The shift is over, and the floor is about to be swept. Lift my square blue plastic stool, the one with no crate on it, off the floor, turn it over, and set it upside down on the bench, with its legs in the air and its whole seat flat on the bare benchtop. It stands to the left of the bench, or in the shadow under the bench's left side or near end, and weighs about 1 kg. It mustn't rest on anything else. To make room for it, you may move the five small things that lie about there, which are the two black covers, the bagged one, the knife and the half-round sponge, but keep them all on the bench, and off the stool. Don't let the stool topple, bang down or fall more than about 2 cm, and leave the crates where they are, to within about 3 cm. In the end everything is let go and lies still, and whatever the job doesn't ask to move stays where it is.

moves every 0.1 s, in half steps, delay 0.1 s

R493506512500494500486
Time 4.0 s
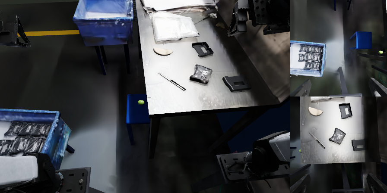C555 R566563346496588547600502506095 L416564334498589546600500505095

R486510525498488500486
R469520548498478500492
R456528569498470500500
R454524573500468502500
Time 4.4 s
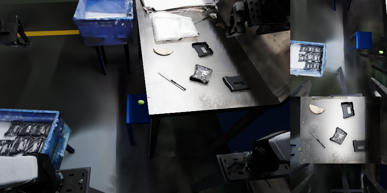C555 R564566349494590544599501511082 L416564334498589546600500505095

R453520577504466504500
R453516579508462505500
R449514581508460507500
R449520583508458507500
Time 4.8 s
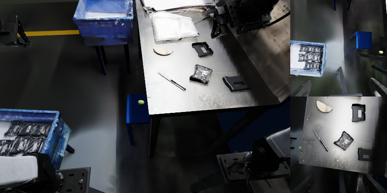C555 R558573358488592539597502526082 L416564334498589546600500505095

R447522583508458507500
R447524581508458507500
R447526579510458507500
R449528579511458509500
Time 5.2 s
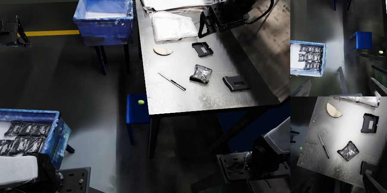C555 R551580369480592534590504543082 L416564334498589546600500505095

R451528577511458509500
R451530577513458509500
R451534577513456509500
R452536571513458509500
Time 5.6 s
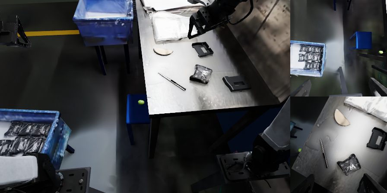C555 R545587380472591531581506558082 L416564334498589546600500505095

R454540571513458511500
R456542571513458513500
R460540567513458513500
R464544566515458513500
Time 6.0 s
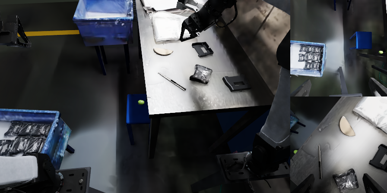C555 R540595388465590527571506571082 L416564334498589546600500505095

R468548564515456515500
R470544558515460515500
R473548558515458517500
R475550556515458517500
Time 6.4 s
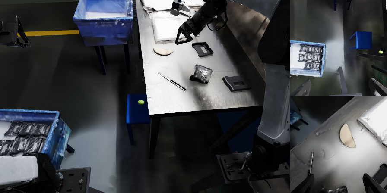C555 R537606398455587523555507583082 L416564334498589546600500505095

R477546550515460517500
R480544541515464517500
R482538531513468515500
R484528527513472515500
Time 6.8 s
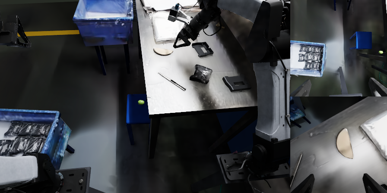C555 R535615405448583519541505591082 L416564334498589546600500505095

R484522525513476513500
R487518521511478513500
R487514517509482511500
R489514515507484512500
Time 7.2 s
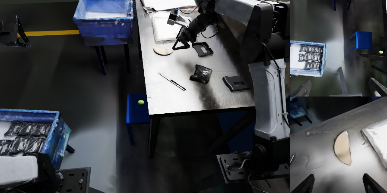C555 R534619408443580517531502595082 L416564334498589546600500505095

R491516513505486510500
R491516513505486510500
R493518510503488510500
R494516506501490510500
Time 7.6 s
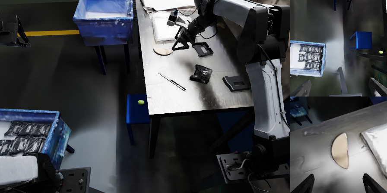C555 R534621410441579516526500596082 L416564334498589546600500505095

R494510502500492508500
R494506502500494508500
R492502500500494508500
R492502500500496508500
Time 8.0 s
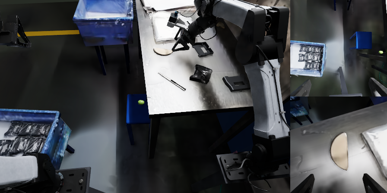C555 R534623410440578516525500597082 L416564334498589546600500505095

R494504500500496506500
R496504500498496506500
R498506500
R500506500
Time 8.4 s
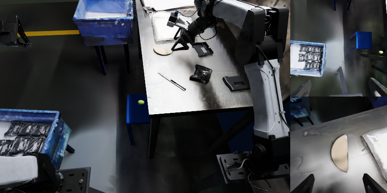C555 R533622411437576515523499597082 L416564334498589546600500505095

R500502496
R500496494
R500496496
R500496498
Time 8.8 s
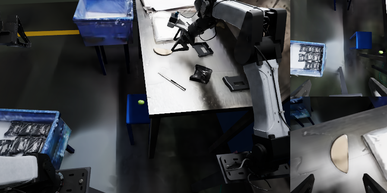C555 R533623411436576514522501597082 L416564334498589546600500505095

R500496500
hold
hold
hold
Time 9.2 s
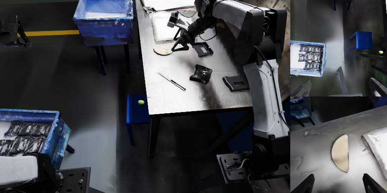C555 R533623411437576514522501597082 L416564334498589546600500505095

hold
R488512503
R480526507
R469542512
R463554514
R461552514500504498500
R469540514
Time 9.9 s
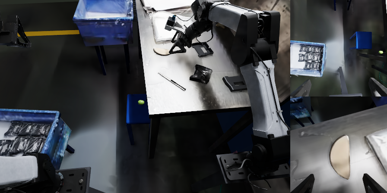C555 R530628411436576513521502598082 L416564334498589546600500505095

R477528517504506498500
R483522519506506498500
R487526517504506498500
R487528513502504496500
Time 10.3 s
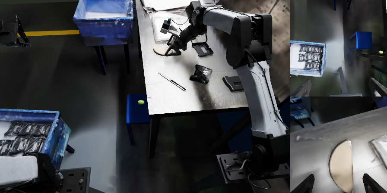C555 R526631412436575513522501598082 L416564334498589546600500505095

R489528511502504496500
R489528509502504496500
R489524511502504496500
R491524509502504496500
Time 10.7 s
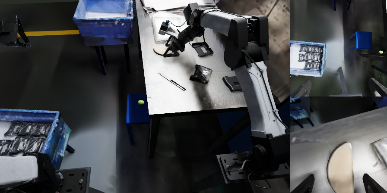C555 R525634413435575513522501598082 L416564334498589546600500505095

R493524508500504496500
R496518506500504496500
R498514508502504496500
R498512506502504496500
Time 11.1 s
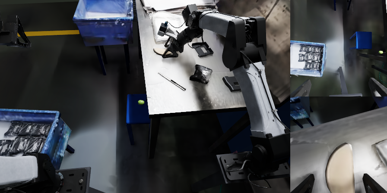C555 R524635413435575513522501598082 L416564334498589546600500505095

R498510506502504496500
R498512504
R498510502500504496460
R500510500498502498460
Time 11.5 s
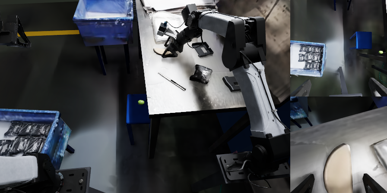C555 R523635414436576515523500597072 L416564334498589546600500505095

R502510498498502498460
R502510496498500498460
R504510496498500498460
R504510496498500498460
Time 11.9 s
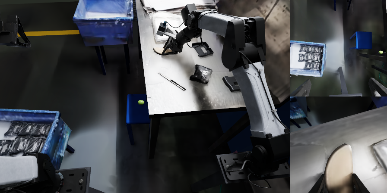C555 R523635414437576516524499597045 L416564334498589546600500505095

R504508496498500498460
R504508496498500498460
R502508496
R504508496
R504508496
R502508496
R502508496
R502508496
R504508496
R504508496
R502494498498500500490
R500480500500500500490
R500456496
R500434492
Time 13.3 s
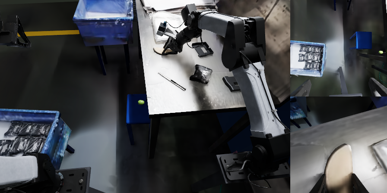C555 R523635415437576516524499597043 L416564334498589546600500505095

R500426472498498498490
R497420456
R496420432500496500490
R493418418502496502490
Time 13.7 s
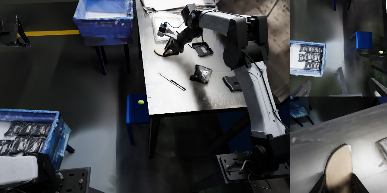C555 R524635409439578512524504597043 L416564334498589546600500505095

R489422453510498503490
R490422461514498507490
R492424460518500507490
R493430458514500507490
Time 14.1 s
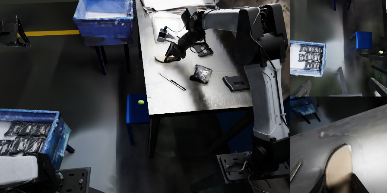C555 R524633396441580506522509597043 L416564334498589546600500505095

R491426454516500507490
R487424457521500509490
R493432448519500509490
R493432446519500509490
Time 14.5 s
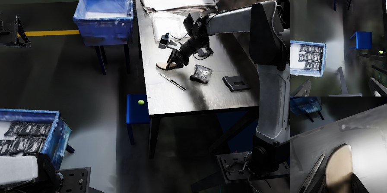C555 R526632383442581505522509597043 L416564334498589546600500505095

R491434448519500511490
R492438442519500511490
R492440438519502511490
R492442438519502511490
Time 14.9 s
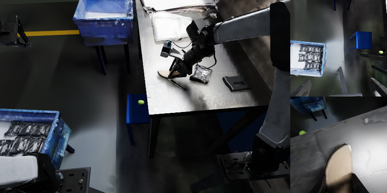C555 R527631369442581506522509597043 L416564334498589546600500505095

R492444440519502511490
R490446469519502511490
R492452468519502511490
R494458460519502511490
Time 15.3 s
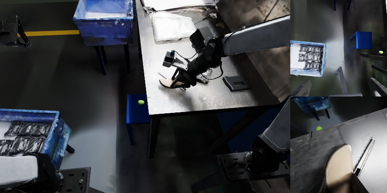C555 R528629357441581507522507597043 L416564334498589546600500505095

R496464442517502511490
R492458468515502511490
R487470489517502513490
R488482501517502513490
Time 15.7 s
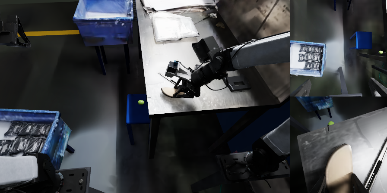C555 R529630346441580509522506597043 L416564334498589546600500505095

R489494491515502511490
R488482497515500511490
R483474515517500513490
R483478519515500511490
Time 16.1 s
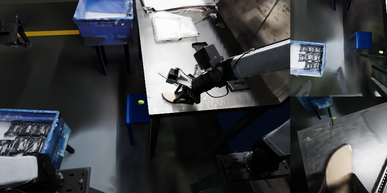C555 R530634342440580510523505597043 L416564334498589546600500505095

R485482519513500509490
R485486517511500509490
R487492515508500507490
R489494513506500508490
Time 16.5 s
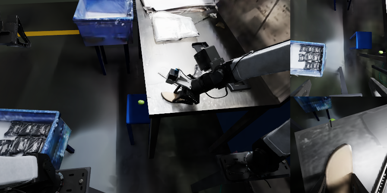C555 R529635343439578513523502597043 L416564334498589546600500505095

R491498509506500506490
R492502506
R494500504
R496498502
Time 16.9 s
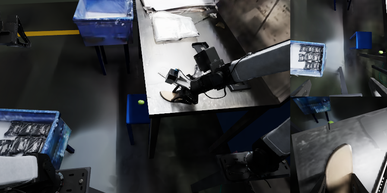C555 R528635344437576515523500597043 L416564334498589546600500505095

hold
hold
R500498500500500500521
R500498500500500500521
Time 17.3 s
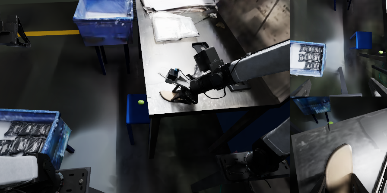C555 R528635344437576515523500597043 L416564334498589546600500505095

R498498500500500500519
hold
R498492500
R498492500
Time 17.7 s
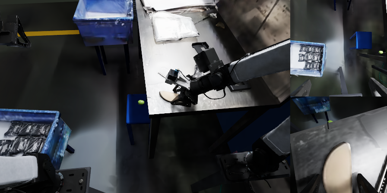C555 R528636344437576515524500597062 L416564334498589546600500505095

R498492500
R498492500
R498492500
R498492500
R498492500
R498492500
R496492502
R496492504
R496492508
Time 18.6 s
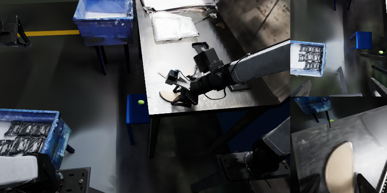C555 R528636343437577514523502597062 L416564334498589546600500505095

R496492508
R496492508
R496492508
R496492508
R496492508
R496492508
R496494506
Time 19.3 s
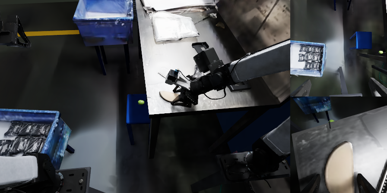C555 R528636343437577514523502597062 L416564334498589546600500505095

R498496504
R498498504
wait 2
R506492500
R512486497
R528468492
R541458485
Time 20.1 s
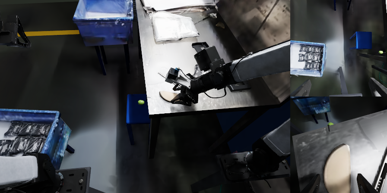C555 R528634344436576516523499597062 L416564334498589546600500505095

R547454483492500495500
R541458483487500491500
R526474494479506483500
R516492505472514476500
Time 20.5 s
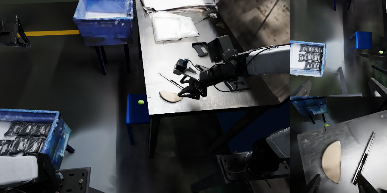C555 R534624346438576520525496597062 L416564334498589546600500505095

R509508515468522466500
R509524521461528458500
R509534517459532454500
R513536517461536452500
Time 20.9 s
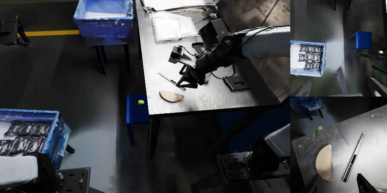C555 R532619353448583518532500595062 L416564334498589546600500505095

R517536515463538452500
R519534513465538452500
R524534501470530462500
R524534495472530462500
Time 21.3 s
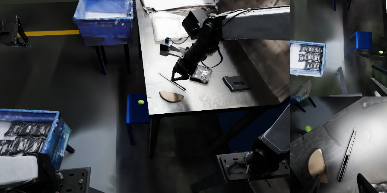C555 R530619360466593514546503589062 L416564334498589546600500505095

R524532493474528464500
R518530497476526465500
R518530495478524467500
R522530493478524467500
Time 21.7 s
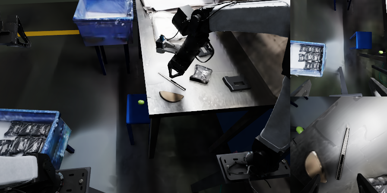C555 R529620363478597511555503583062 L416564334498589546600500505095

R520530493478522467500
R519528491480520469500
R521528487480518471500
R521528485480516473500
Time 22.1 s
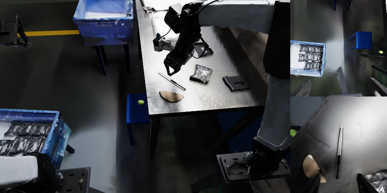C555 R528620366487599508562501578062 L416564334498589546600500505095

R521528483483512477500
R521528481485510481500
R521526477487506485500
R519524481489504487500
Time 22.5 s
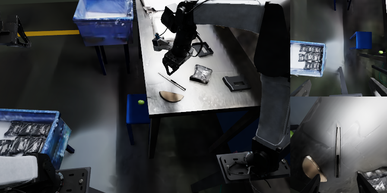C555 R529620367493600505566501575062 L416564334498589546600500505095

R517524483489504487500
R515524483489504489500
R511522485491502491500
R507514490494502492500
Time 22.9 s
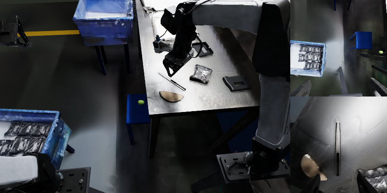C555 R530622366496600503567500574062 L416564334498589546600500505095

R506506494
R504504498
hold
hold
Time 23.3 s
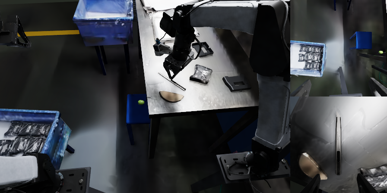C555 R531624364499600500568500573062 L416564334498589546600500505095

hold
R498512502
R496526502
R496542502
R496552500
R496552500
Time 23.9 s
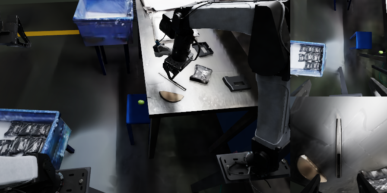C555 R531626364500600500568500573062 L416564334498589546600500505095

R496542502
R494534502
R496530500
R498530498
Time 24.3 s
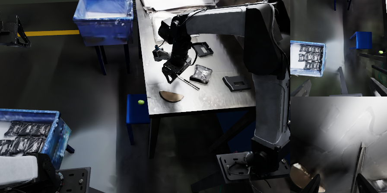C555 R530632365500600500568500573062 L416564334498589546600500505095

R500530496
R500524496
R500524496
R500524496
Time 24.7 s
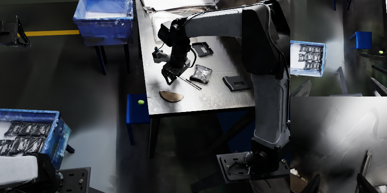C555 R530634365500600500568500573062 L416564334498589546600500505095

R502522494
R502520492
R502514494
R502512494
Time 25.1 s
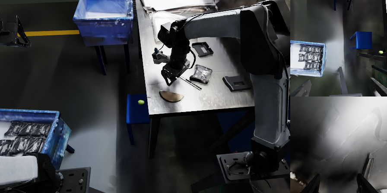C555 R530636365499600500568500573062 L416564334498589546600500505095

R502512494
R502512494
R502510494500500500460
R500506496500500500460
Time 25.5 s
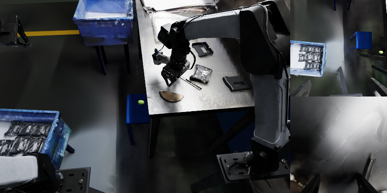C555 R530637365500600500568500573053 L416564334498589546600500505095

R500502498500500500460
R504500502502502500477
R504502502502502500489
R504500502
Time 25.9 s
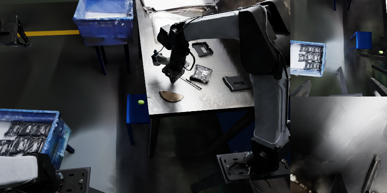C555 R529637364499600500568501574000 L416564334498589546600500505095

R504500502
R504500502
R504500502
R504500502
R504500502
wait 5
R502494502
R502486502
R504470506500500500540
R508452507500500500540
R517436517502500502540
R528426526502498502526
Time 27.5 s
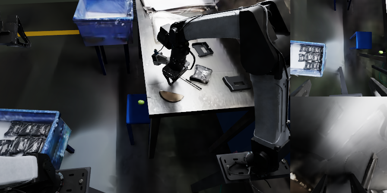C555 R530636365500600500568500573043 L416564334498589546600500505095

R542422533502498502518
R550418537502496502506
R542428527502494502500
R531438518502492502500
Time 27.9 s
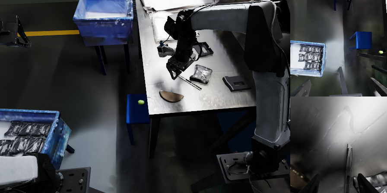C555 R536629370500600500570500572064 L416564334498589546600500505095

R516452505502492502500
R506458502502494504500
R500460502504494504500
R498460504504496504500
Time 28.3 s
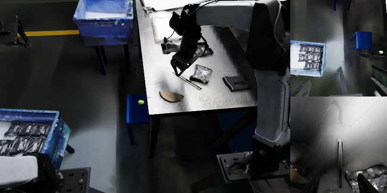C555 R539627371501600499569500573064 L416564334498589546600500505095

R496460504504496504500
R496460506504496506500
R496466506506496506500
R500474502
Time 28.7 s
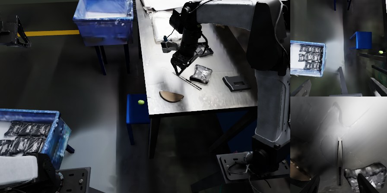C555 R539625372501600499568500574064 L416564334498589546600500505095

R500486500
hold
R500506500
R500508498
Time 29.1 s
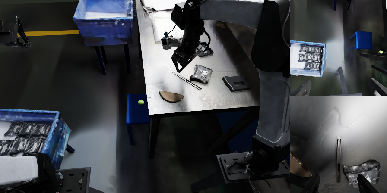C555 R539622372499600502567499574064 L416564334498589546600500505095

R500508498
R498506498
R498506498
R500506498
R500506498
R500506498
R500506498
R500506498
R502506498
R502506498
R502506498
R500504498
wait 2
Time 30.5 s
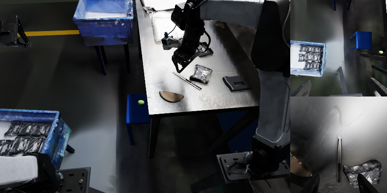C555 R539622372499600501567500574064 L416564334498589546600500505095

hold
R500516500
R500528502
R502544502
R500550506
R498552508
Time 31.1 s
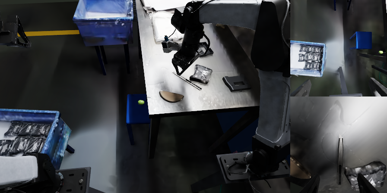C555 R540626370500600500567500574064 L416564334498589546600500505095

R497542512
R495534514
R495526512
R497524510
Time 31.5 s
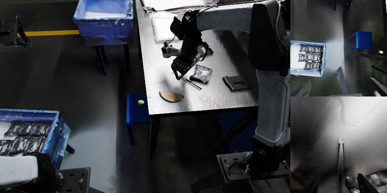C555 R540632371500600500567500574064 L416564334498589546600500505095

R498524508
R498522506
R498522506
R498524504
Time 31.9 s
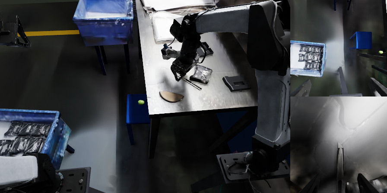C555 R540635371500600501567500574064 L416564334498589546600500505095

R498518506
R498514504
R498508504
R498506504
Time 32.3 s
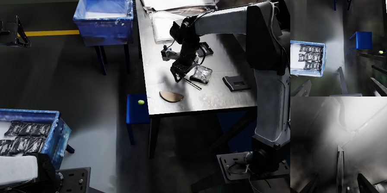C555 R540636371500600501567500574064 L416564334498589546600500505095

R500506504
R500506502
R500506502
R500504502500500500460
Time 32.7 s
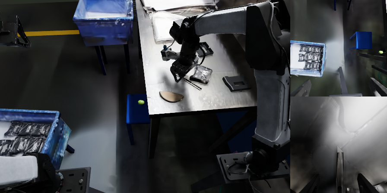C555 R540637371499600501567500574064 L416564334498589546600500505095

R500504500498500498460
R500502500498500498460
R502500502500500498475
R502500502500500498487
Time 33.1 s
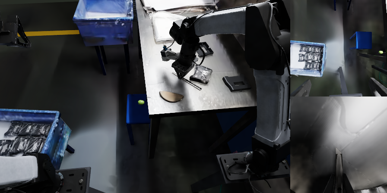C555 R539637371499600500567501574013 L416564334498589546600500505095

R502500504502500498490
R502500504500500498490
R502500504500500498490
hold
hold
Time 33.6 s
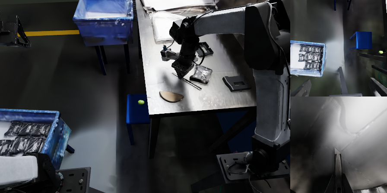C555 R539637371499600500567501574011 L416564334498589546600500505095

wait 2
R500492500
R500482500
R498456498
R494430498
R491410483504492504490
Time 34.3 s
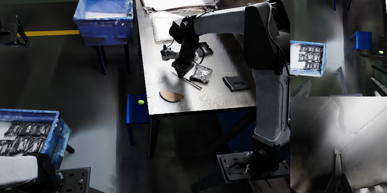C555 R539636372500600500567500574011 L416564334498589546600500505095

R490400467506484504490
R504418436504472504490
R515436415504462504490
R515460425502466502490
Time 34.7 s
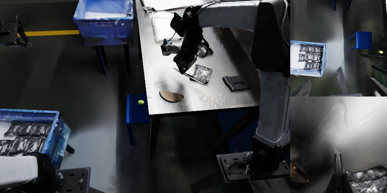C555 R540627368500600501562500578011 L416564334498589546600500505095

R518484437504466502490
R519498445506466504490
R521500445506468504490
R512504461508474505490
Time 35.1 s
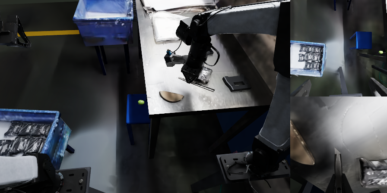C555 R546628356502600496549502587011 L416564334498589546600500505095

R501506482510480507490
R495512490510484507490
R496506492510488507490
R492502498510492507490
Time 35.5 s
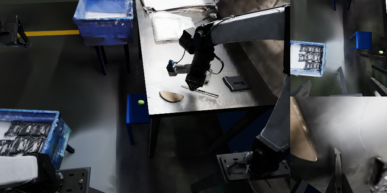C555 R548633351502600497541502591011 L416564334498589546600500505095

R490498501510494507490
R490496505508496507490
R490498503508496505490
R492502498506498506490
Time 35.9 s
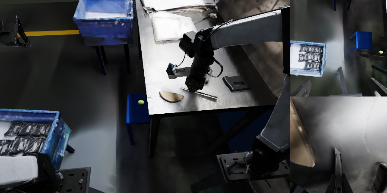C555 R548636351501600499539501592011 L416564334498589546600500505095

R494500496504498504490
R494502494
R494502496
R496502494
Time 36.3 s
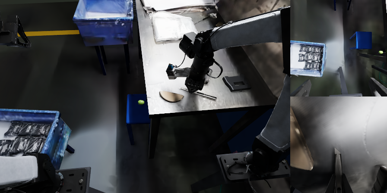C555 R548637352501600500539500592011 L416564334498589546600500505095

R496500492
R495500490
R497498490
R497498490500498502520
R497498490500498502520
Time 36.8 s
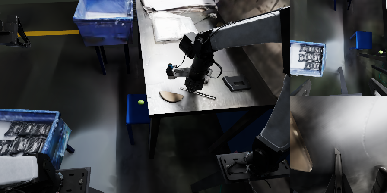C555 R548637352500600501539499592012 L416564334498589546600500505095

R497498490500498502517
R497500484
R497500484
R497500484
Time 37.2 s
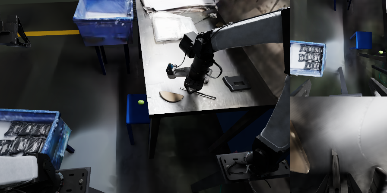C555 R548637353500600503539497592030 L416564334498589546600500505095

R497500484
R497500484
R497500484
R497500484
R497500484
R497500484
R497500484
R497500484
R497490490
R500480496500500500500
R498456492498500500500
R497432488
R496414496502510504540
R494404504508520505540
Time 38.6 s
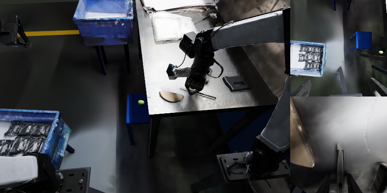C555 R548636351502600500539500592030 L416564334498589546600500505095

R499418510512534507540
R505436514512544507526
R509454517512552505517
R510460525516556505500
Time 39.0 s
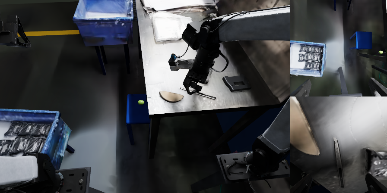C555 R548626352500600504550497587092 L416564334498589546600500505095

R510462531518560507500
R512464537520562507500
R514466537521562509500
R514470539523562509500
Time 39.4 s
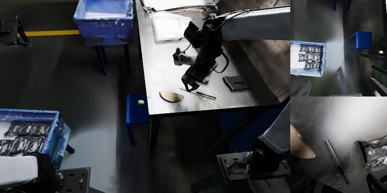C555 R549625353501600507570495571094 L416564334498589546600500505095

R514472539523562509500
R514474539523562509500
R516476539522562507500
R518478537522562507500
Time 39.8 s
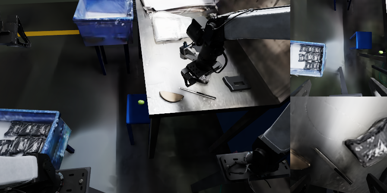C555 R551624357502599512587492549094 L416564334498589546600500505095

R518478537522560507500
R520478537523562509500
R520478539525562509500
R520478539525562509500
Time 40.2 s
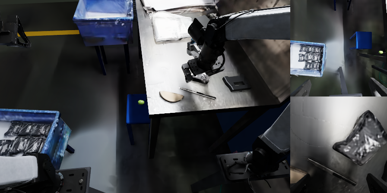C555 R553625360504599517596492528094 L416564334498589546600500505095

R522478539525562509500
R522478539525562509500
R522480539524560507500
R522480535524556507500
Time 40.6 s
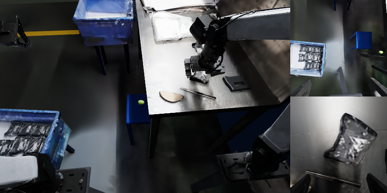C555 R555625363507597522600493497094 L416564334498589546600500505095

R518482531522546505500
R520484529520544505500
R522484531520546505500
R520484529518540505500
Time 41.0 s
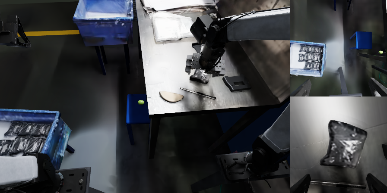C555 R557625366510596526597496477094 L416564334498589546600500505095

R518484527516536503500
R515486523516530503500
R513488521514522501500
R511488519512516499500
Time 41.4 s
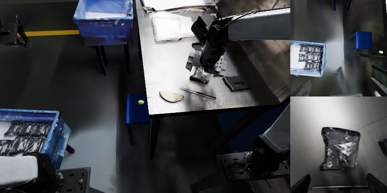C555 R558624367512595528593499463094 L416564334498589546600500505095

R511488517510512499500
R511488517510510499500
R509488517508508500500
R507488514508506500500
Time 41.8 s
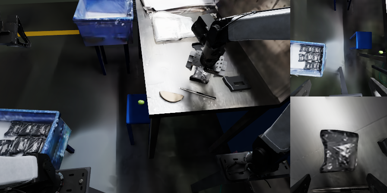C555 R559624368513595529592500460094 L416564334498589546600500505095

R505490510506504500500
R500490508
R500492506
R498492504
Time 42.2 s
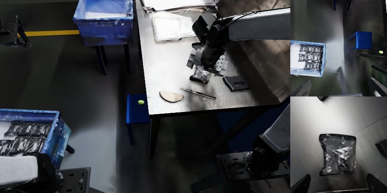C555 R560624369515594531591500457094 L416564334498589546600500505095

R498492504
R498494502
R498494502
R498494502
R498494502
R498494502
R498494502
R498494502
R498496502
hold
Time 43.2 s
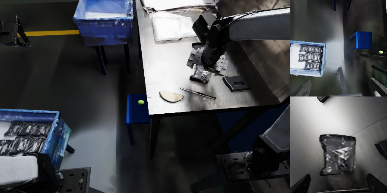C555 R560623369514594531590500457094 L416564334498589546600500505095

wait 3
R502514504
R507526510
R509542515
R511556513
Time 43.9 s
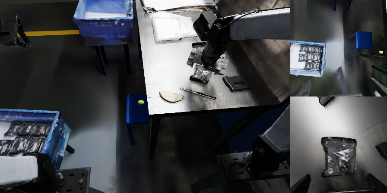C555 R560623371514593534590502457094 L416564334498589546600500505095

R510568507494498496500
R508570498490496497500
R508564494490496497500
R508558494492496496500
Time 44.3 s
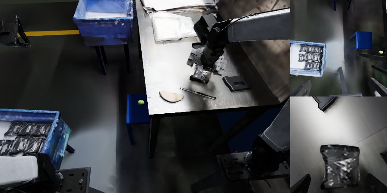C555 R561627375514593535590503456094 L416564334498589546600500505095

R505556492492496498500
R505556490490496499500
R505552488490496497500
R505552488488496497500
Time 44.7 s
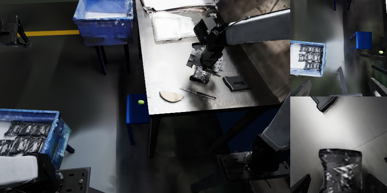C555 R562630376514592536590504456094 L416564334498589546600500505095

R505554486488496499500
R505550484488498499500
R505544484490498499500
R503542480490496499500
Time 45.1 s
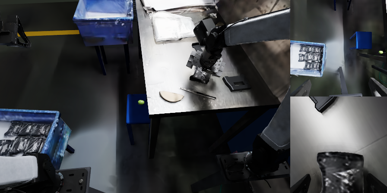C555 R562631377514592536590503456094 L416564334498589546600500505095

R503540480488496499500
R503540478488496499500
R503540478488498499500
R501534480490498499500
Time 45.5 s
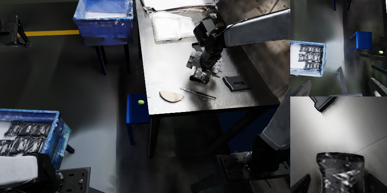C555 R562633377514592535590503457094 L416564334498589546600500505095

R501522486492498498460
R498508496496498500460
R498500500500498500460
R498500500500500500460
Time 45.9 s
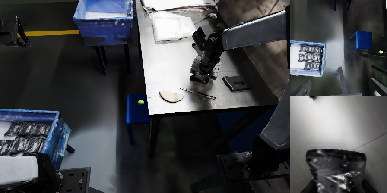C555 R563637374515594532590500457062 L416564334498589546600500505095

R498500500500500500460
R498500500500500500460
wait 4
R500490500
R500480500
R500458502
R500436502500504500490
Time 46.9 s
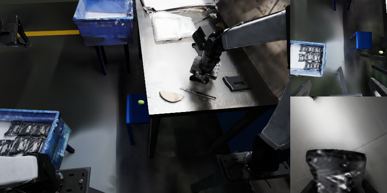C555 R563636374515594531591500457062 L416564334498589546600500505095

R505430512502516500490
R507430520504528500490
R513444523504542498490
R521460523502550496490
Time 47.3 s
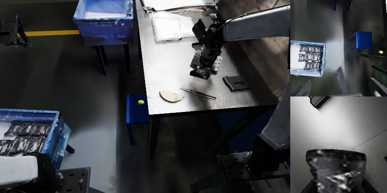C555 R562631376515594529589500454062 L416564334498589546600500505095

R527482518498556492490
R531494512496560492490
R535492512496562492490
R539486514500562492490
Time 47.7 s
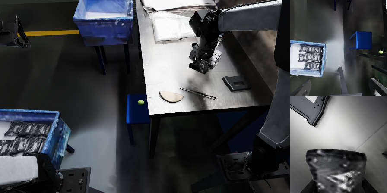C555 R562627381521594526576501435062 L416564334498589546600500505095

R543482513499562490490
R545484511499562490490
R547484509499562490490
R551486507499562490490
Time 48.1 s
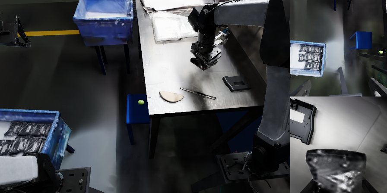C555 R566627387528594518552500415062 L416564334498589546600500505095

R558486504499562490490
R562486502499562490490
R572488500500560492490
R578490499498556494490
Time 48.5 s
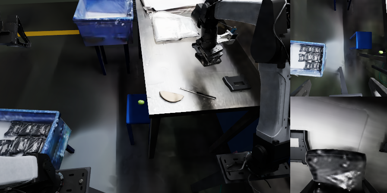C555 R572627391532594510526501403062 L416564334498589546600500505095

R570506494498546496490
R556518493498534496490
R537524488496522496490
R521528489496514496490
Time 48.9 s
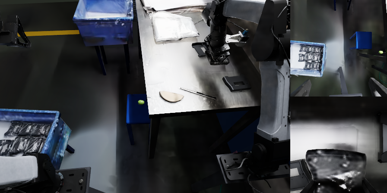C555 R583628393533594504504502400062 L416564334498589546600500505095

R513530487496508496490
R507528488496506496490
R505524490
R505522492
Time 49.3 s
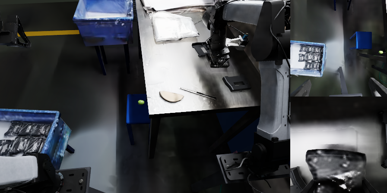C555 R584632392533594502501502400062 L416564334498589546600500505095

R505518492
R505518490
R505518490
R507514488
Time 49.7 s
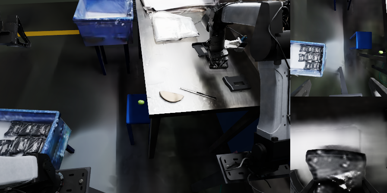C555 R584635393533594502500502400062 L416564334498589546600500505095

R507510488
R505506488
R505504488
R505504488496502496520
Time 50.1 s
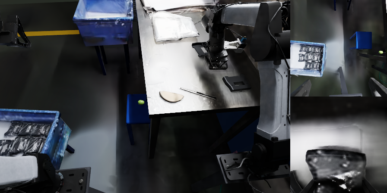C555 R584636393533594503500503400062 L416564334498589546600500505095

R507504488496502496520
R505502490496500496518
R506500494
R504498496
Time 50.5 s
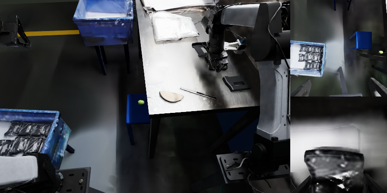C555 R584636392533594501500502400080 L416564334498589546600500505095

R506498496
R504498498
hold
hold
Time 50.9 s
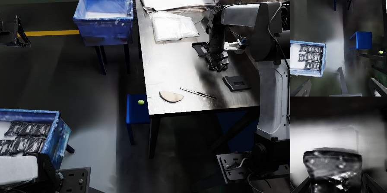C555 R584636391534594501500501400080 L416564334498589546600500505095

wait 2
R496490500 L502510506498500498500
R492480500 L505520514498502494500
R484458501 L508544530493502488500
R478436503 L513566545491504483500
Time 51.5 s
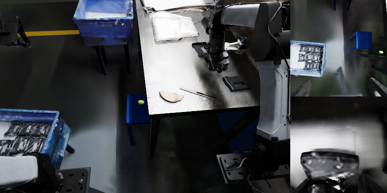C555 R584636390535594499500499400080 L416565334499589545600499505095

R476438507 L513560543491504483500
R472440498504494500500 L517562547493504480500
R471440488502488500500 L519562549495504480500
R467432486504484498500 L523572555495504478500
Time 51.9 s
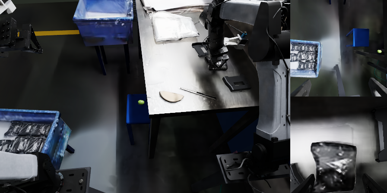C555 R581630390536593499501498400080 L417575340506592540600492503095

R474434494508486500500 L519556543495502482500
R473426492510480499500 L519556543497502480500
R473426484508474500500 L521558543497502480500
R468426476506468498500 L525576547493504476500
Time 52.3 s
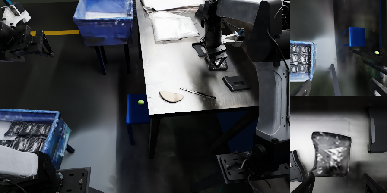C555 R577625388537593501508498400080 L419584346514592536599484502095

R473440484506474498500 L520562537493502480500
R477442483506472498500 L522562537495502480500
R483442479506470500500 L524562537497502480500
R482436473506464500500 L529576542495504476500
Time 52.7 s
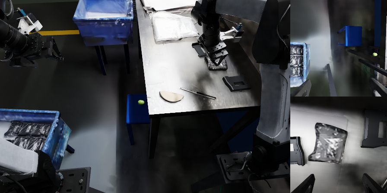C555 R573620384538592505521496402080 L421594351522592532597476501095

R483440487510472501500 L524562533493502480500
R481438491512470503500 L524564531495502480500
R485442487512468503500 L526564530497502480500
R487440479510464501500 L530580534495502476500
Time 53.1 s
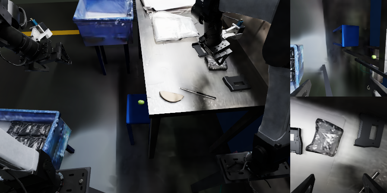C555 R571615380538592509533495406080 L423603356529591529595469501095

R487444489512472503500 L526566524493502480500
R487442491512470503500 L528566524493502480500
R491446487512468503500 L530564526495502478500
R491446477510464503500 L534580530495502476500
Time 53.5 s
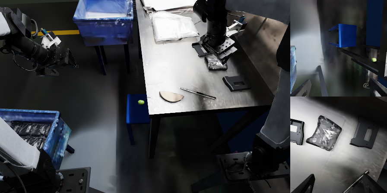C555 R570610375536592514547495412080 L426614361537589527592462501095

R489448487512470503500 L527568518493502478500
R489446489514470505500 L529568516495500478500
R489450483512468505500 L531566518497500478500
R490450475510462505500 L535582522495502476500
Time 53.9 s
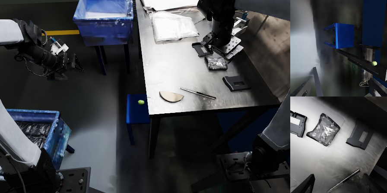C555 R570605370534592519558495419080 L429624365544586525589454501095

R489454485512470505500 L531568514493502480500
R487454487512468507500 L531568512493502478500
R485456483512466507500 L531566516497500478500
R486454473510462507500 L535580520496500474500
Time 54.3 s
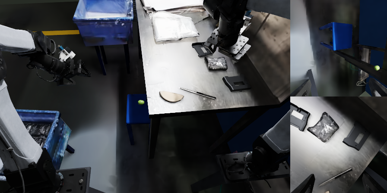C555 R571600365532592524569495428080 L432635368550583522585448501095

R483458483513470509500 L531564512495500478500
R483458483513468511500 L533562512497500478500
R483462479513466511500 L533560516499500478500
R482460471511462511500 L537576520499500476500
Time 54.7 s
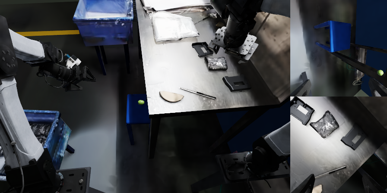C555 R572596360529591529578495437080 L435646370557580521581441503095

R481462483513468511500 L531562512497500480500
R479462483513468511500 L531560514499500478500
R481468477513464509500 L531556518501500478500
R480466469513460509500 L535572522501500476500
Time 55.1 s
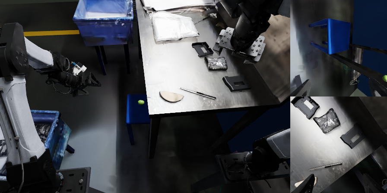C555 R572593355524591534586497448080 L438657371563575520576436504095

R481464481515468509500 L533558508497500480500
R479464481515468511500 L534560504497500478500
R481468477513464509500 L535560508499498476500
R482470467513460509500 L539574514500498474500
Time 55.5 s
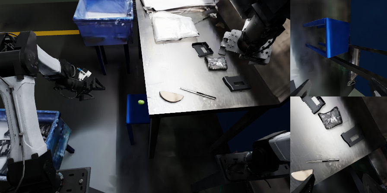C555 R572590349519590538592498461080 L442668373568571519572430504095

R481468479515468509500 L534560502497498478500
R481470477515466509500 L536560498497498478500
R480474475513464509500 L536558504501498476500
R480474465513460509500 L541574508500498474500
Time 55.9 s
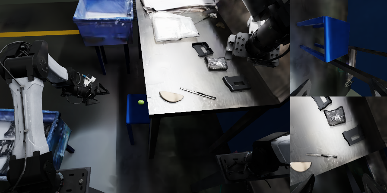C555 R572587344513589543596499474080 L446678374573565520566425505095

R481472477513468509500 L534560498497500478500
R480472475513468509500 L538560492497500478500
R480478471512464507500 L540558496499500476500
R482478461512460507500 L544572499500498474500
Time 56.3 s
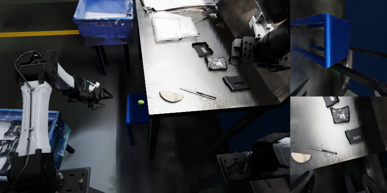C555 R572585339506588547599500487080 L450689375577560521560420505095

R482476471513468509500 L538558492497500478500
R480476473513466509500 L541558481495500476500
R478480471512464507500 L543556487497500476500
R480482465514462507500 L546562493500500474500
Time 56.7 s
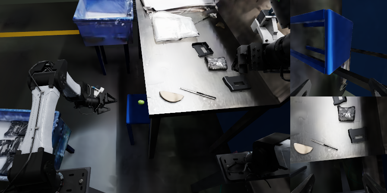C555 R572583333500587549600500501080 L454699375582554521554416506095

R482480473514468507500 L539554486497500478500
R480480475515470509500 L537546480495500478500
R479482479512472507500 L533534484497500480500
R479484479512472507500 L531530490499502482500
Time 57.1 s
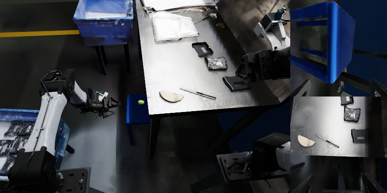C555 R572582327494585553599499514080 L459708374585548522548412506095

R481484481513474509500 L529528486497502482500
R481482485513476509500 L527526482495502484500
R479482487511480509500 L523522481495502486500
R479482491511480509500 L521520479495502486500
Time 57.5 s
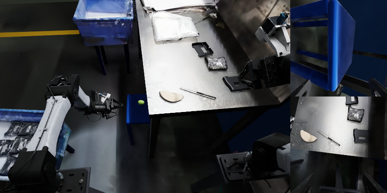C555 R572582324490584553598498522080 L462712375587544523544410505095

R479482491513482509500 L519518481495502488500
R479482491513482511500 L519518481495504488500
R481482491513482511500 L521520479495504488500
R480484495511486509500 L519516479495504488500
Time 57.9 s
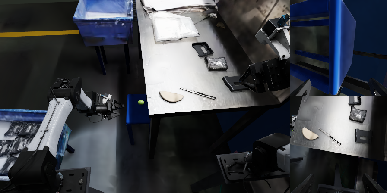C555 R572581322487584553596498527080 L464714375588542523542409505095

R480484499511488509500 L514512475495502490500
R482484501511490509500 L511510477494502492500
R482484503511492511500 L509508477496502492500
R482482505513492511500 L509508475494504492500
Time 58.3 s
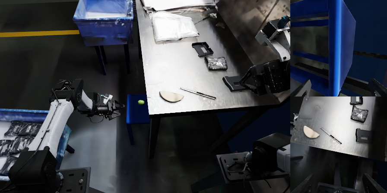C555 R572581321486584553596497529080 L465715375589540523541409504095

R482482505513492511500 L509508475494504492500
R484482507511492509500 L507510476494504494500
R487486509508494507500 L505508482496502496500
R491490509506496506500 L504504492
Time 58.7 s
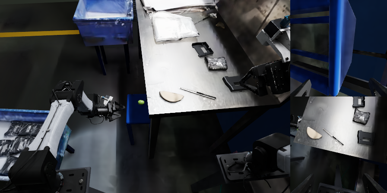C555 R570580321482582554595499532080 L466716373590539521538408506095

R494494506
R498496504
hold
hold
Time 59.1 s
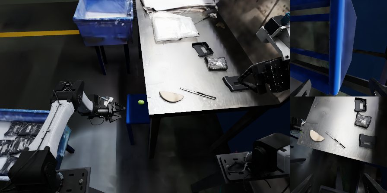C555 R569579321480580556594501533080 L466716372590538521538408506095

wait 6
L514506503
L528512506
L549520509500502500500
L555526509
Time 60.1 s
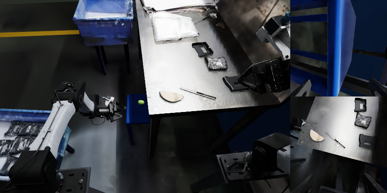C555 R569579322480580556594501533080 L469717372591537520537407505095

L551528511
L539524514
L527518518498494504500
L519514519498494504500
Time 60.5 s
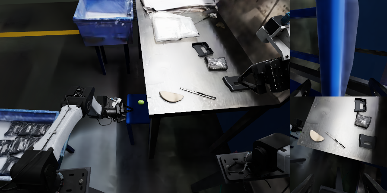C555 R569579322480580556594501533080 L478721372592536517536407504095

L513512519500494504500
L513512515500494504500
L509512509500494504500
L508512507498494504495
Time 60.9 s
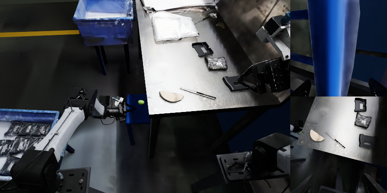C555 R569579322480580556594501533080 L481722374592536518536407504095

L509512509500494504495
L511512513500496504495
L509510513502496504495
L503508510500496504495
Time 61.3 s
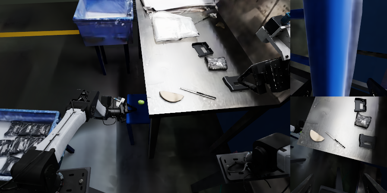C555 R569579322480580556594501533080 L483723374592536518536407504088

L498508506498494504495
L496506506498494504495
L496506506500496504495
L496506504500496504495
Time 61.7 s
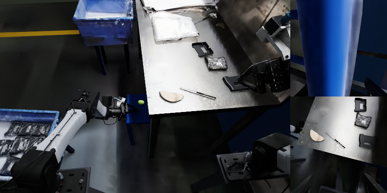C555 R569579322480580556594501533080 L484723375591536518536407505081

L496506504500496504495
L498504502500498502495
L498504500500498502495
L500502500500500500495
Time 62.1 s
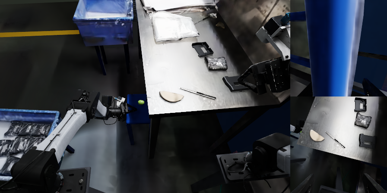C555 R569579321480580556594501533080 L483723376591538519537407505074

L500502498500500500495
L500502498500500500495
L500500498500500500495
L500500498500500500495
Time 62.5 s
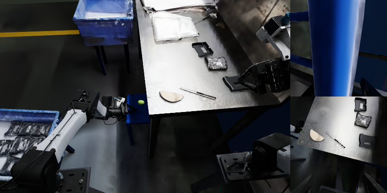C555 R569579321480580556594501533080 L483724376590538520538408505067

L500500498500500500495
L500500498500500500495
L500500498498500500495
L500500500500500500495
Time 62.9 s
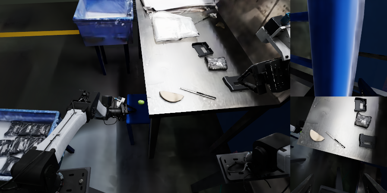C555 R569579321480580556594501533080 L483724375590538520538407505059

L500500500500500500495
L500500500500500500495
L500500500500500500495
L500498500500500500495
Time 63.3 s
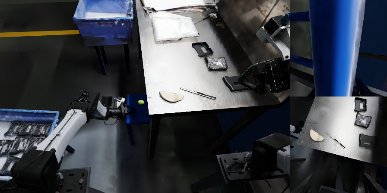C555 R569579321480580556594501533080 L483724375590538520538408505052

L500498500500500500495
L500498500500500500495
L500496504500500500495
L500496506502500500495
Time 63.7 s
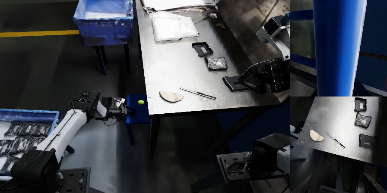C555 R569579321480580556594501533080 L483724375590538520538408506045

L500496506500500500495
L500498506500500500495
L500498504500500500495
L500498504500500500495
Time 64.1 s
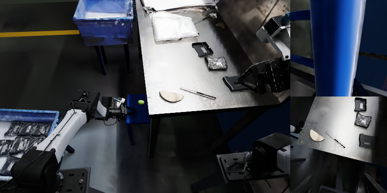C555 R569579321480580556594501533080 L483724375591538520537407505043

L500498504500500500508
L498498504
L498498504
hold
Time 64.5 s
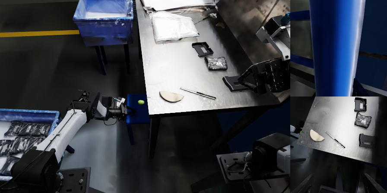C555 R569579321480580556594501533080 L483724375591538519537407505043

hold
hold
hold
L498496504502500500490
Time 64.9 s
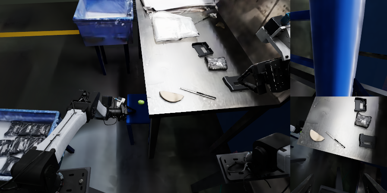C555 R569579321480580556594501533080 L483724375591538519538407505043

L496492506504502500490
L491480511510504501490
L479474513510504503461
L469460520516506507462
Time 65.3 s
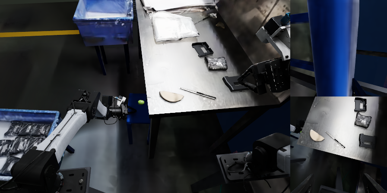C555 R569579321480580556594501533080 L485722375592535518536407499037

L462450530523506511465
L454448541529502514467
L453446551535502518470
L457452555535500518475
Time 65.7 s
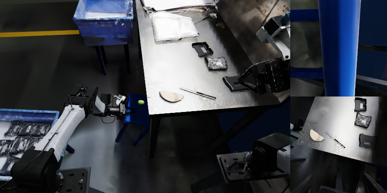C555 R569579321480580556594501533080 L482718373592536514537407495026

L471446552535504512475
L487444549534506504475
L497440546532508498490
L501436548532508494490
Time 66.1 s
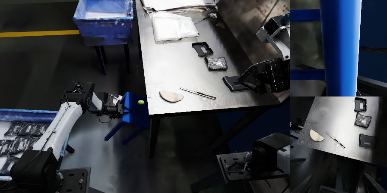C555 R569579321480580556594501533080 L477720374588545516546411495025

L501436548532508494490
L501436548532508494490
L501436550532508494490
L501436550532508492490
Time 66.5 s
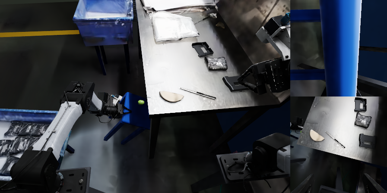C555 R569579321480580556594501533080 L477720373588546516547412494025

L505436552531508490490
L507436550529508490490
L513440543525508488490
L514450533521508489490
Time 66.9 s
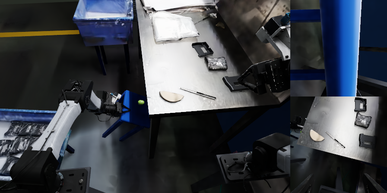C555 R569579321480580556594501533080 L476717377587546518548413489025

L515466517515506489490
L512482499505506490490
L511494489500504492490
L507502486494502494490
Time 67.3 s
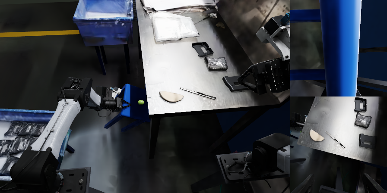C555 R569579321480580556594501533080 L476712381589542521546413479025

L505506488494502496490
L502508492
L500508492
L500510494
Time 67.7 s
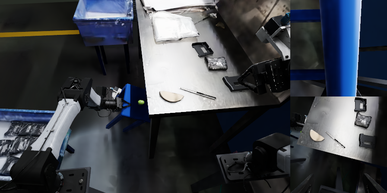C555 R569579321480580556594501533080 L477711381590540520543412480025

L500510494
L500510494
L500508496
L500508496
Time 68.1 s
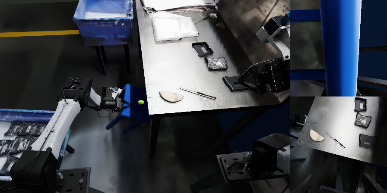C555 R569579321480580556594501533080 L477711381590540519543412481025

L500508496
L500508494
L500510492
L499510490
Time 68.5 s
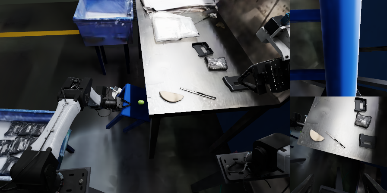C555 R569579321480580556594501533080 L477711381590540519543412480025

L500510492
L495510488498500506490
L493510486499502510490
L485502489505504518490
L480496493510506525490
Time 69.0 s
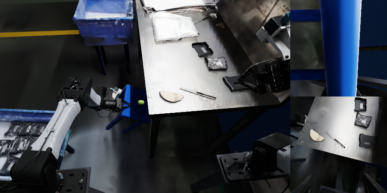C555 R569579321480580556594501533080 L477712380590540518544412481025

L470478502516508535490
L461454522525510543490
L453428545535514548490
L448414561545518551490
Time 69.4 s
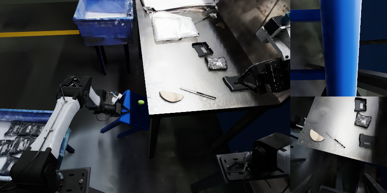C555 R569579321480580556594501533080 L475714372586550512551417479025

L440410566551520553490
L433414556547522555490
L428424540541522556490
L425434525536520558490
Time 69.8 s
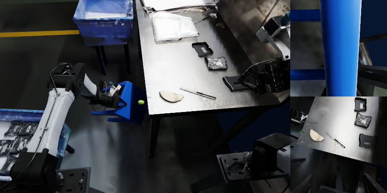C555 R569579321480580556594501533080 L470702378578561515561433458025

L423440515530520560490
L421440513528520562490
L417434521532522562490
L412424529536524562490
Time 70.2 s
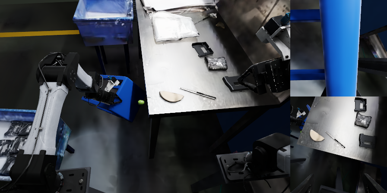C555 R569579321480580556594501533080 L464695378567572516566450444025

L408412542542524562490
L407404548544524563490
L405398552548524563490
L405396554550524563490
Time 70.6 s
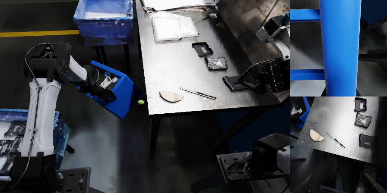C555 R569579321480580556594501533080 L457687378558580517566467433025

L405394556552522561490
L403392558552522559490
L406386560556520557490
L406378564557520555490
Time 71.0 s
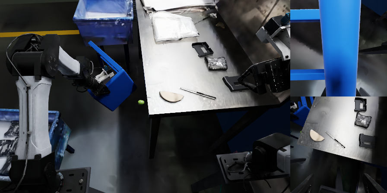C555 R569579321480580556594501533080 L449675382547584526559492420025

L410368568563520552490
L424388567555514545490
L426380573559514542490
L428372575565516540490
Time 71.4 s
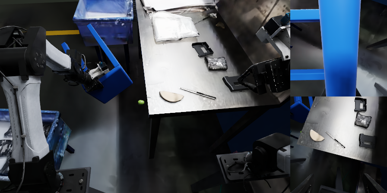C555 R569579321480580556594501533080 L443665383543584534550509414025

L434388566556510537490
L432372570564512534490
L442386574558506530490
L444368574564512528490
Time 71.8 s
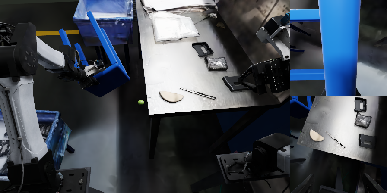C555 R569579321480580556594501533080 L438658384541582540542522412025

L452378571558508525490
L452358571568512524490
L458368571561508522490
L456352569569514522490
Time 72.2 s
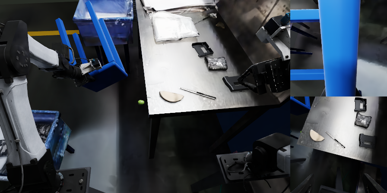C555 R569579321480580556594501533080 L435653385541579546536532412025

L462364570563510520490
L458350567571514520490
L464362566563510518490
L464348560569514516490
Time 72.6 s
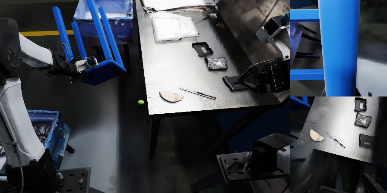C555 R569579321480580556594501533080 L433646386543574552531542414025

L470362560563510516490
L469348554571514514490
L473360554565512514490
L477346550571516512490
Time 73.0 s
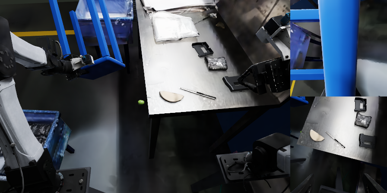C555 R569579321480580556594501533080 L431640387547568557526550418025

L479358551565512514490
L483346545571518512490
L485358545565514512490
L492350537569518510490
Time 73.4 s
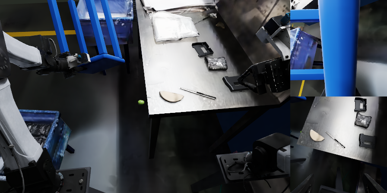C555 R569579321480580556594501533080 L430634387551561561523558422025

L498344532573522508490
L498356530567520508490
L508352528568524506490
L518352525570526506490
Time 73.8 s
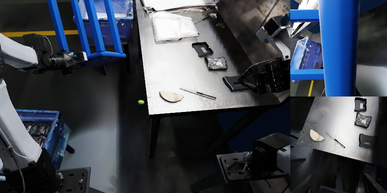C555 R569579321480580556594501533080 L431628388558552563519566428025

L533354518572532504490
L545356511572536504490
L557362509572538504490
L564366504570538504490
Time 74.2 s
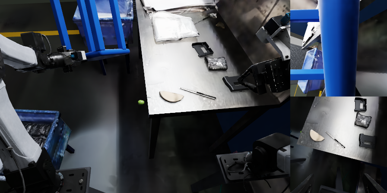C555 R569579321480580556594501533080 L435622388567540562514575436025

L576374499568540502490
L580382495566540500490
L580390493564540500490
L578402493560538500490
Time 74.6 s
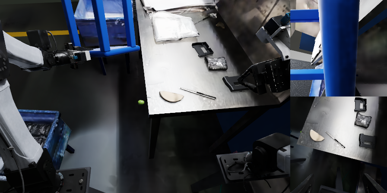C555 R569579321480580556594501533080 L446615387579528555507585447025

L576414493556534501490
L574428495550532499490
L574442501546528499490
L573456508542526499490
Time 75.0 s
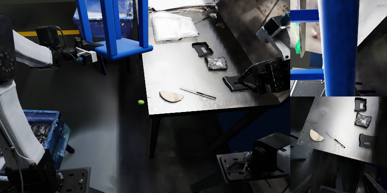C555 R569579321480580556594501533080 L459607384589516542501593464025

L575474519540522500490
L576486529536518500490
L575500541532512500490
L569510550528504500490
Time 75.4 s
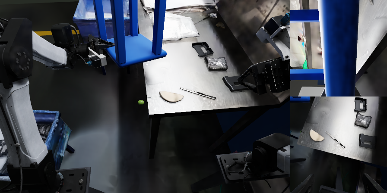C555 R569579321480580556594501533080 L473606383596508525497598480025

L551510551520496501490
L546518559516490501490
L542522564512486501490
L538526570510482499490
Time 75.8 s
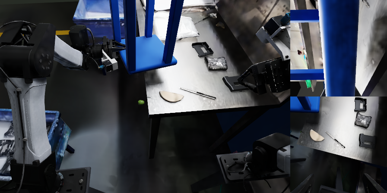C555 R569579321480580556594501533080 L484611385599504514496600493025

L524520563502476500490
L518518561496474500490
L516514561494472500490
L514510565496472500490
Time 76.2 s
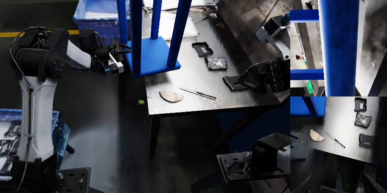C555 R569579321480580556594501533080 L489616388599503510497600499025

L512510563494472500490
L508512562492470500490
L506508558490470501490
L506508558490468501490
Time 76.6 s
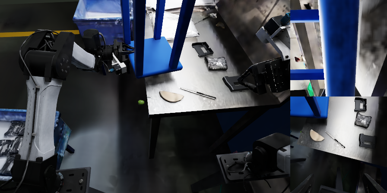C555 R569579321480580556594501533080 L492618390600503508497600502025

L506508558490468501490
L508508560490470501490
L506508560488468501490
L502504558488468501490
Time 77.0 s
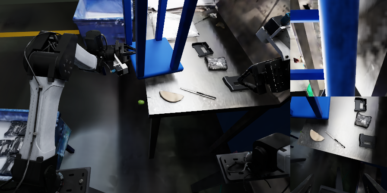C555 R569579321480580556594501533080 L494620390600503507497600503025

L497500554486468501490
L495498554488466501490
L495498554488466501490
L495498554488466501490
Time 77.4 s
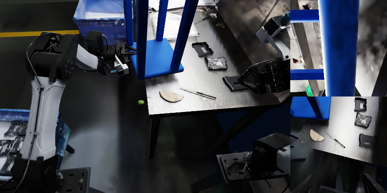C555 R569579321480580556594501533080 L494620390600503507497600503025

L495498554488468501490
L495498550488470501490
L495498544490472501490
L494502536492476502490
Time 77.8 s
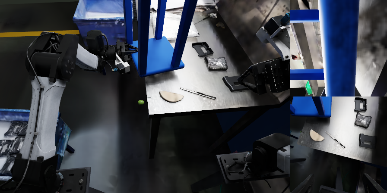C555 R569579321480580556594501533080 L494620393599503512497600500025

L496504528496482502490
L495500522500486502490
L497494514504490500490
L498492508508496500490
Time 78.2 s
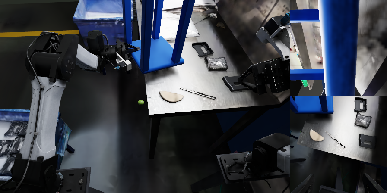C555 R569579321480580556594501533080 L494622397598505520496600493025

L500490500510500499490
L500490496510502499490
L500490496510504499490
L502490496510504499490
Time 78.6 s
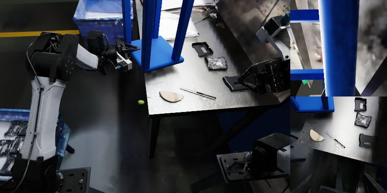C555 R569579321480580556594501533080 L494622398597505522496600493025

L502492496508502500490
L502492496506502500490
L502496496
L502498496
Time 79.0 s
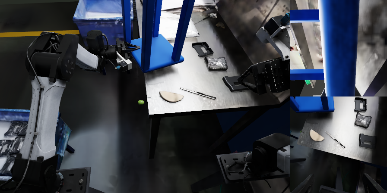C555 R569579321480580556594501533080 L494621398598504522496600497025

hold
hold
hold
hold
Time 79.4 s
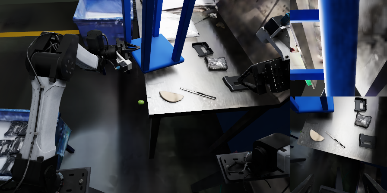C555 R569579321480580556594501533080 L494620397598504521496600498025

L500506494498504500490
L501512488498510500490
L501524480498518500490
L502536474498526500490
L500550474498526500490
L501564476494524500490
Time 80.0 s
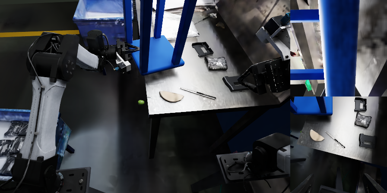C555 R569579321480580556594501533080 L494621395599503513497600500025

L499574482490514501490
L497576490490508501490
L498558498490504503490
L496548502490502503490
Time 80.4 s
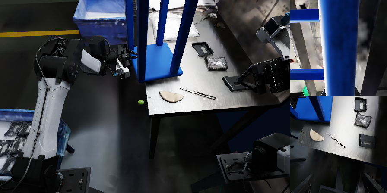C555 R569579321480580556594501533080 L495628392600503505497600501025

L496540502490500503490
L496538502490500501490
L498544498488502501490
L496550500486498501490
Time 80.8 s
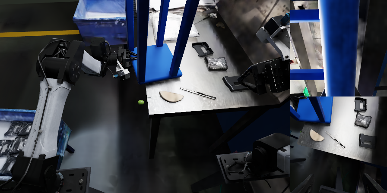C555 R569579321480580556594501533080 L495630392600503505497600504025

L496550502484496499490
L496544504482496501490
L496542504482496499490
L494540506482496499490
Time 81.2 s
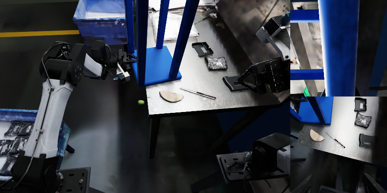C555 R569579321480580556594501533080 L495633392600502505498600505025

L496544504484496497490
L496548502482496497490
L496546500482496499490
L494544502480496501490
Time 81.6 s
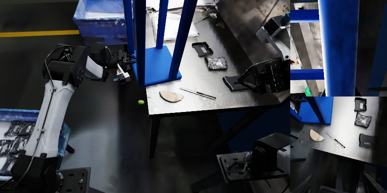C555 R569579321480580556594501533080 L495634392600500505500600506025

L494542502480496501490
L496542504482494501490
L496542506482492501490
L496542508480492501490
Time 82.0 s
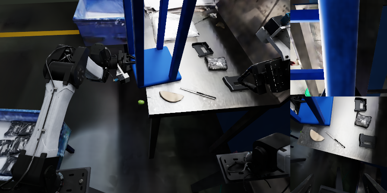C555 R569579321480580556594501533080 L495634391600499503501600506025

L496542506482492503490
L496536506486494503490
L496534506488494503490
L496532504488494503490
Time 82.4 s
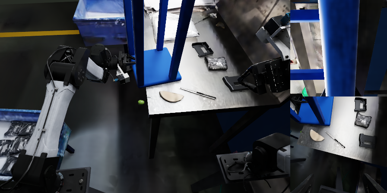C555 R569579321480580556594501533080 L495635391600499503501600503025

L498532504488494503490
L496532502490494503490
L496530502490494503490
L496530502490494503490
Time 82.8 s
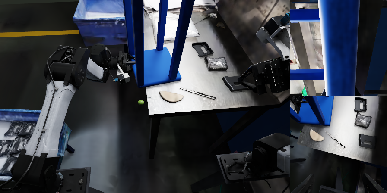C555 R569579321480580556594501533080 L495635391600499503501600503025

L496528502490494503490
L496528502490494503490
L496528502490494503490
L496528502490494503490
L496528502490494503490
L496528502490494503490
L496528502490494503490
L496528500490494501490
L496528500490494501490
L496528500490494503490
L498514500494496500490
L500500500502500500490
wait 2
L500502500500500500540
L500502500500500500540
L500502498498502500540
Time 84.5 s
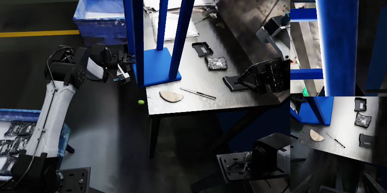C555 R569579321480580556594501533080 L495635392600499505500600504048

L499502488496508500531
L501500486496508500526
L501500486496508500512
L499498488496508500500
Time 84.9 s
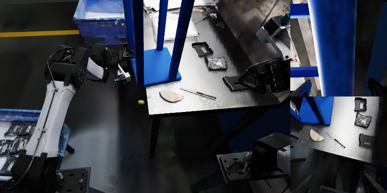C555 R569579321480580556594501533080 L495635393600500507500600505093

L499498490496506500500
L500498492
L490498497498500500500
L480498497498496500500
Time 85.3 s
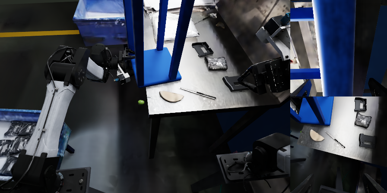C555 R569579321480580556594501533080 L495635392600500504500600504094

L458498499498490500500
L440496500500484500500
L430484504506482500500
L428466508510480499500
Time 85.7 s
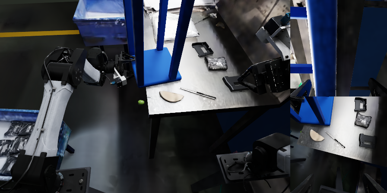C555 R569579321480580556594501533080 L489641390600501508499600497094

L438450508510482497500
L450440505508482498500
L472434496496486494500
L489434485482490493500
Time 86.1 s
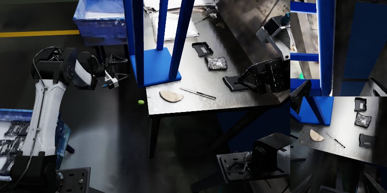C555 R569579321480580556594501533080 L479641389599501515500600494094

L503432480471494492500
L507430480467494490500
L509430479463494490500
L509434477461494490500
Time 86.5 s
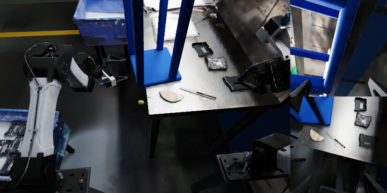C555 R569579321480580556594501533080 L478637384598501518504596473094

L509436475459494488500
L512438475459494488500
L514440473459496488500
L514440471459496488500
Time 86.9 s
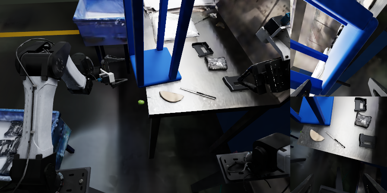C555 R569579321480580556594501533080 L478632378598501519509586449094

L512438473461496488500
L510438471461494488500
L512438471461494488500
L512440471461494488500
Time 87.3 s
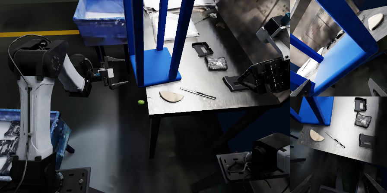C555 R569579321480580556594501533080 L479628372598501520514569429094

L512440473461496488500
L512442471461494486500
L512442471459494486476
L512442469459494486476
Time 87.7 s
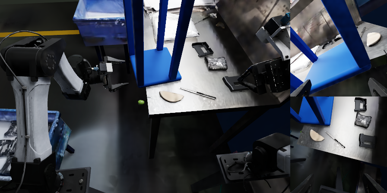C555 R569579321480580556594501533080 L481624366598501521518548414088

L512440471461496486487
L510440471463496488500
L510444469463494488500
L510446467461494488500
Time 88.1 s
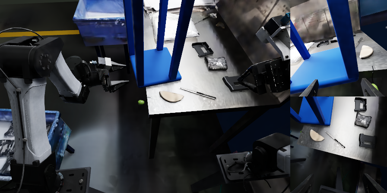C555 R569579321480580556594501533080 L482620361598501522521523405070

L511452475469494488500
L507458484477496489500
L506464494490496493500
L504466496
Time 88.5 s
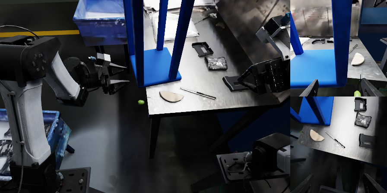C555 R569579321480580556594501533080 L483617357597501522522501403070

L504464500508496498500
L504464500512496499500
L504466500514496499500
L504468500514496499500
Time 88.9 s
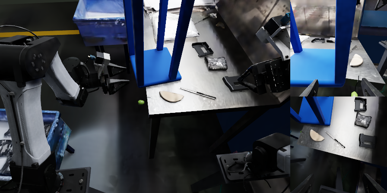C555 R569579321480580556594501533080 L483616356597501523523497403070

L504476500512498499500
L502484502510498499500
L500494500506498500500
hold
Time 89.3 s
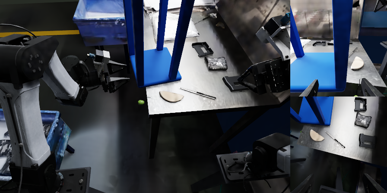C555 R569579321480580556594501533080 L483613357597500524524501403070

hold
hold
hold
hold
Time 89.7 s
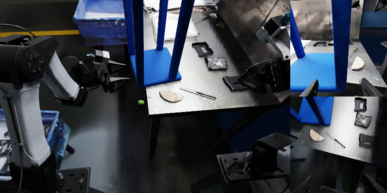C555 R569579321480580556594501533080 L483612356597499525525502403070

L508500502
L518500503
L536500506
L549500511
L555498519
L558500525
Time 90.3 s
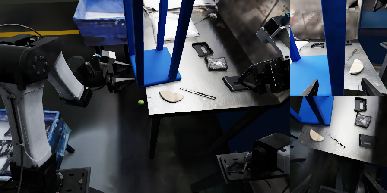C555 R569579321480580556594501533080 L490612356597499523523503403070

L544506523
L533510522496494502500
L515514519496494502500
L505516516496496502500
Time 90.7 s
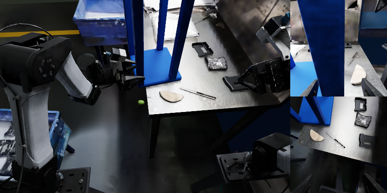C555 R569579321480580556594501533080 L497610357598498522522504403070

L499514514496496502460
L499514512496498502460
L499514510496498502460
L500514506496502502469
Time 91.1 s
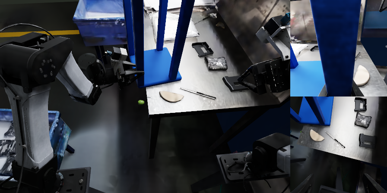C555 R569579321480580556594501533080 L498611358597499526526504403030

L500514502498502502472
L502514502498502500472
L502514500498502500472
L506472502516502501490
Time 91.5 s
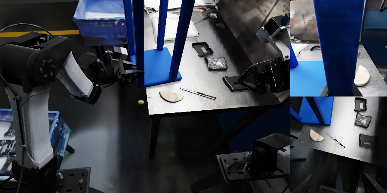C555 R569579321480580556594501533080 L498611359597499525525503403028

L508432505532500502490
L514432507534500502490
L520434507538500500490
L537434510540500496490
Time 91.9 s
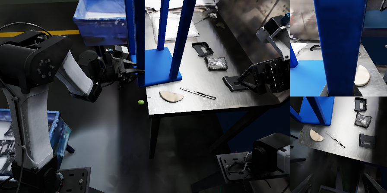C555 R569579321480580556594501533080 L498610359597501524524503403028

L551432511540500494490
L565428514540500492490
L569426516539498490490
L567426518539498490490
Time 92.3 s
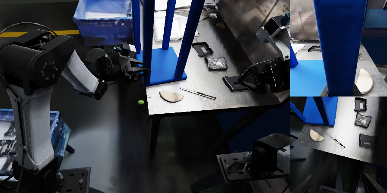C555 R569579321480580556594501533080 L505610361597502523523503403028

L565422520539498488490
L563420520539496488490
L561418520541496485490
L549418517541496485490
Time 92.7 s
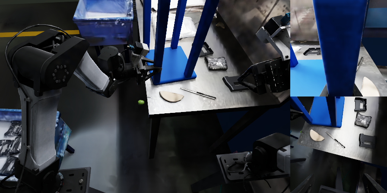C555 R569579321480580556594501533080 L516610363597503523523503403028

L537416516541496485490
L521416513541496485490
L511416509541496485490
L504438508533496486490
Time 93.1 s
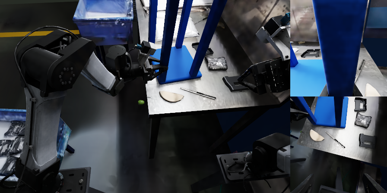C555 R569579321480580556594501533080 L520610364597503523523503403028

L502456506525496488490
L502468506521496489490
L502468506521496489490
L500476506517496491490
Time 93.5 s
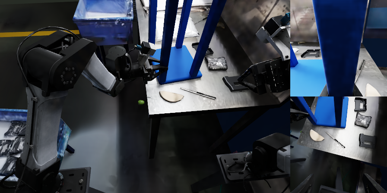C555 R569579321480580556594501533080 L520610364597502523523503403028

L500484504514496493490
L500490504510496493490
L498496504508496496490
L498502504506496496490
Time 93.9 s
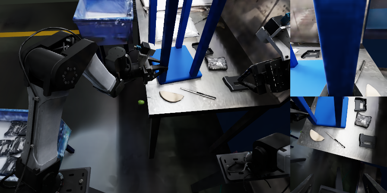C555 R569579321480580556594501533080 L520610364597501523523503403028

L498508504504496498490
L496514504502496498490
L496518504500496500490
L496518504
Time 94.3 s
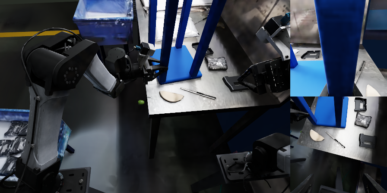C555 R569579321480580556594501533080 L520610364597499523523503403028

L498516502
L498518502
L498518502
L496518504
L498516502
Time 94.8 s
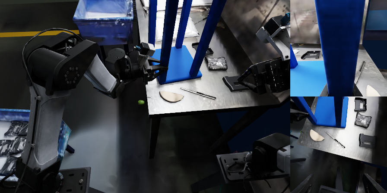C555 R569579321480580556594501533080 L520610364597498523523503403028

L498516502
L498516502
L496516504
L498508502500498502490
L500500500500500500490
L500500500500500500540
L500502500500500500540
L502500500500500500535
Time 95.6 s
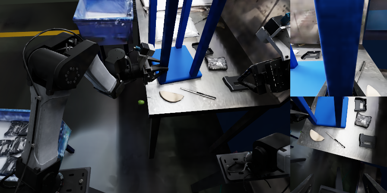C555 R569579321480580556594501533080 L520611364597499523523503403050

L502490500
L502482500
L500482500
L500482500
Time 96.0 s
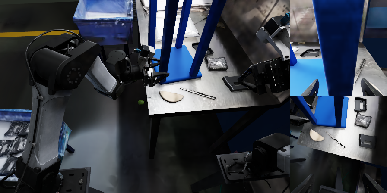C555 R569579321480580556594501533080 L520613364597500523523503403069

L500482500
L486482497
L474484494
L449482485
L425476481
L439468484
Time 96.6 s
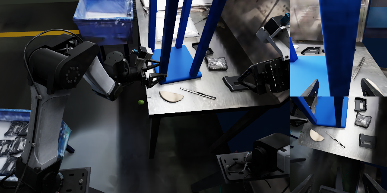C555 R569579321480580556594501533080 L518614363597501523523501403069

L449452479508504496500
L460450470508506498500
L460452466506506498500
L460454472506506498500
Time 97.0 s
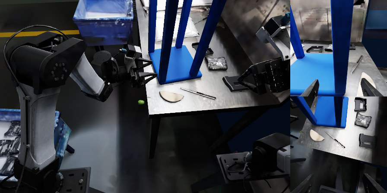C555 R569579321480580556594501533080 L508610361597500525525501403069

L465466480
L464468474
L458464471
L466468474
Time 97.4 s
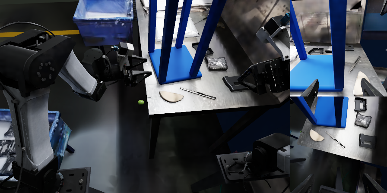C555 R569579321480580556594501533080 L502606359597499524524502403069

L481474483
L493488486
L497496486
L497496488
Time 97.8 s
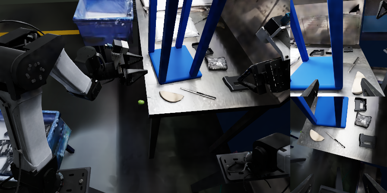C555 R569579321480580556594501533080 L500603357597498524524504403069

L497496488
L498494492
L498494494
L498498498
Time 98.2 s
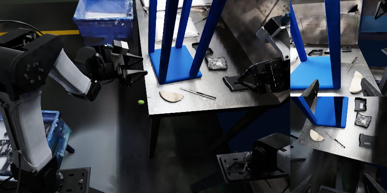C555 R569579321480580556594501533080 L499602356597498523523503403069

hold
L498502502
hold
hold
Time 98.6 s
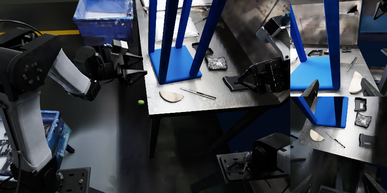C555 R569579321480580556594501533080 L499602356597498522522503403069

hold
hold
hold
hold
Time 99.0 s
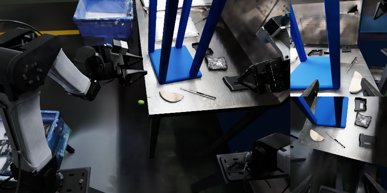C555 R569579321480580556594501533080 L499602356597498522522503403069

hold
hold
hold
hold
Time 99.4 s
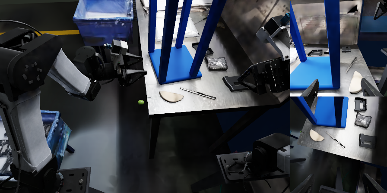C555 R569579321480580556594501533080 L499602356597498522522503403069

hold
hold
hold
hold
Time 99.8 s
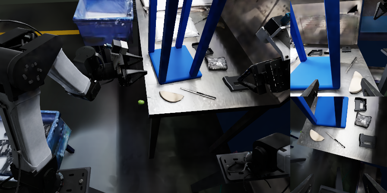C555 R569579321480580556594501533080 L499602356597498522522503403069

done
